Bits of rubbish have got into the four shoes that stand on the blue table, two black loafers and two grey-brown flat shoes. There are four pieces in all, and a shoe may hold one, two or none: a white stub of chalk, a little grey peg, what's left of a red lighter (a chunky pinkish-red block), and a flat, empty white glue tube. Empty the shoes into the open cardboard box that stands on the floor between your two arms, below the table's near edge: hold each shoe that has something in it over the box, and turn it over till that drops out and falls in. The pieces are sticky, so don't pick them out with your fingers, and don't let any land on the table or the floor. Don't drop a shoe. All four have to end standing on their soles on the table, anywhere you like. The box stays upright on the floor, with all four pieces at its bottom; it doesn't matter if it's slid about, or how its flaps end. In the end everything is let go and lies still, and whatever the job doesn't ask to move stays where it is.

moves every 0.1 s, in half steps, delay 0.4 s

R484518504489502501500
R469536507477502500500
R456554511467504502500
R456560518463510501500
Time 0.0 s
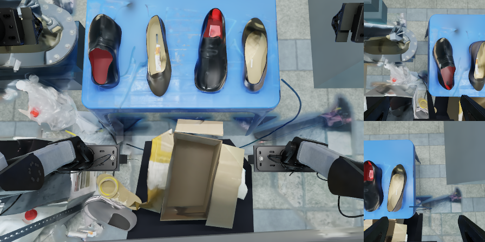C582 R587637320501586551600500499092 L408640321500588547600499502093

R471540515473512499500
R471536517476514498500
R464536518474514497500
R466532518478512498500
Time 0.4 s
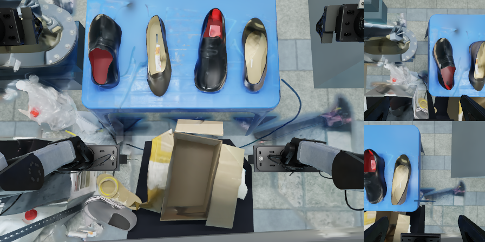C582 R580644320497593537600502502092 L408640321500588547600499502093

R463538522478512498500
R462540521478512498500
R462538521478510498500
R462546521478510498500
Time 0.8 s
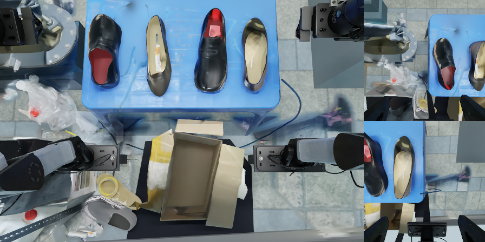C582 R573654321498599516600502499092 L408640321500588547600499502093

R457548522477510500500
R453552521477510500500
R451558520477510502500
R452562519481510503500
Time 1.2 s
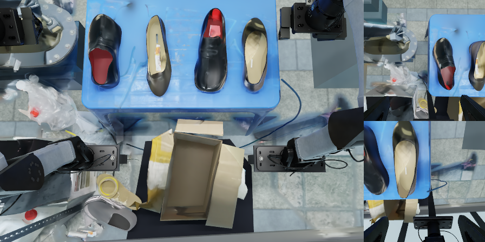C582 R566663323499600499600501496092 L408640321500588547600499502093

R454560519483508504500
R463546515487508503500
R469544515491506504500
R476540514497506503500
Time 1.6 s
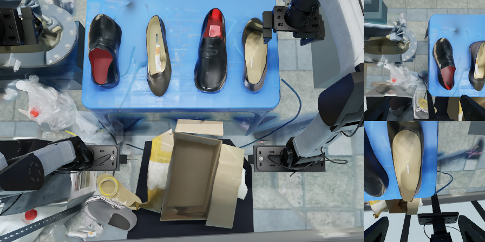C582 R560674324501599483600498494092 L408640321500588547600499502093

R479540511
R481540503493504502500
R483536502493502502500
R485530502495502503500
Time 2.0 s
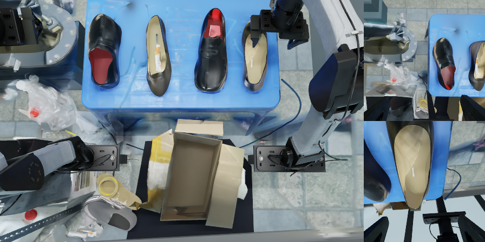C582 R555683327499597475600499492092 L408640321500588547600499502093

R487526503
R487524503496502501500
R487526501
R487528503
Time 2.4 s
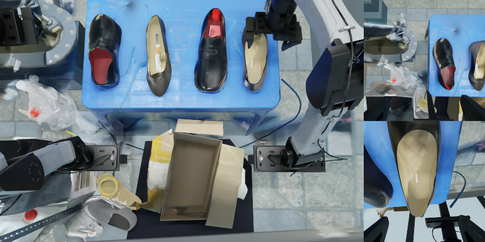C582 R554688327499596473600499492092 L408640321500588547600499502093

R489522501
R491514502
R491510502
R491510502
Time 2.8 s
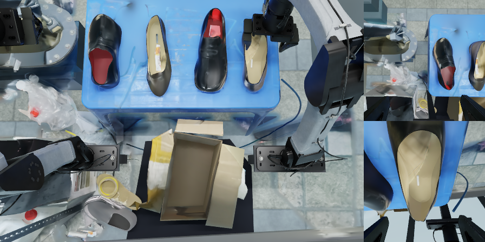C582 R553690327499596473600499492092 L408640321500588547600499502093

R491510502
R491510502
R494508500
R496504501
hold
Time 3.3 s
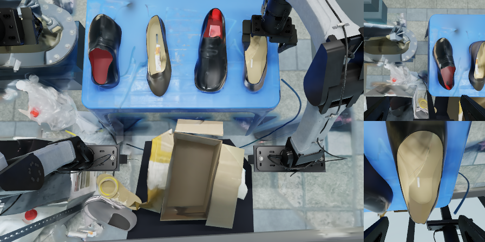C582 R552691327499596472600499492092 L408640321500588547600499502093

hold
hold
hold
R498530499498500501500
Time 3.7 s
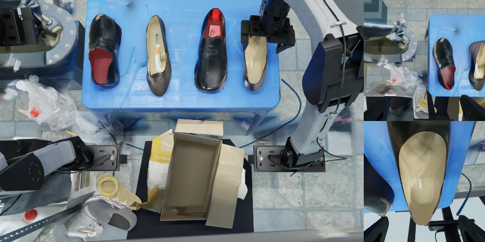C582 R552692327498596471600499491092 L408640321500588547600499502093

R496560501496500501500
R498554493492500500500
R501558490492500500500
R501562496
R501548496
R503532490494500498500
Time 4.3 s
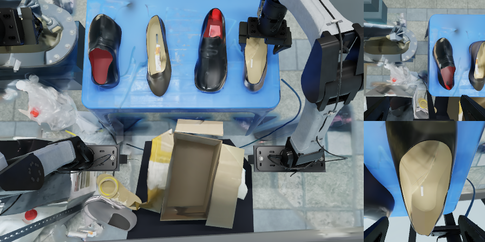C582 R551698328497596471600500491092 L408640321500588547600499502093

R503516497
R502510499
R503506497
R503504497498500499493
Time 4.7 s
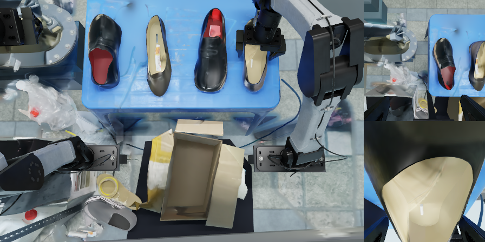C582 R551708327497595469600500490092 L408640321500588547600499502093

R502502499498500499493
R502502499498500499492
R502502499500500500495
R502500501500500500460
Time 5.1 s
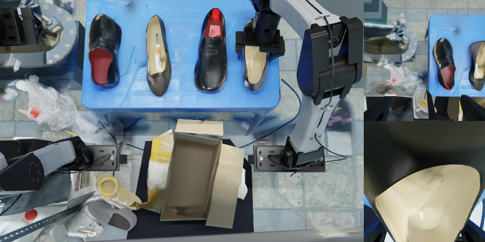C582 R551709327497595469600500490091 L408640321500588547600499502093

R502500499500500500460
R500500500500500500460
R502500501500500500460
R502500501500500500460
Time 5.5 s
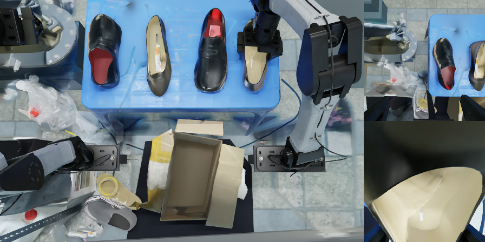C582 R551710327497595469600500490076 L408640321500588547600499502093

R501500502500500500460
R500484500
R499470502
R499446504511500499490
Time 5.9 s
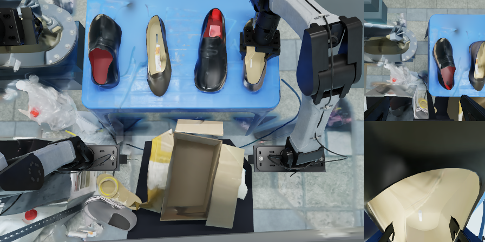C582 R551710327497595469600500490068 L408640321500588547600499502093

R499424510521500499490
R497404518537500499490
R496392515546500497490
R499420510536500497490
R503454503520502495490
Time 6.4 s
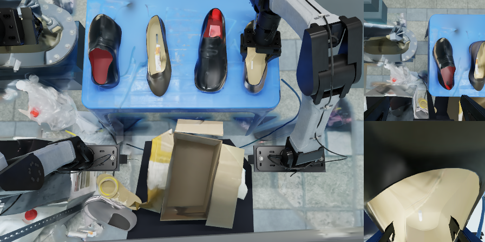C582 R551708326498595468600499490068 L408640321500588547600499502093

R508480502510502494490
R506486502507502496490
R503482505507500496490
R503482505507500498490
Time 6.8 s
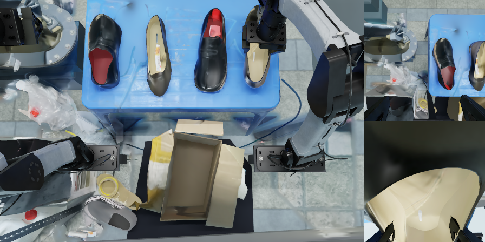C582 R550696327497599483600502491068 L408640321500588547600499502093

R503482505507500498490
R501482504506500500490
R501486504
R499492504
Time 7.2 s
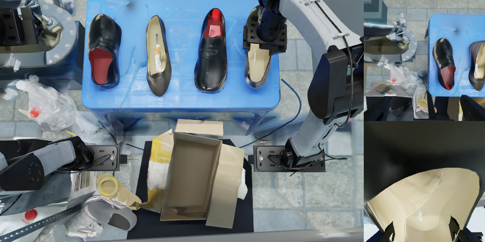C582 R551696327499599484599500490068 L408640321500588547600499502093

R499496504
R499498504
R497498503
R497498503
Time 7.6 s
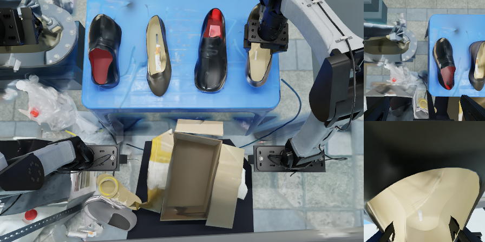C582 R551694327499599487599500490068 L408640321500588547600499502093

R499498504
R499498504
R499498504
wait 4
R482484499510490501490
R461466500519478499490
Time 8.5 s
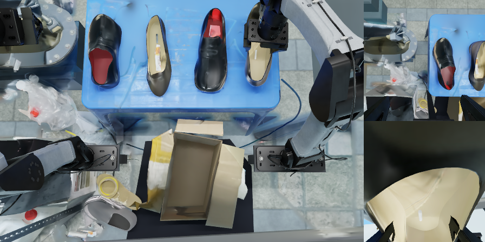C582 R551694328499599487599500490068 L408640321500588547600499502093

R444448494527468499490
R436440494533464500490
R438440492535462501490
R439444488533462500490
R439450482531460502490
R440454476531460502490
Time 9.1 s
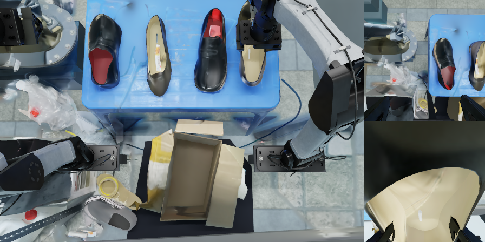C582 R543688327499600496600501501068 L408640321500588547600499502093

R440458470530460504490
R443466465528462503490
R468486471519474499490
R469492469517474498490
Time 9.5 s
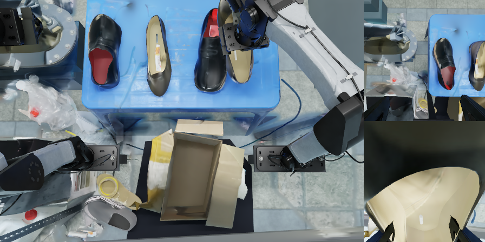C582 R529676325493598518597503524068 L408640321500588547600499502093

R463492466520470501490
R471496470516474500490
R468492463518472503490
R461492459519472505490
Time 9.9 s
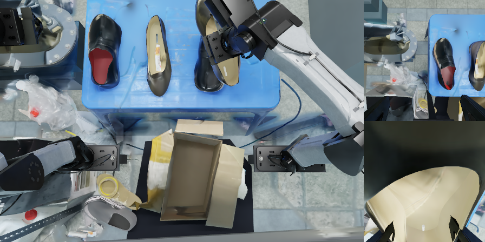C582 R520669320484594530592503540068 L408640321500588547600499502093

R468500465516476502490
R467500459515474504490
R464500456517472505490
R470502457514474502490
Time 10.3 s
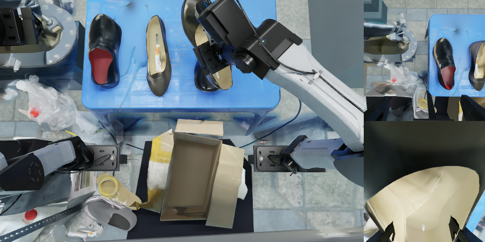C582 R511665314473588538584503554068 L408640321500588547600499502093

R467500452515474504490
R464500449517472506490
R469504453513474505490
R470504449513474505490
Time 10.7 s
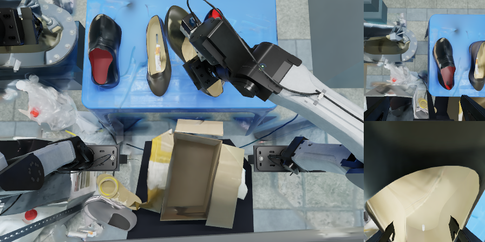C582 R504661307461583541575503566068 L408640321500588547600499502093

R467504442514472508490
R471508445513474507490
R473506444512472509490
R470506439513472512490
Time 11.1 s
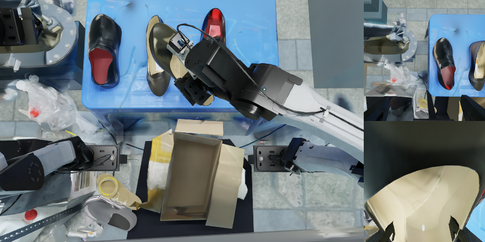C582 R498659300451577541567503575068 L408640321500588547600499502093

R474508440512474509490
R478508434512472509490
R476506432513472512490
R481508439512476511490
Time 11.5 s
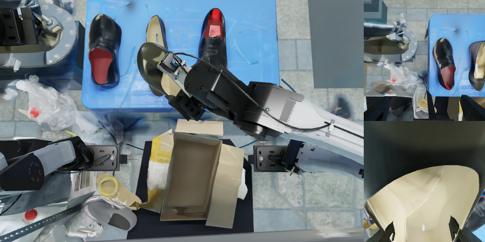C582 R491656290438569538555503584068 L408640321500588547600499502093

R485506436511476513490
R486506432512474516490
R490510444511478513490
R493508440510478517490
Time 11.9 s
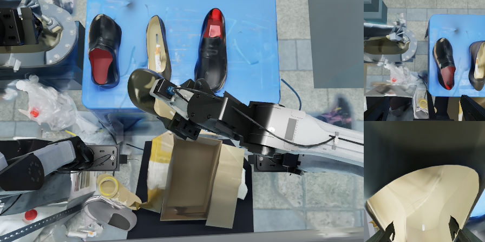C582 R486653279426559532541502591067 L408640321500588547600499502093

R493508432511476521490
R498512446509482515490
R503510447510482517490
R502506443510482525490
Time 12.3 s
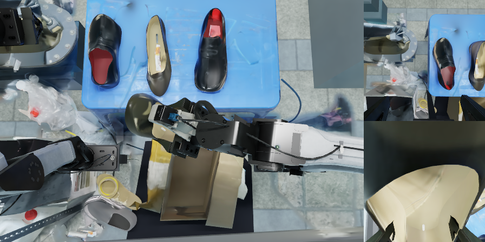C582 R482650267414546523527503596067 L408640321500588547600499502093

R507504432510480532490
R513508435510482532490
R515514448509486529490
R517518457509488527490
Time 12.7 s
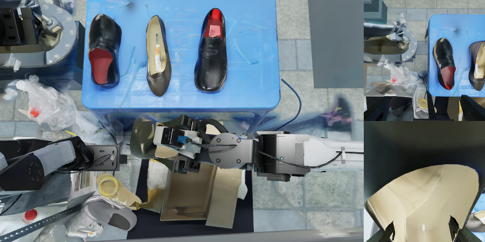C582 R481646256405529513514503599067 L408640321500588547600499502093

R519520466509492527490
R520520470508494527490
R522524479507496529490
R521526483508498527490
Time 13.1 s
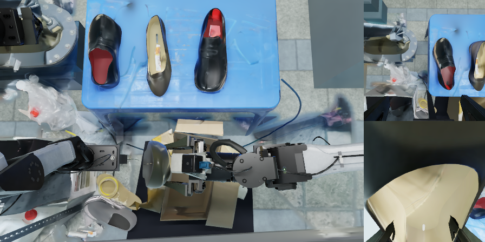C582 R483643246400508503504503600067 L408640321500588547600499502093

R511540488508500510490
R508546492509500506490
R510536494507500512490
R512534493507500514490
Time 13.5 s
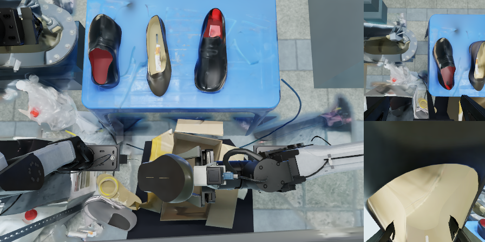C582 R486638240402482498498503600067 L408640321500588547600499502093

R506542491508500502490
R508542492507500504490
R514534495505500514490
R509538496506500508490
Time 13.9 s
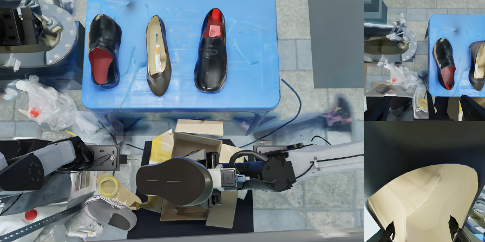C582 R489638239405468498496503600067 L408640321500588547600499502093

R501548496508500494490
R501538496508500492490
R505526497507500496490
R503528497506500493490
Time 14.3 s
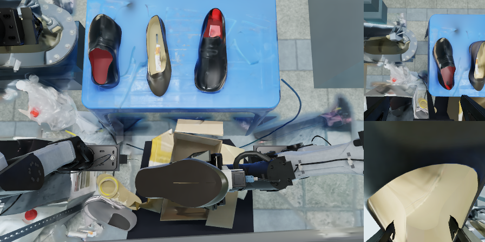C582 R491638238410457497496503600067 L408640321500588547600499502093

R503530497506500491490
R501522498506500493490
R501514498
R499508498
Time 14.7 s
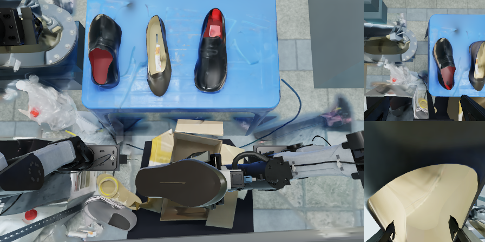C582 R491640238410457497496502600067 L408640321500588547600499502093

R499506498
hold
hold
hold
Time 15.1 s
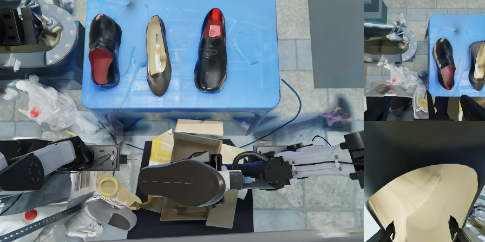C582 R491643238408460497497500600067 L408640321500588547600499502093

hold
hold
hold
R496508515499506487490 L507506506499510504500
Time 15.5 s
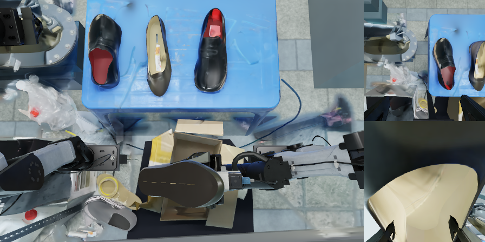C582 R491643238408460496496499600067 L408640321500588547600499502093

R490516530499510473490 L513510514496520509500
R490502547497516470490 L519518521494532515500
R493476560494520476490 L522524526493542519500
R488452561489520479490 L524524529494546523500
R486438561487520480490 L526526527493548525500
R487432559487520480490 L526528527492550525500
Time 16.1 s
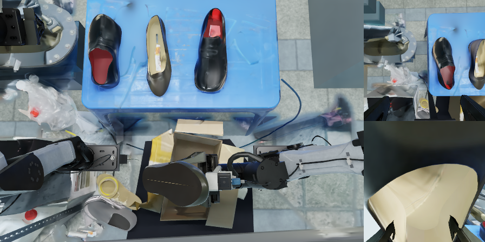C582 R489652239402478497497496600067 L410641322501589546600500497093

R487436559487520480490 L525530525492550525500
R490440562487520480490 L526528525493552525500
R489444565485522480490 L529526524495552526500
R490450572485526480490 L529528522493552525500
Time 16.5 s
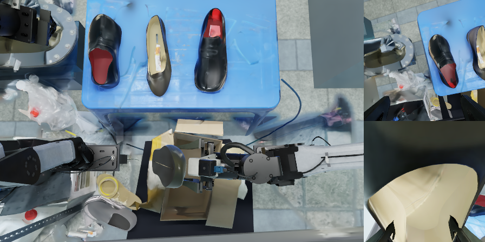C582 R488657248400507507506494600067 L415644326503590543596509474093

R493458577485528480490 L529532522493552525500
R499462582486530482490 L529532522494550523500
R502464587486532484490 L532532521494550523500
R497460559489524495490 L521522514495536517500
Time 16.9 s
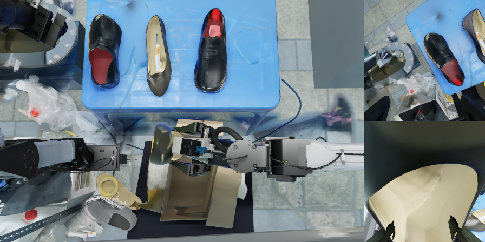C582 R487657259407531518517495598067 L420648330504592539585517450093

R501464560489524495490 L521524514495536517500
R509470568488528491490 L523524514495540517500
R506468564491526496490 L521522514496534515500
R510468567490528497490 L524526512496536515500
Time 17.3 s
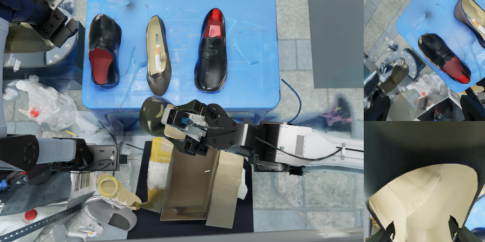C582 R489658273420552530533496594067 L426653333504594535566524429093

R518472573489530493490 L526526513496538515500
R514472566491528496490 L522524510496534514500
R516476566491530496490 L524526510496536515500
R523480570489532493490 L529528509495538517500
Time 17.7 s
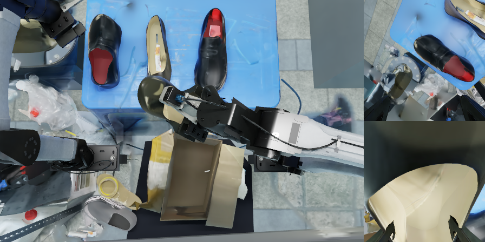C582 R491660281429561534542498591067 L429655334503594533553526419093

R519478563491530496490 L527524509496534515500
R522480566491530496490 L527528507494536515500
R530482570489532493490 L527528507496538515500
R525480562491530496490 L523526506496534514500
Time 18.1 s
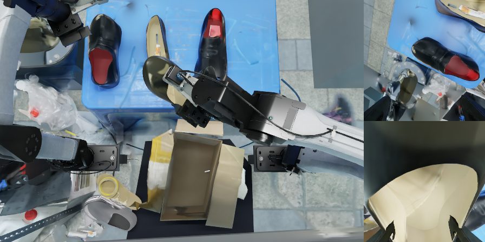C582 R496662290441571539554498584067 L433658336503595531537528411093

R528484561489530495490 L526528505496536515500
R535488563487534495490 L530530506495540517500
R529486557490530497490 L526526505494534515500
R533490556488530497490 L528530505494536515500
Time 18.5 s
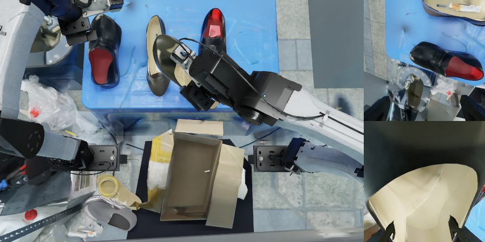C582 R503666301457581541567498574067 L438661337502596529516528405093

R539494558485532494490 L531530506496540515500
R530490551490528497490 L528524505496534514500
R533496550488530497490 L528528503494536515500
R543500548485534494490 L530530504495540517500
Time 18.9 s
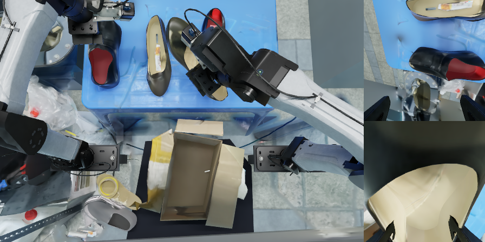C582 R509668308470588538576499565067 L443664337500596526498526404093

R534494544490530497490 L526526503496534514500
R538498545490532497490 L528524503496536514500
R547500543486536496490 L529528501496540515500
R539498541490532499490 L526526503495534513500
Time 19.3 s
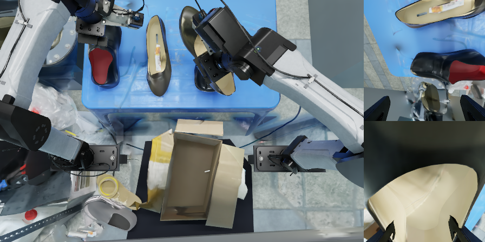C582 R516671314480593532584499555067 L447667337499597525482524405093

R544504538490534499490 L527526501495536513500
R551506536486538498490 L529526501495540513500
R543502534490532499490 L525520500497534512500
R547508533488534499490 L527520501497538512500
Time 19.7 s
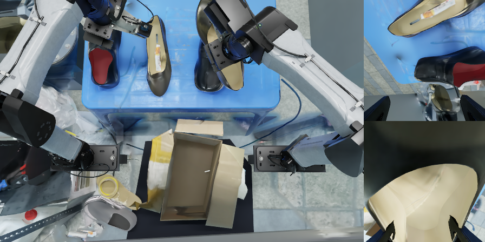C582 R524675319490596525591499541067 L452670337498597524463521409093

R552512530484536500490 L529520499496542514500
R542508528490530499490 L523518500497534512500
R545516526485532500490 L527520499496538514500
R550522521481534501490 L530520497496542514500
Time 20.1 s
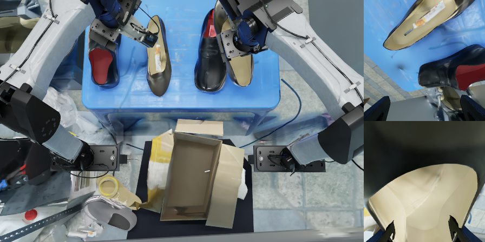C582 R532679323497599516597499526067 L456674337497598521447516417093

R541518519485530500490 L525516500497534512500
R539528516481528501490 L527518499497536512500
R538536512475528502490 L531520500496542514500
R530528512479522503490 L527516501499534510500
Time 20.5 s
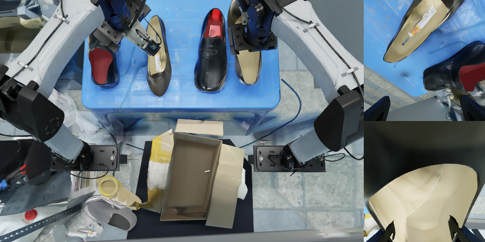C582 R540683325500600506599499511067 L460676336495598520432511427093

R522540510475516502490 L537526501499536512500
R510540509474510504490 L541532500501536513500
R506540510474508504490 L540536498501534513500
R504538507483506504490 L529540499501524511500
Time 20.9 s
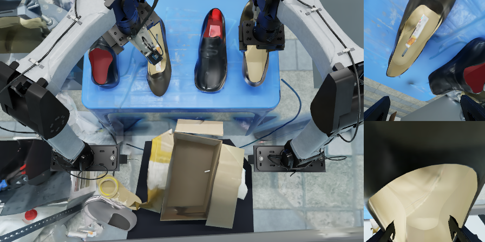C582 R548690326500600492600499497067 L464679334493598518420505441093

R499528510491502504490 L516542500499514510500
R499522512 L512544501500508508500
R499524510495500503490 L513540499498506508500
R502522509 L511534497498504508500
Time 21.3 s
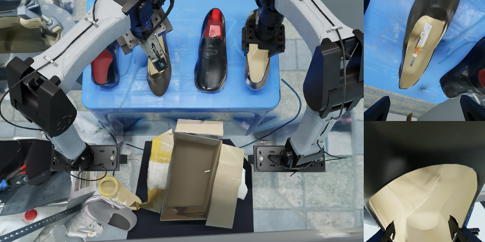C582 R551700326500597474600498491067 L471683334493597521410503456093

R503520505 L509530498500504506500
R505516505496502501490 L509528498501504504500
R506518502 L507528498498502506500
R506522502494502500490 L507528498498502506500
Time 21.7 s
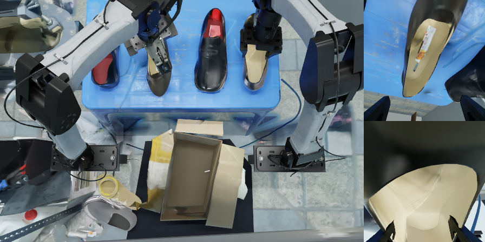C582 R550703326499596472600499491067 L473688334491597522409501458093

R504518501 L506526500
R504512499 L504520499
R504506499 L501516498
R505504497 L501514498
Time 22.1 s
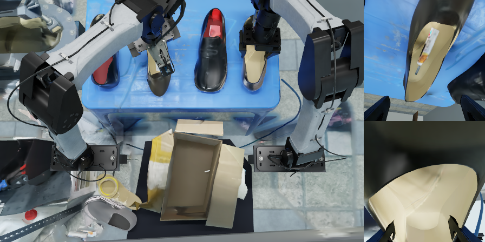C582 R550706327498596471600499491067 L475691334491597523408500460093

R505504497 L501514498
R505504497 L501514496
R505502497 L501512496
L501508498
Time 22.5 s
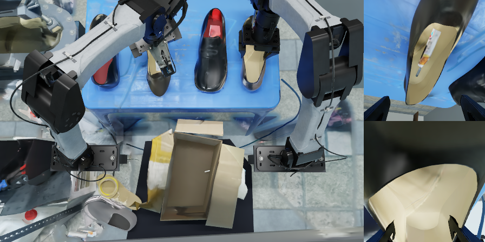C582 R550707328497596471600500491067 L475692335490597523408500460093

hold
hold
hold
hold
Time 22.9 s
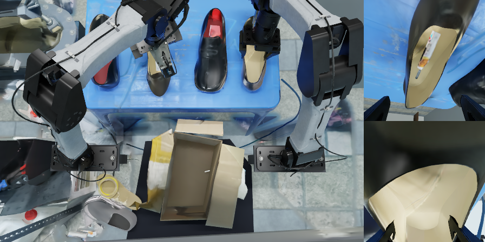C582 R550708328497595470600500490067 L475693334489597522408498461093

hold
R500506500 L502530501502500501500
R500512500 L501560502504500501500
R500512500 L497556495
R500508500500500500526 L494560492
R499504502500500500526 L498564499501500502500
R499504504502500501521 L499550498
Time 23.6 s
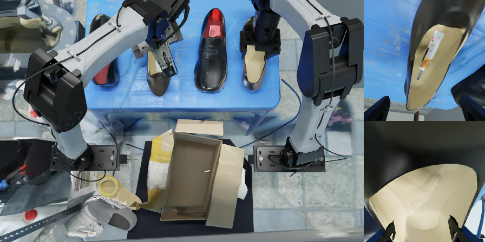C582 R550708327498595470600499490067 L476696335490596524408500461093

R499504504 L494536492
R499504502 L499516498
R499474502504500501500 L501506502
R500442500504500499500 L500504500
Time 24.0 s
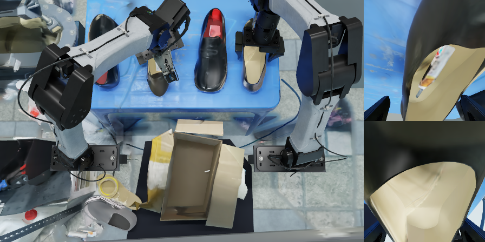C582 R550709327498595469600499490092 L476709335488596524408499461093

R499442504506500500500
R499422520520500501500 L500502500500500500495
R500404523527498501500 L500502500500500500495
R503394519527498501500
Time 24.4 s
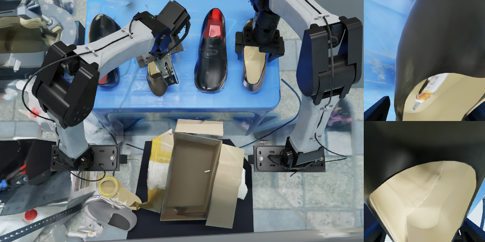C582 R551708325499594465600498490092 L475711334488596524408498461093

R513392520533498500500
R525396515535498499500
R535400509534498496500
R544402505536496495500 L500500500500500500460
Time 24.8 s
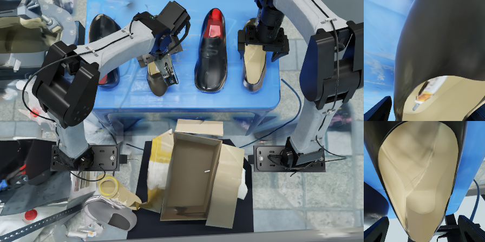C582 R551700325498595468600499490092 L475711334488596524408498461088

R548404504538494495500 L500500500500500500460
R549410500537494493500 L500500500500500500460
R555414496537494493500 L501500498500500500460
R556418490535494493500 L502500499501500498460
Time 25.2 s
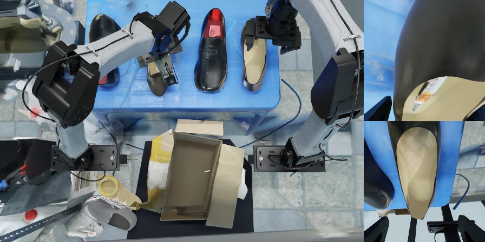C582 R555685325496598483600502490092 L475711335487596525408498461072

R557426488533494492500 L502500499501500498460
R555430485531494492500
R552438484529494491500
R545444487527494492500
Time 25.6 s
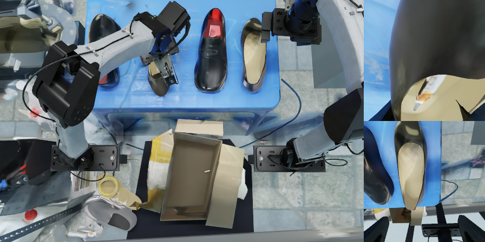C582 R561673325496600500600504492092 L475711335487596525408498461068

R537454491523494491500
R531462493520496493500
R526468494516496494500
R524470494516498494500
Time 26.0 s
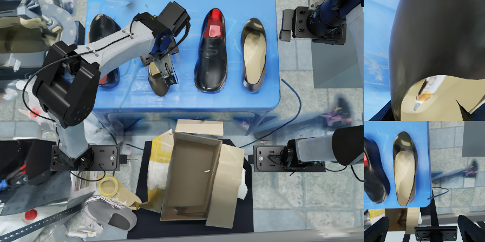C582 R570662323497599516600504494092 L475711335487596525408498461068

R520472495514498495500
R518472494514498495500
R516474496514498495500
R514472495514498495500
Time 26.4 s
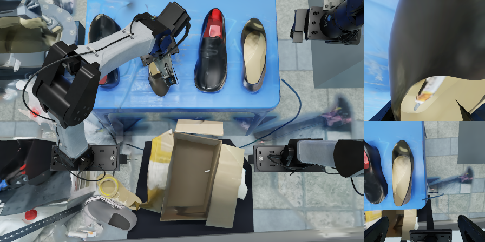C582 R573658322498597523600503496092 L475711335487596525408498461068

R514474495513498497500
R509478496511498497500
R505482497509500498500
R502484499509500498500
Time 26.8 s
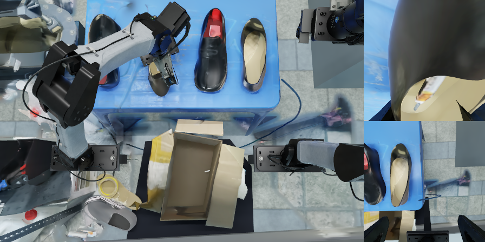C582 R576656322499596527600502496092 L475711335487596526408498461068

R502486499509500498500
R502486499507500498500
R503486497507500498500
R502490499
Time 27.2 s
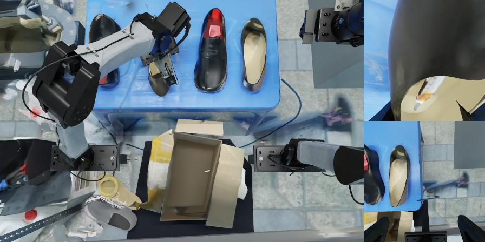C582 R577654322499596529600502497092 L475711335487596526408498461067

R502492501
hold
hold
hold
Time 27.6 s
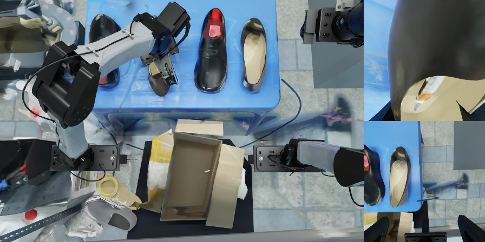C582 R577653322499595531600502497092 L475711335487596526408498461067

L500500500498486499490
L500500500498472499490
L501500502500458500490
L505502505502452501490
L507502514504464499490
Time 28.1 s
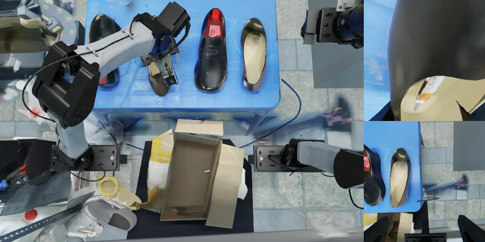C582 R577653321499595532600501498092 L475711335487596526408499460067

L504500517504478501490
L501502519503490503514
L503500519503496503514
L503500519503498503512
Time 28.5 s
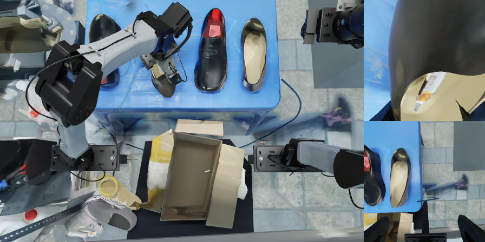C582 R577653322499595532600501498092 L475711333484596521417498444067

L503500519
L502500517
L500500515
L499498512503518503500
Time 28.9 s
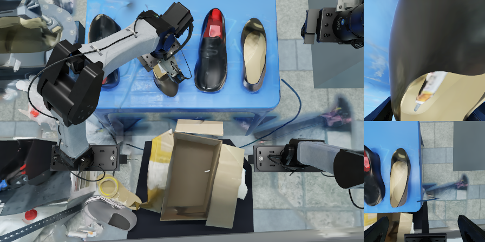C582 R577653322500595532600501497092 L475711332483596520421499439079

L498498508503534503500
L497498503501544502500
L491500494499548504500
L487494488499538504460
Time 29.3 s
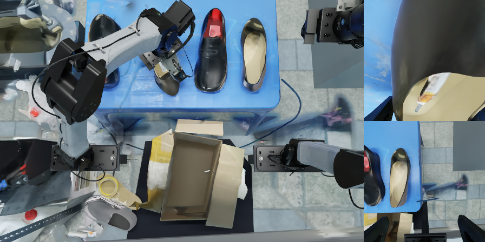C582 R577653322500595532600501497092 L476711334483596520421499439080

L486488490499524502460
L486488492499514502460
L486488492499510502460
L486488492501506502460
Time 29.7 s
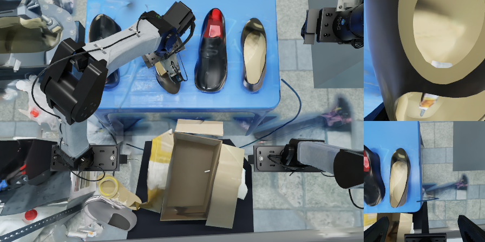C582 R577653322500595532600501497092 L477713335487596524412499453073

L486488492502506501460
L489474495
L494460498
L501436502495494495490
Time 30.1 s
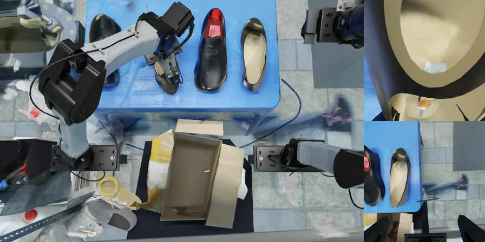C582 R577653322500595532600501497092 L477713335487596524409498459063

L507418506490488491490
L520404520485480480490
L529402524481474470490
L528438518486478474490
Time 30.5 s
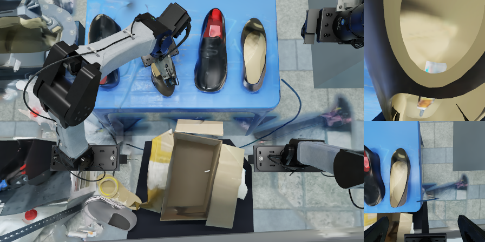C582 R577653322500595532600501497092 L474711332486596522408495461063

L528478511492484482490
L524504502494490490490
L520506501495494495490
L518506503497494495490
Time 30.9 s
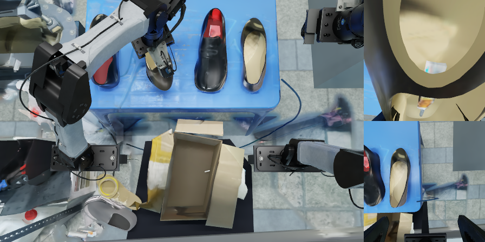C582 R577653322500595532600501497092 L473696333489599511411495455063

L517504505497494495490
L514504504499496496490
L510502503
L506500502
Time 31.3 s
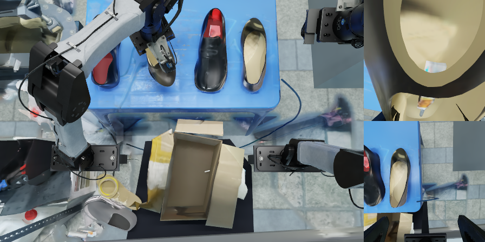C582 R577653322500595532600501497092 L474695334493599509412498452063

L503500503
hold
hold
hold
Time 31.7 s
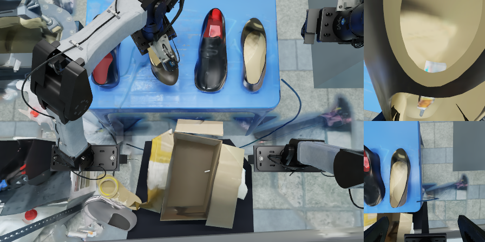C582 R577652322500595532600501497092 L476695334494600507413499450063

L514478485491490496490
L528458470482482489490
L550440459476472481490
L566434453474466475490
L576436445473464470490
L579440442471462470490
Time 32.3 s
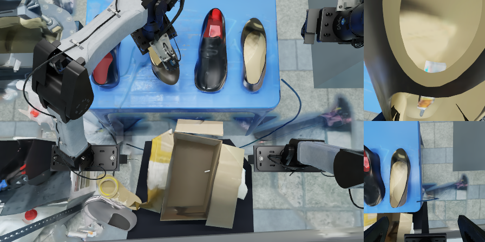C582 R577652322500595532600501497092 L476692333494600503415497447063

L580444440469460467490
L580446438467460467490
L575450433467462467490
L574450430469464467490
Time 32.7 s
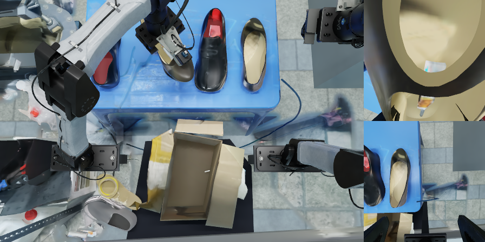C582 R577652322500595532600501497092 L484682327505600492424499435063

L557456440476472473490
L550448432480472472490
L545442423480472472490
L541442422482474473490
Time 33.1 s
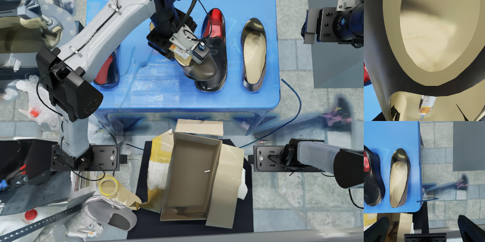C582 R577652322500595532600501497092 L497675318524595480439499421063

L540442415480474472490
L540448411478474472490
L532454415478476474490
L531454411478474474490
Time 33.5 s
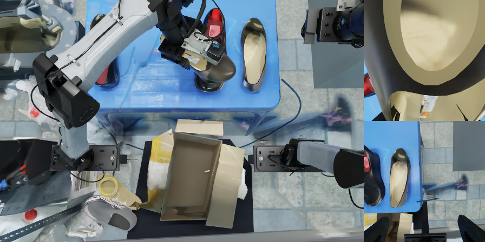C582 R577652322500595532600501497092 L505671312537591479449501414063

L532454409478472472490
L521462419479474476490
L522464417477472476490
L527468420480468474490
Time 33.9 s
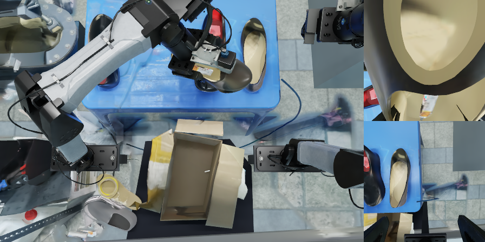C582 R577652322500595532600501497092 L514664302554582481461504408063

L516476430480474480490
L512480429482470483490
L517480434487466480490
L511486443489468485490
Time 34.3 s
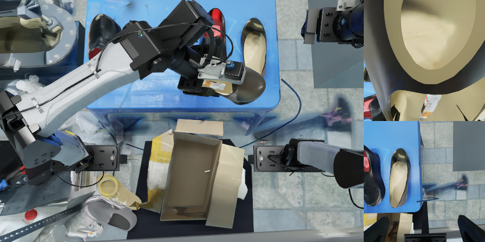C582 R577652322500595532600501497092 L521659292568572485472505404063

L505486439491466485490
L507486442494462482490
L504486445496464483490
L496486445497464481490
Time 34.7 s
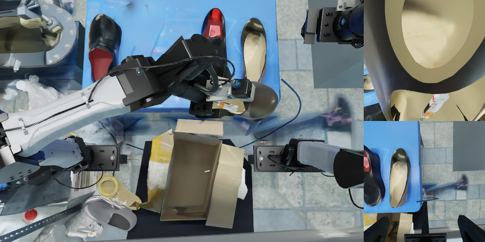C582 R577652322500595532600501497092 L528655278579560488484501401062

L491484448500464475490
L487484445501464473490
L479480445501472471490
L472478449502478468490
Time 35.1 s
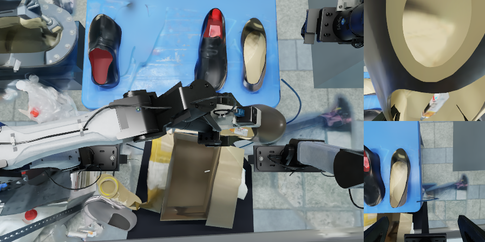C582 R577652322500595532600501497092 L531653267585553495494500400062

L466480462504482470490
L461478461503490466490
L455476457504498462490
L451480458504504462490
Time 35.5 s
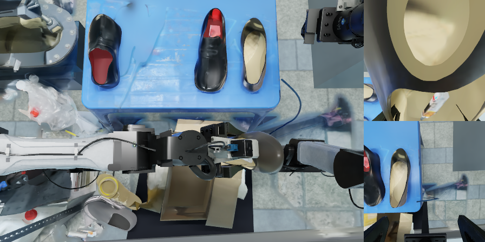C582 R577652322500595532600501497092 L532651252592539502502500400062

L450484462503508464490
L451490473503506464490
L452492477506506462490
L453498482505504464490
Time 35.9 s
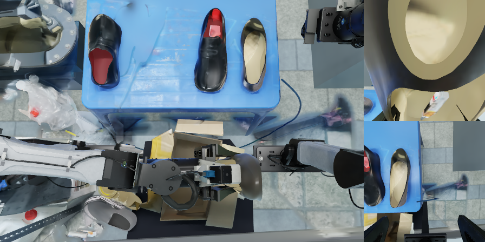C582 R577652322500595532600501497092 L529646241598518500500499400062

L455502482505502464490
L456512485505500466490
L462526488506498470490
L461522498507494473490
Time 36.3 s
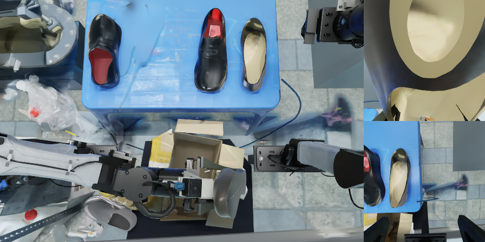C582 R577652322500595532600501497092 L523642235600493493493497400062

L460506504505494472490
L457466507503492472490
L456436509503492474490
L452410510502492469490
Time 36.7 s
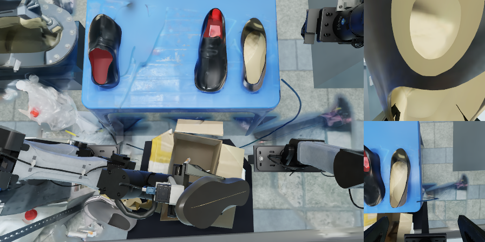C582 R577652322500595532600501497092 L516638231594466490488498401062

L445378515500492461490
L449372512498494460490
L452376510497494462490
L463418507500496475490
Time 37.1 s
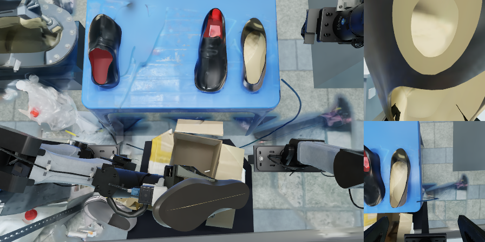C582 R577652322500595532600501497092 L511632231587453490488500401062

L474456504502496486490
L483480502504496493490
L485484500503496495490
L485484500503498495490
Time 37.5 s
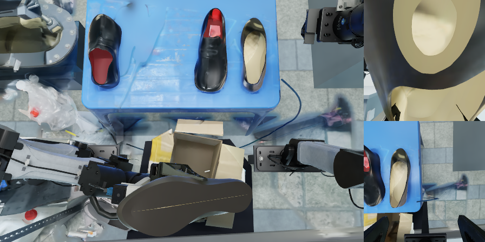C582 R577652322500595532600501497092 L506615232577437493490499400062

L485482502502498494490
L485482502502498494490
L489488501
L496496499
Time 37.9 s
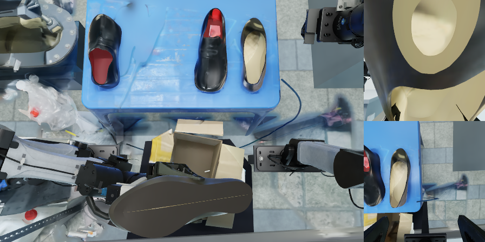C582 R577652322500595532600501497092 L505613232576436493491500400062

hold
hold
hold
hold
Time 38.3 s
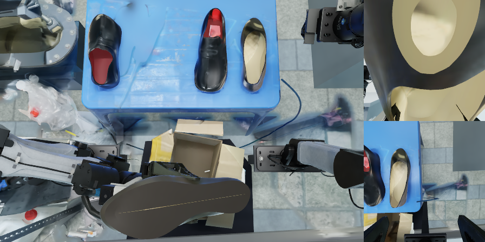C582 R577652322500595532600501497092 L503611233575434493492501400062

L514504510501496513490
L526506519501494527490
L529502532499490535490
L524490543496486532490
L526492552491484533490
L531502556491484535490
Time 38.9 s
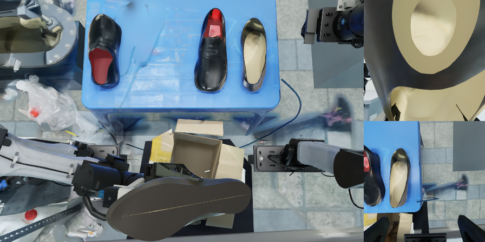C582 R577652322500595532600501497092 L506613232580440492492503400062

L533512558489482534490
L533514556489482534490
L533520556487482536490
L535526557487482536490
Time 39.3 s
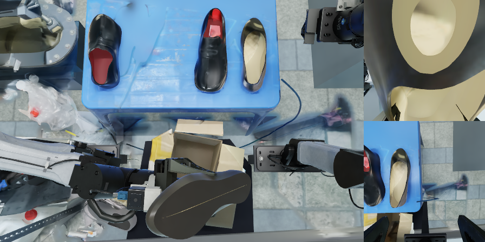C582 R577652322500595532600501497092 L512617235593464493495506400062

L539536558487482536490
L543550559488482538490
L542552562488480538490
L537548565488480538490
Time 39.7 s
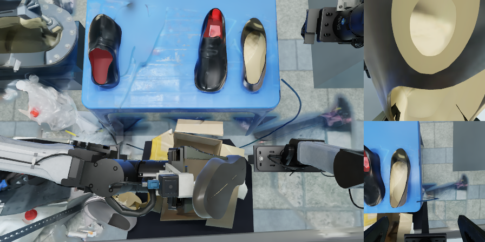C582 R577652322500595532600501497092 L518623242600490500500506400062

L529540572487476536490
L524536576485474533490
L518518556489480518490
L511518561488478515490
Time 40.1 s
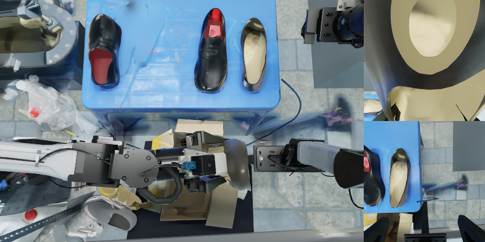C582 R577652322500595532600501497092 L524633251598518509508505400062

L502526571488474522490
L504524565489476518490
L500524570490472516490
L493528577489470520490
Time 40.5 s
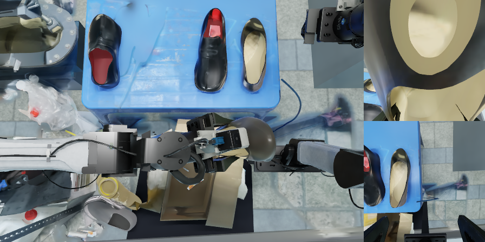C582 R577652322500595532600501497092 L527640260591537518517504402062

L494524573490470516490
L489526576488468515490
L481530580487466517490
L482526576490468516490
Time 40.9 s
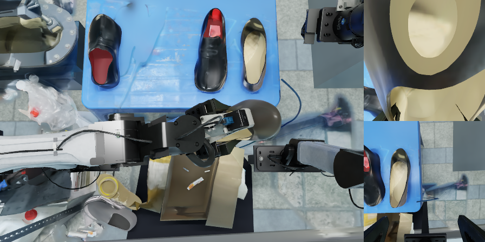C582 R577652322500595532600501497092 L526645269583551524527503404062

L480528577490466516490
L475530580489464518490
L476526576490466514490
L470530577490464516490
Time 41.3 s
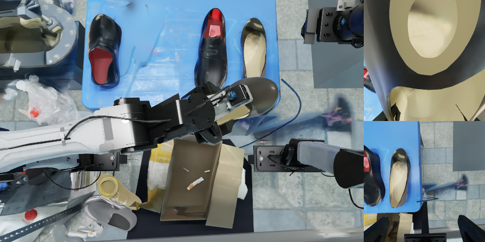C582 R577652322500595532600501497092 L522651280571563532540501408062

L463534579487462517490
L469530573490464514490
L464534573488464513490
L458538574485462517490
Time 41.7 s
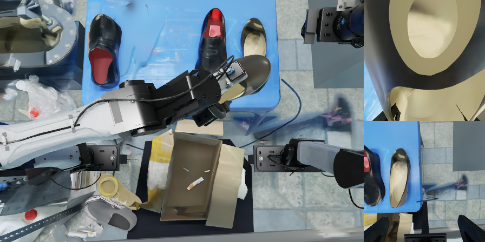C582 R577652322500595532600501497092 L518655289559573535551500414062

L462532567488466515490
L463538565486464515490
L457542563481464516490
L463538556484468512490
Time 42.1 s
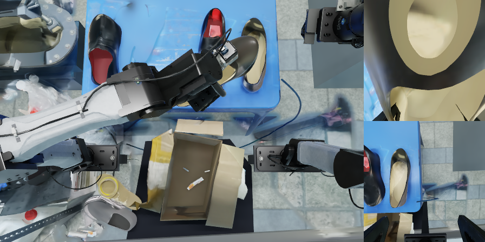C582 R577652322500595532600501497092 L513659298547580537562500421062

L461542556482466512490
L455544554480464513490
L461538546482468512490
R471508507 L455540548482464512490
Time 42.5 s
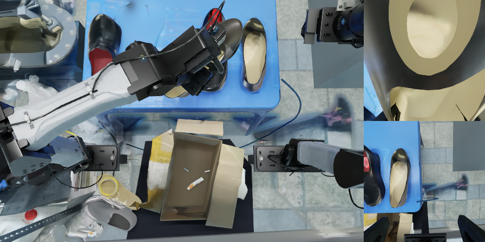C582 R577652322500595532600501497092 L506665307533587536573501432062

R444516517498500499500 L448542549481462511490
R449516514 L456534542483466508490
R449522514494508500500 L457536538483468508490
R442524518496510499500 L457534532483468508490
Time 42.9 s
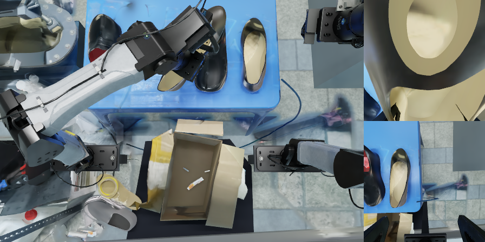C582 R577652322500595532600501497092 L499670314521593531582500443062

R428526523496508499500 L452536533483466508490
R426526524496510499500 L448540534481464510490
R428524525496512499500 L446542532479464509490
R425522526498512499500 L447542530480464507490
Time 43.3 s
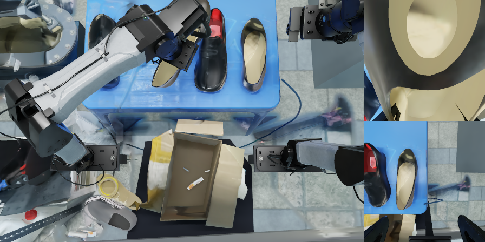C582 R568655325499595531600501500092 L492674319513596525589500455062

R450514518500510500500 L462534521484474504490
R450518518500510500500 L463534517484474506490
R443520520500510500500 L461538515480474505490
R427528527500508500500 L452546517476470506490
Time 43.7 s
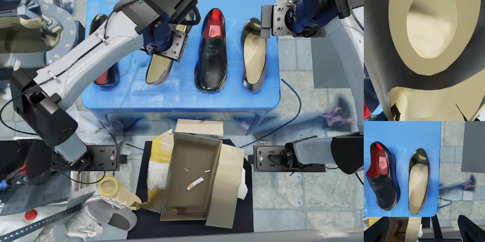C582 R555660328500596527600500501092 L484678324506598517595500469062

R448522518498508499500 L461540515482476506490
R450524516498508499500 L465542509480478505490
R446524519500508500500 L466546506476478506490
R430536523 L459556506469476507490
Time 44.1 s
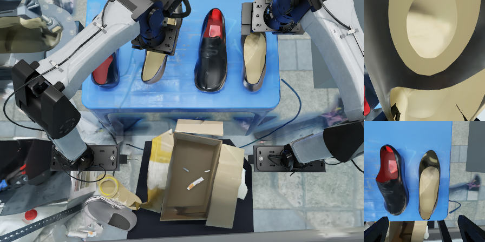C582 R543665332500597525600500499092 L478683327503600508598499481062

R451528514499506498500 L467548508476480506490
R455534513497506497500 L477552502474484504490
R452536517498506499500 L484554500472488503490
R446544517 L482562497468490504490
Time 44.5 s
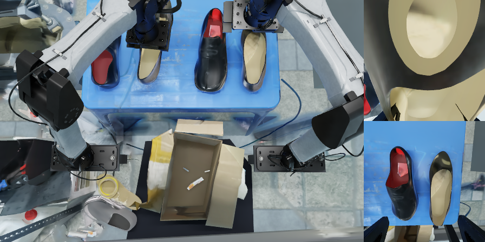C582 R535669335500597524600501498092 L474687328501600500599499489062

R454540511496504499500 L480558497472492503490
R467534506496504499500 L485554496479494503490
R474530506 L489548495483496502490
R478528505 L491548496485496502490
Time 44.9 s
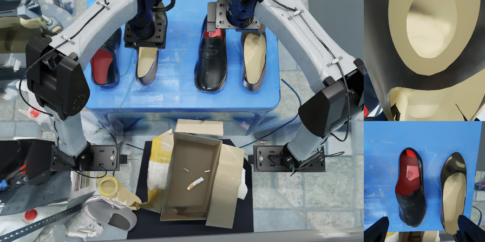C582 R526676338500598522600500498092 L471694329500599485600499496062

R482530499496504499500 L491548496487496503490
R485530494495504497500 L488544497489498503490
R487530495495502497500 L487542495489498503490
R485524496 L485542494488498505490
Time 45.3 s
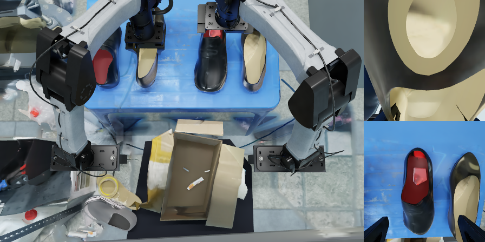C582 R522681340500598521600500497092 L470700328501598478600499497062

R486522496 L484542492488496505490
R487524495 L484544492488496505490
R489524493 L484540492488496505490
R494522490 L480536489488496505490
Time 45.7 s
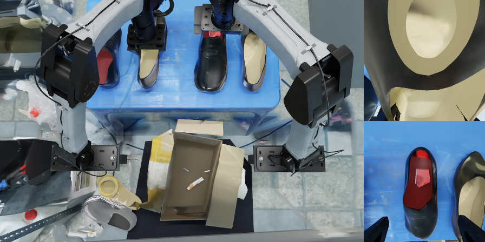C582 R521684340501598519600500497092 L471703329501597476600498497062

R497522489495502497500 L480532489488496505490
R497520489495502497500 L483528487490496506490
R497520489495502497500 L483528487490498506490
R497518489494502498500 L483528487490498506490
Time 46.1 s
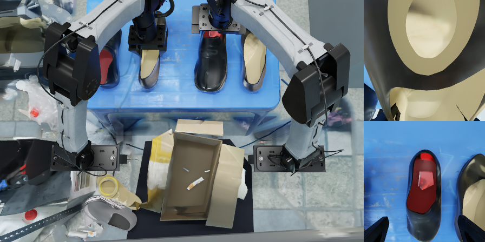C582 R519685341500598521600501497092 L471705329501597475600498497062

R497516489 L483524487490498506490
R499514489 L487518488493498504490
R499512489 L493508494
R500510492 L497502497
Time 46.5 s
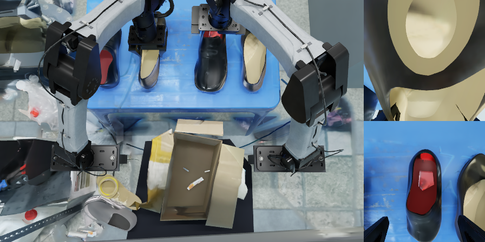C582 R519686341500598520600500496092 L471706329501597474600498498062

R502506494
R501502496
hold
hold
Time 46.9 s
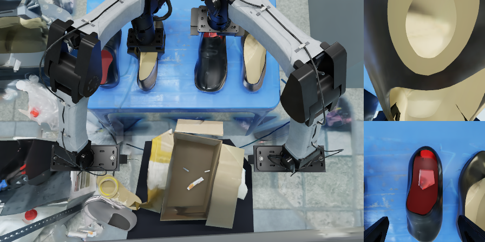C582 R519687340501598519600500496092 L469709328500596471600500499062

hold
R500530500 L500504500
R502560501496502499500 L500510500
R502562499 L500510500
R502568499 L501506498499500502531
R502572501 L500504500499500502531
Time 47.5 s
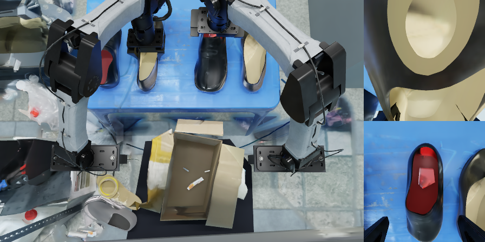C582 R519688340501598518600500496092 L469709328500596471600500499062

R504564499 L500504500499500502524
R505546497
R502528501
R501512504 L500474500502500501500
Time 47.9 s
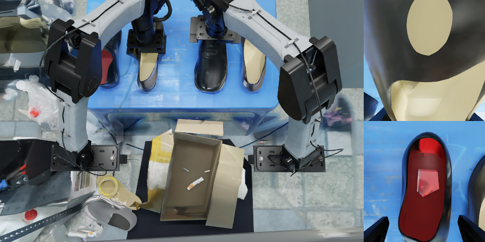C582 R518699340501599517600500495092 L469710328500596471600499499079

R501506504 L500444500
R501502504 L501434502506500500500
R501502504499500502460 L504414517517500496500
R501502504499500502460 L496396515524500496500
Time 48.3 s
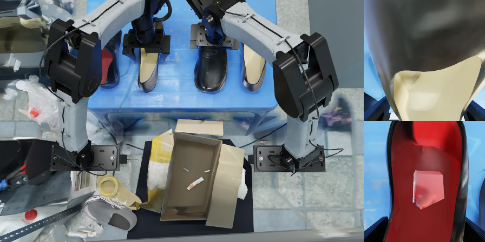C582 R519707339502599516600499495092 L469710328500596471600500499091

R501502504500500500460 L493376519530500495500
R499502504500500500460 L494394521528500495500
R499502504500500500460 L479404517530500495500
R499500504500500500460 L460412510529498499500
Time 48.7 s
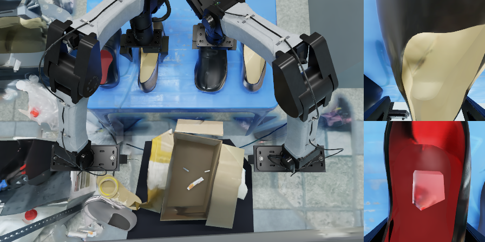C582 R519707339502599516600499495079 L468705325498594467600502499091

L445404504531498500500
L451422500524500502500
L446430494524502502500
L437438490524502504500
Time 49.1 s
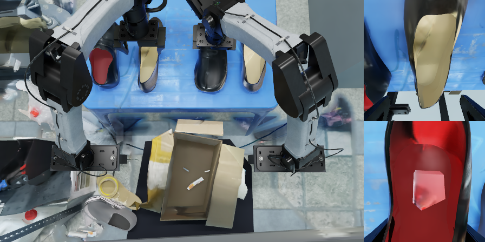C582 R519707339502599516600499495077 L466692327501597476600499499091

L426430491528502503500
L441436495526502503500
R498492501500504500490 L441438495528504503500
R498482501500510500490 L436444494528504505500
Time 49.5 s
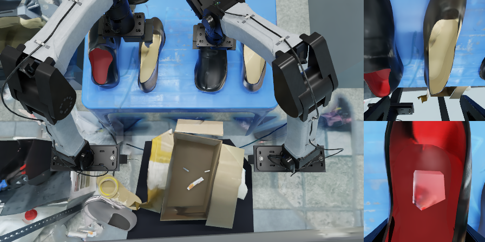C582 R519707339502599516600499495077 L459682327502599487600498500091

R499474502500514500490 L421438492530502506500
R499474504502516501490 L437444494526502505500
R499474504504522501490 L438446492526504505500
R501474502504528501490 L434448491526504505500
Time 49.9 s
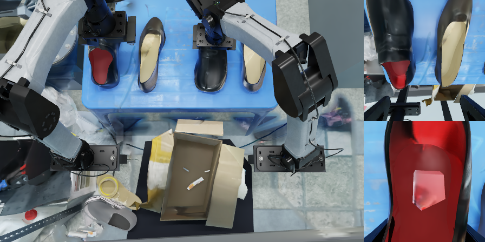C582 R519707339502599515600499495077 L450673325502600498600498501091

R503476503506532502490 L422444490530502504500
R503476505506526502490 L440450491526504505500
R503474503506532500490 L441450487526506505500
R503474503506536500490 L435452487525506507500
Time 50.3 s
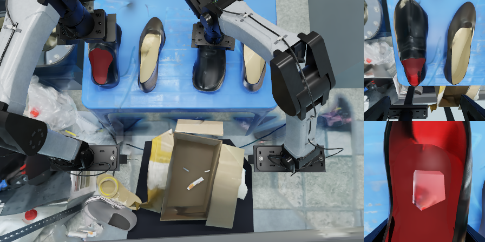C582 R518707339503599514599499489077 L440666325502600509600498502091

R503474505506534500490 L441458489523504506500
R505472505507538498490 L466468489517506505500
R505472503507544498490 L487482493510506503500
R505486505509542498490 L495490495506504502500
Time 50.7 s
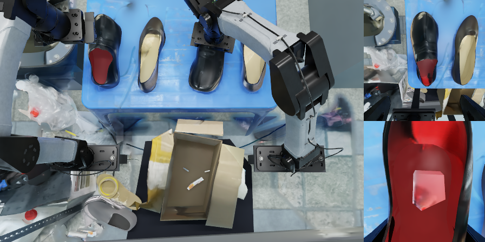C582 R518707338504599513597499477077 L430660324502598521600498503091

R504498507511540499490 L497490495
R506498508509528498490 L497490497
R511498507507522496490 L497490497
R511498507507516496516 L497490495
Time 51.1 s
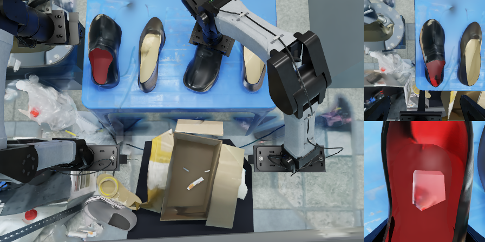C582 R518707337507599511592498461077 L424656323501596528600499502091

R511498507505512495516 L499492496
R511498507505512495514 L499496498
R511494505505508495500
R509492504505504497500
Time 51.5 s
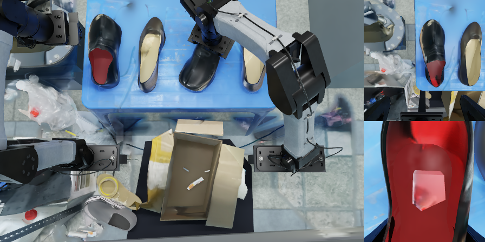C582 R518707337507599511588499452078 L424656323501596529600499501091

R506492502
R504468499
R502446499
R497416503
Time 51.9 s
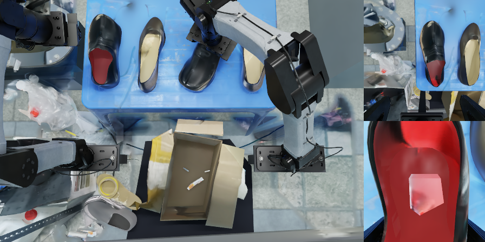C582 R519708338509599512585498448092 L424655322501595530600499501091

R491392510507498504500
R488382515511498507500
R487408517512498509500
R488416515512498509500
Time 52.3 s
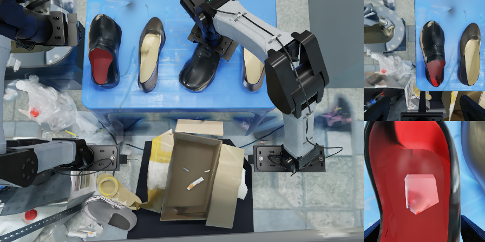C582 R520706336513599509585494447092 L424655322501595530600499501091

R492422508509498506500
R492420508508498508500
R489426510508498508500
R492444508506498508500
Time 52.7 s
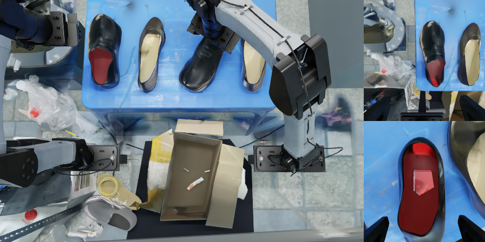C582 R520695337513599510585495447092 L424655322501595530600499501091

R492460508504458501500
R493472504497420495500
R495476503491380487500
R495476503489356485500
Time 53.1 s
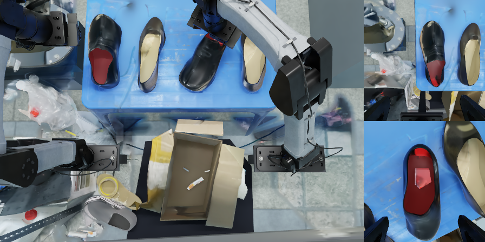C582 R520686338512599511585495447092 L424655322501595530600499501091

R495476505488340482500
R493478502486334482500
R495478503486330482500
R493478504486328482500
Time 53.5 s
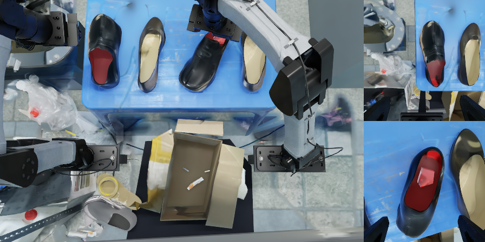C582 R519685338512599511599490488092 L424655322501595530600499501091

R493478502486328482500
R493478502486328482500
R494478500484328481500
R494478500484328481500
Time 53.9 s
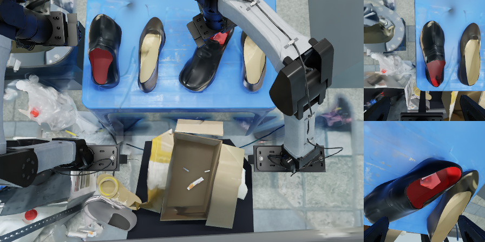C582 R520685338512599512583484553092 L424655322501595530600499501091

R491478502484328481500
R491478502486326482500
R491478502486336484500
R492480498486344484500
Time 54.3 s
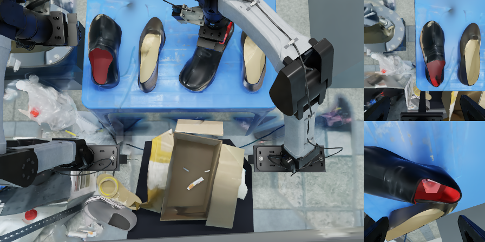C582 R520685338512599512517486598092 L424655322501595530600499501091

R492488498490390491500
R492496500495430497500
R492502498498462501500
R496506493498476501500
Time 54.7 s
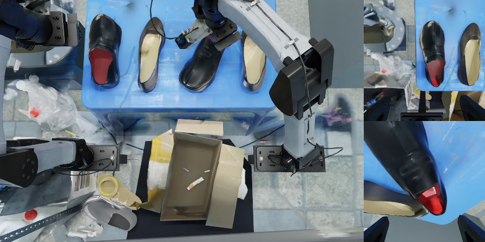C582 R520685338513598512442497581092 L424655322501595530600499501091

R498506491498484501500
R498504491499488504500
R496504493499492504500
R496496491499492504500
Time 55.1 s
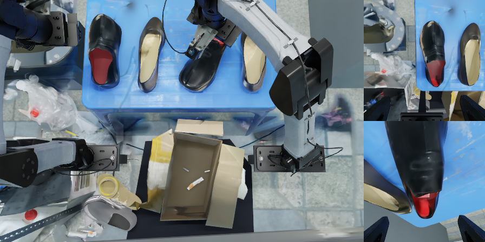C582 R519686339512598513418502557092 L424655322501595530600499501091

R496488493499492504500
R496486493499492504500
R496486493501492504500
R496486493501492504500
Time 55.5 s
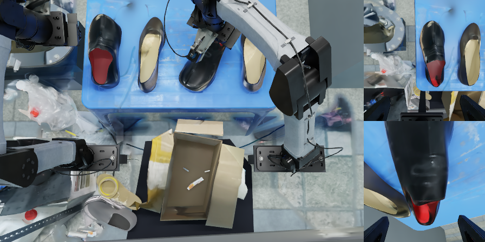C582 R519689339512598513417503555092 L424655322501595530600499501091

R496486493499492504500
R495484495500494506500
R495488497500496506500
R495492495
R497500497
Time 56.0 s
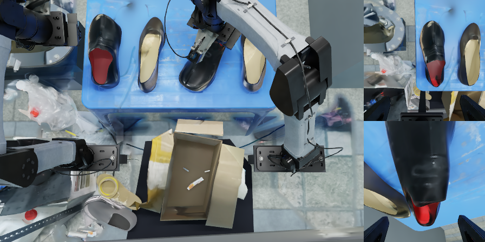C582 R520689339512598513416503554092 L424655322501595530600499501091

R497506497
R499506498
R498504499
hold
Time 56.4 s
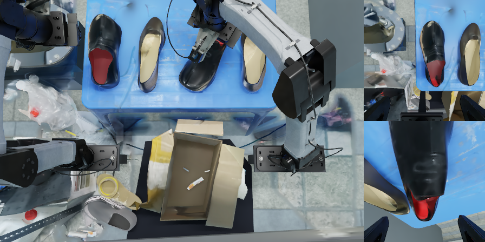C582 R519687339511598515415501552092 L424655322501595530600499501091

hold
hold
R498532499500498500500
R498560499
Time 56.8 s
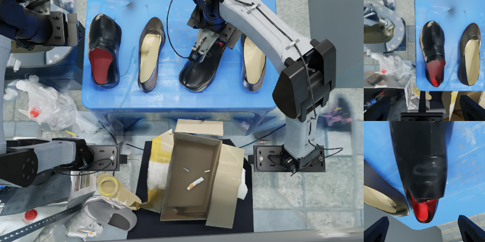C582 R519687338510599514415501552092 L424655322501595530600499501091

R502566492497496497500
R504568491495496497500
R502576494497496497500
R502574492495496495500
R504560491493496494500
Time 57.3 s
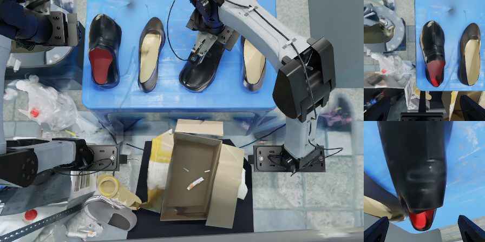C582 R518693339509598515415500552092 L424655322501595530600499501091

R504548491493498494500
R504536493495498495500
R504530493495498495500
R504526493495498495500
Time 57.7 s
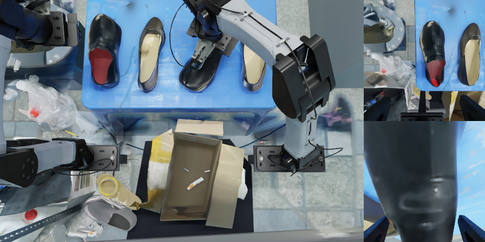C582 R518702339508598516414498551092 L424655322501595530600499501091

R502526492495498495500
R502524494495498495500
R502524494495498495500
R503524495495498495500
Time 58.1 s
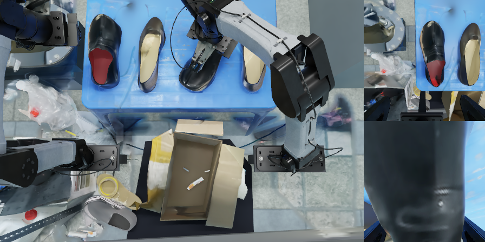C582 R519704339508598516414498551092 L424655322501595530600499501091

R503524495495498495500
R503520497495500495460
R501514496497500497460
R498506501498500499460
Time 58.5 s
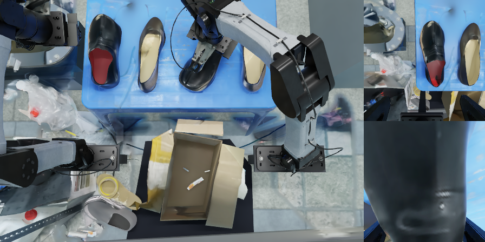C582 R519705338508598516414499551092 L424655322501595530600499501091

R498506499498500499460
R498506501498500499460
R498506501498500499460
R498490501
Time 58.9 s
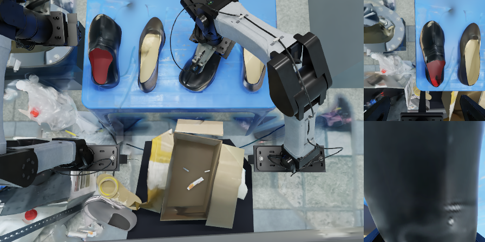C582 R519707338510598514414501550077 L424655322501595530600499501091

R498476501
R497450503495506505490
R495426503489512512490
R493406504482520522490
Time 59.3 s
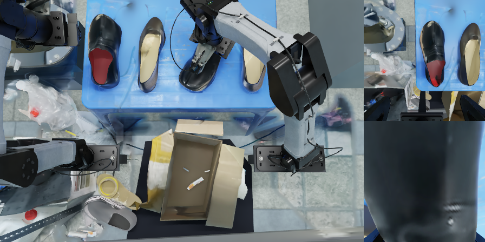C582 R519707338510599514414501550076 L424655322501595530600499501091

R480392520483528533490
R483410527492524529490
R486440521500518523490
R487462509502510515490
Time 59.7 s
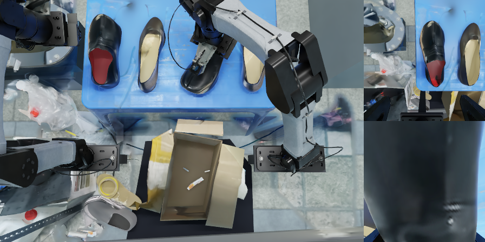C582 R520704335513599504414509550076 L424655322501595530600499501091

R491466504503508511490
R494462507505508512490
R494460509506508510490
R496460509506508510490
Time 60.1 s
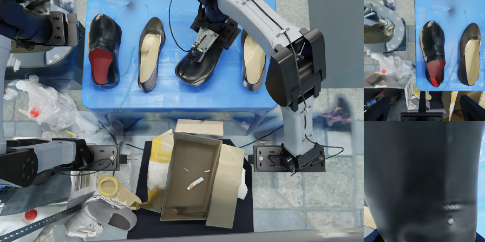C582 R519696337505600496418506556076 L424655322501595530600499501091

R497464510506506508490
R500474506507504506490
R499478502505502503490
R499480502
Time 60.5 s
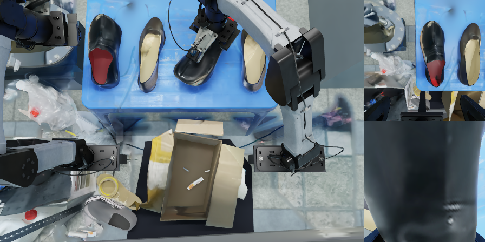C582 R518695337502600495419505558076 L424655322501595530600499501091

R499488502
R500494500
hold
hold
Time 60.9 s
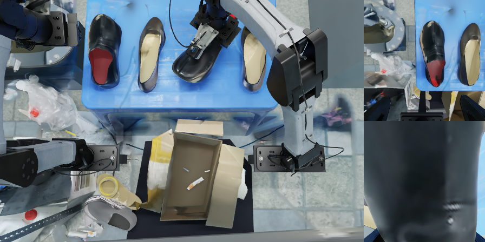C582 R518693337501600497420502560076 L424655322501595530600499501091

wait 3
R483476485492508506490
R466454471484518512490
R442438460480528522490
R427440456477536527490
R417448444472538530490
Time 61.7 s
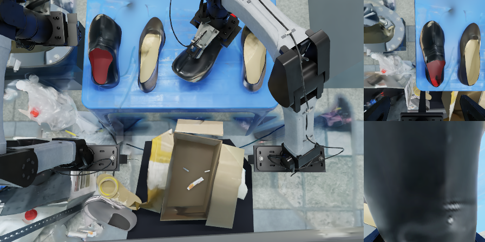C582 R518691337500600497420502560076 L424655322501595530600499501091

R409456437469538531490
R410460431467538533490
R414456426469540533490
R421452424473538534490
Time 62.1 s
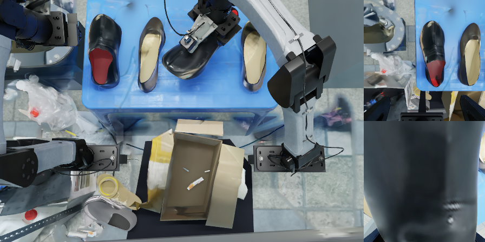C582 R512676331488599490431499572076 L424655322501595530600499501091

R429450416473536534490
R444466421472528528490
R449478419471528525490
R449484419471528524490
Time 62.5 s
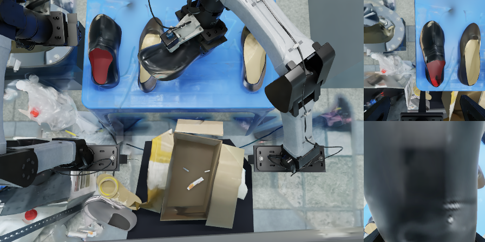C582 R502670323473595484444498583076 L424655322501595530600499501092

R451484417472526522490
R453480411473526526490
R453478409472526528490
R464486416472524522490
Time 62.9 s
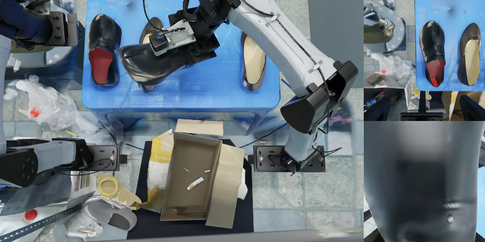C582 R494662314456589485458494590076 L424655322501595530600499501092

R462488414471526524490
R460490415475528526490
R469498428475524518490
R474500425477528517490
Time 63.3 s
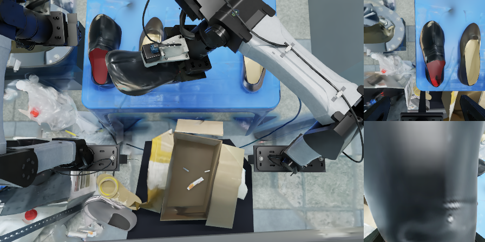C582 R488656302442580488471493595076 L424655322501595530600499501092

R471504428481532518490
R478512441482530512490
R484510440484532512490
R484508442490538516490
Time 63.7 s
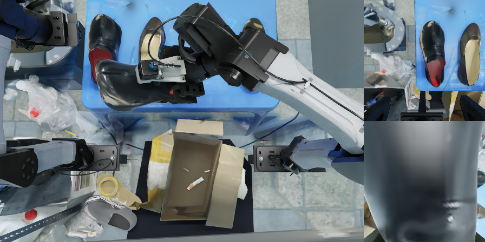C582 R482651290428569492483494598076 L424655322501595530600499501092

R486512449493534513490
R493508449494534515490
R496504451497536520490
R501506457499536518490
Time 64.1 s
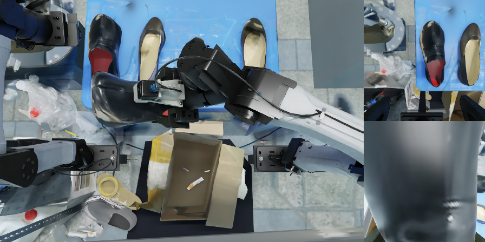C582 R479649276419559499497498600076 L424655322501595530600499501092

R503498455500530525490
R507492458504526532490
R507496473504522526490
R507494475503514528490
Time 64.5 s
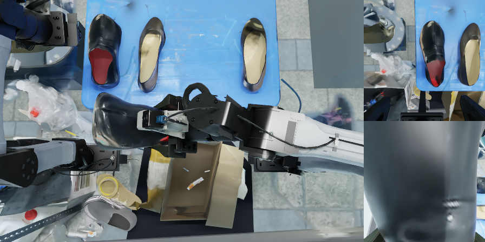C582 R479647264414550504504500600076 L424655322501595530600499501092

R501490471506506534490
R503490466505500536490
R503494466506496533490
R503498472507496531490
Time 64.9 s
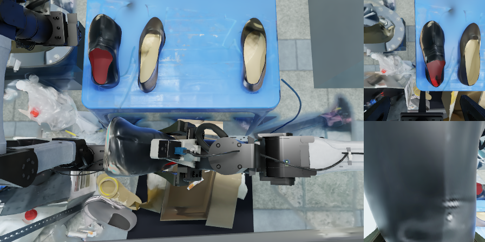C582 R481643253407535507508501600076 L424655322501595530600499501092

R504502476507496531490
R509504480508498533490
R513506481508498533490
R515512483506500533490
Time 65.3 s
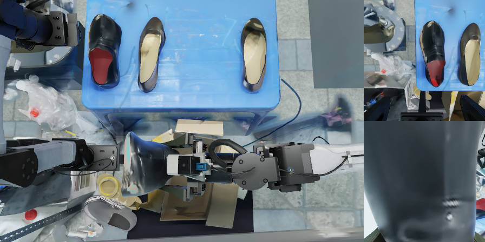C582 R482638245401512503503503600076 L424655322501595530600499501092

R514516485506502533490
R513520489505502530490
R511534490506504526490
R512536493506504524490
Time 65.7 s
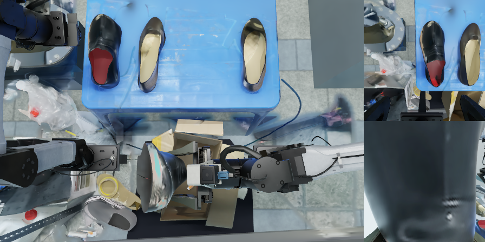C582 R485633241401487498497502600076 L424655322501595530600499501092

R515532491506504524490
R520514493505504520490
R527498492504504517490
R518504494504504509490
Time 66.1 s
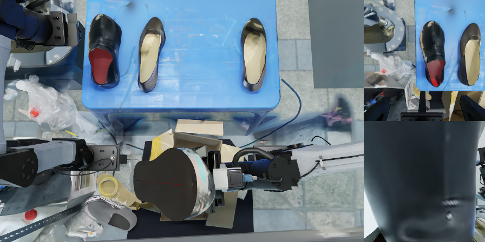C582 R490629239409458496494502600076 L424655322501595530600499501092

R507514498
R496528499503504495490
R494530498502504494490
R494528498502504494490
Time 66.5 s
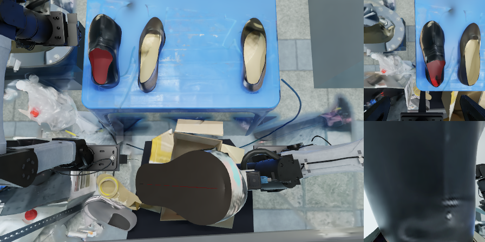C582 R495624238418444495494501600076 L424655322501595530600499501092

R492526500502504492490
R493518502502504494490
R497510503
R497506503
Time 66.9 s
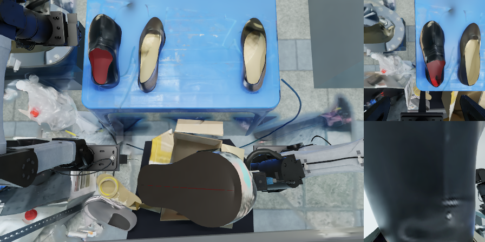C582 R496625237418443495494500600076 L424655322501595530600499501092

hold
hold
hold
hold
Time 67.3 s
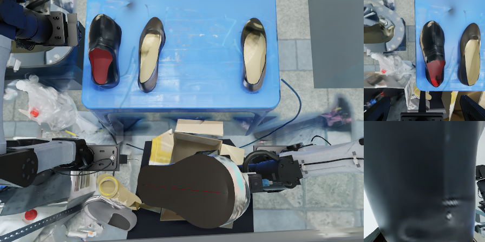C582 R495628237416446495495499600076 L424655322501595530600499501092

hold
R491500512500504485490
R481502524500508469490
R482492539499512465490
R487456548493514478490
R488438553488516482490
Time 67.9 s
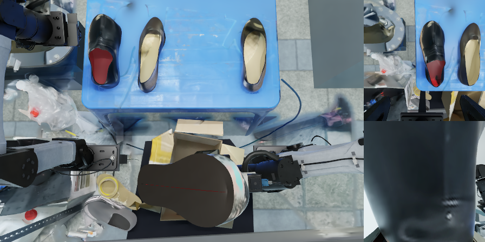C582 R494630237414450495495498600076 L424655323501595530600499501092

R487444550487516480490
R487458550488514476490
R486464552488514476490
R487466550487514478490
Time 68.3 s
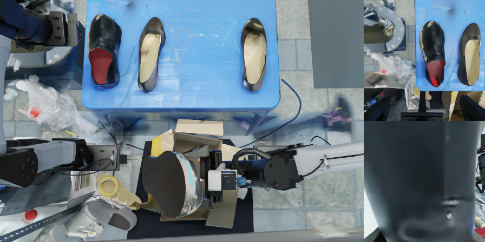C582 R489639241402478499500494600076 L424655323501595530600499501092

R486468546485512478490
R482474545486514476490
R477482548486514476490
R474478553485518478490
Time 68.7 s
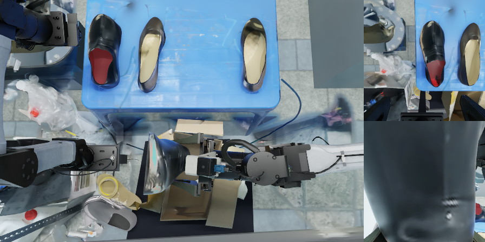C582 R486644250400505509508494599076 L424655323501595530600499501092

R470476560485520478490
R472472567485526480490
R475470572484528481490
R480472577484534483490
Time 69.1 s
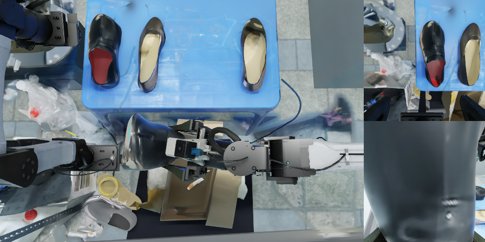C582 R484651259407533518517495598075 L424655323501595530600499501092

R485474583485538486490
R490476588485540488490
R494476594485544488490
R500478597485546488490
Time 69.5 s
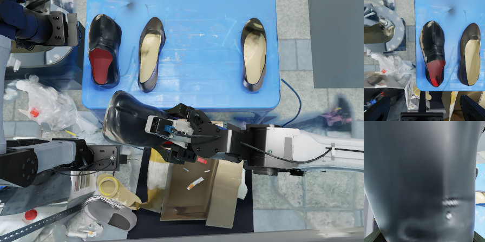C582 R481655268419552525527496596075 L424655323501595530600499501092

R504480596487546488490
R510484596486548490490
R514486597486548490490
R521490594484548490490
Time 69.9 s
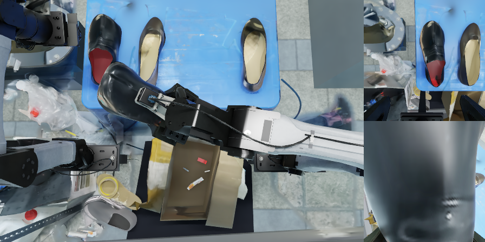C582 R481659280435568534543497590075 L424655323501595530600499501092

R524494593484548490490
R527500588482548491490
R530504584482546491490
R535508579479548493490
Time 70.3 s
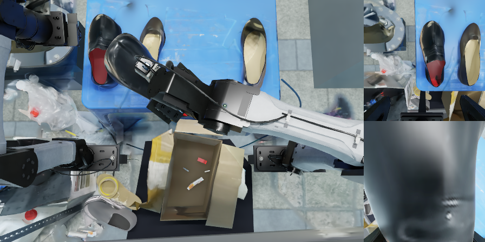C582 R484663293454580538561497579075 L424655323501595530600499501092

R536510575479548494490
R540512570478548496490
R545516567480548497490
R550518561480550497490
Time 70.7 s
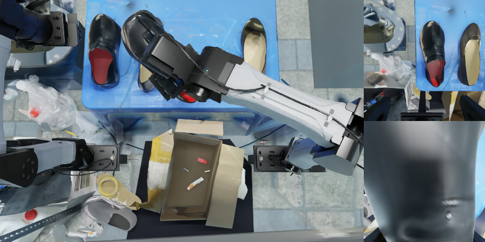C582 R490668306474590536577497564075 L424655323501595530600499501092

R551522557478550496490
R552526553476550498490
R553532549475548500490
R535518532483534502490
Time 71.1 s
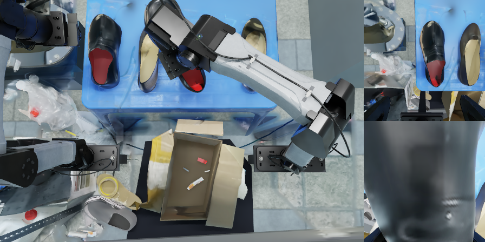C582 R497674316489595528590497544075 L424655323501595530600499501092

R533524525479532501490
R533532523475532502490
R524526519479526503490
R525540515473522501490
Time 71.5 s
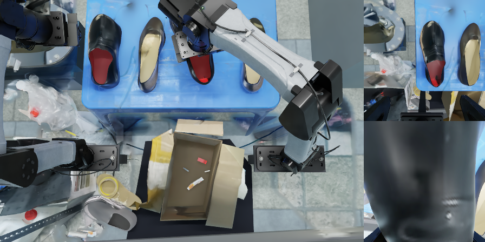C582 R508683325500599515598497520075 L424655323501595530600499501092

R516548510467516502490
R509538506470512503490
R505550503475508502490
R502554499479504503490
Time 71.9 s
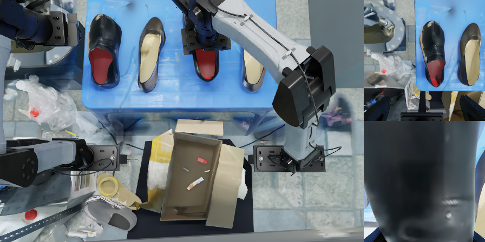C582 R512689327502600504599498510075 L424655323501595530600499501092

R499562498479502503490
R501556498483502502490
R505544495487502501490
R508520494491502502490
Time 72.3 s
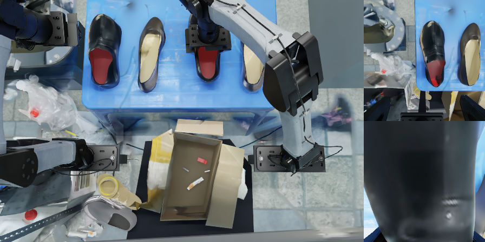C582 R513699328503599489600498505075 L424655323501595530600499501092

R510518492492502500490
R513518491492502498490
R513518491492502498490
R513518491492502498490
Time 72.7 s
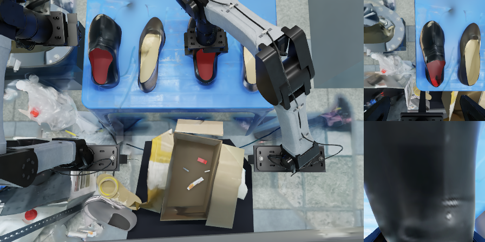C582 R512706329501599484600499505075 L424655323501595530600499501092

R511518490492502498490
R511518488492502498518
R511518488492502498518
R513516489492502498515
R517514484489502495500
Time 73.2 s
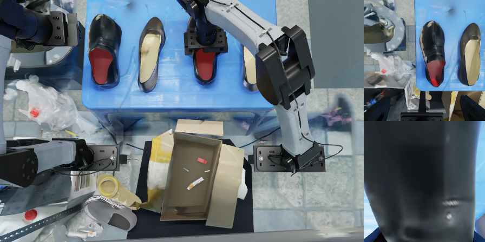C582 R512706329501599484600500505075 L424655323501595530600499501092

R514510487491502496500
R511508490493502496500
R506482491495500497500
R500456492
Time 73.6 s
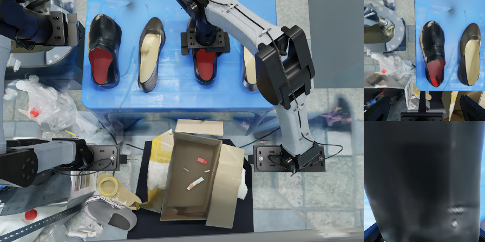C582 R512707330500599485600501505092 L424655323501595530600499501092

R492422500504500501500
R483398510511500505500
R480384515519500507500
R481372518525500508500
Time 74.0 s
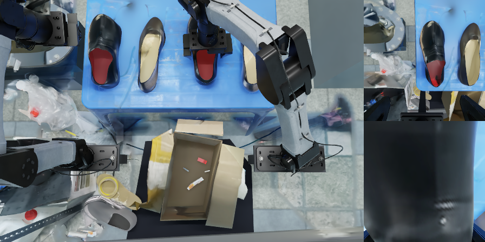C582 R514706327502598480600498504092 L424655323501595530600499501092

R485374517529500508500
R486378515535502507500
R488410513530502506500
R491440510522502502500
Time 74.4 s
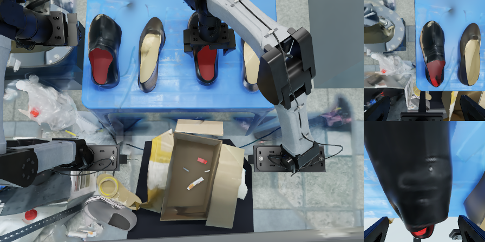C582 R514695326503597478600497504092 L424655323501595530600499501092

R494460509516502502500
R494468507514502502500
R493468504512502501500
R493468504512502501500
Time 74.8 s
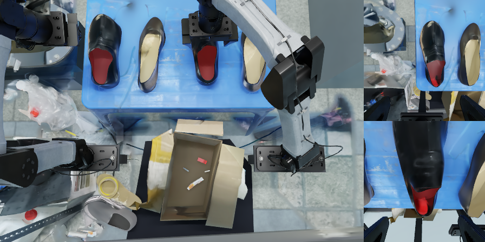C582 R513682328501599487600500504092 L424655323501595530600499501092

R493470504512502503500
R497478503508502502500
R499486504
R499496502
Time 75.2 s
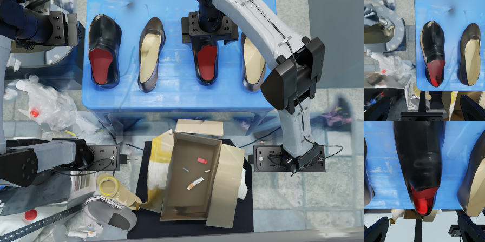C582 R513681328502599490600499504092 L424655323501595530600499501092

hold
hold
hold
hold
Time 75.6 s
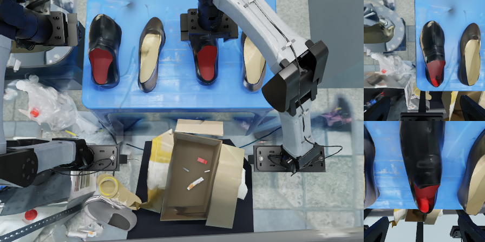C582 R512678329501600494600500503092 L424655323501595530600499501092

hold
hold
hold
hold
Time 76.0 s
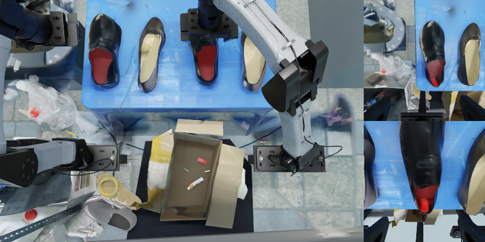C582 R512678329501600494600500503092 L424655323501595530600499501092

hold
hold
hold
hold
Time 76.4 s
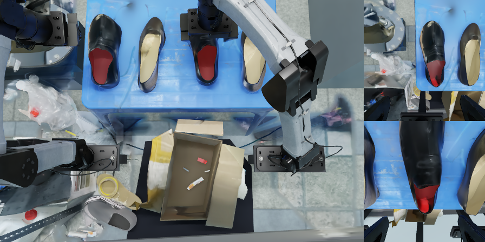C582 R512678329501600494600500503092 L424655323501595530600499501092

hold
hold
hold
hold
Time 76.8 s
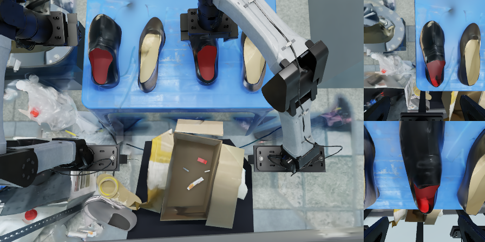C582 R512678329501600494600500503092 L424655323501595530600499501092

done
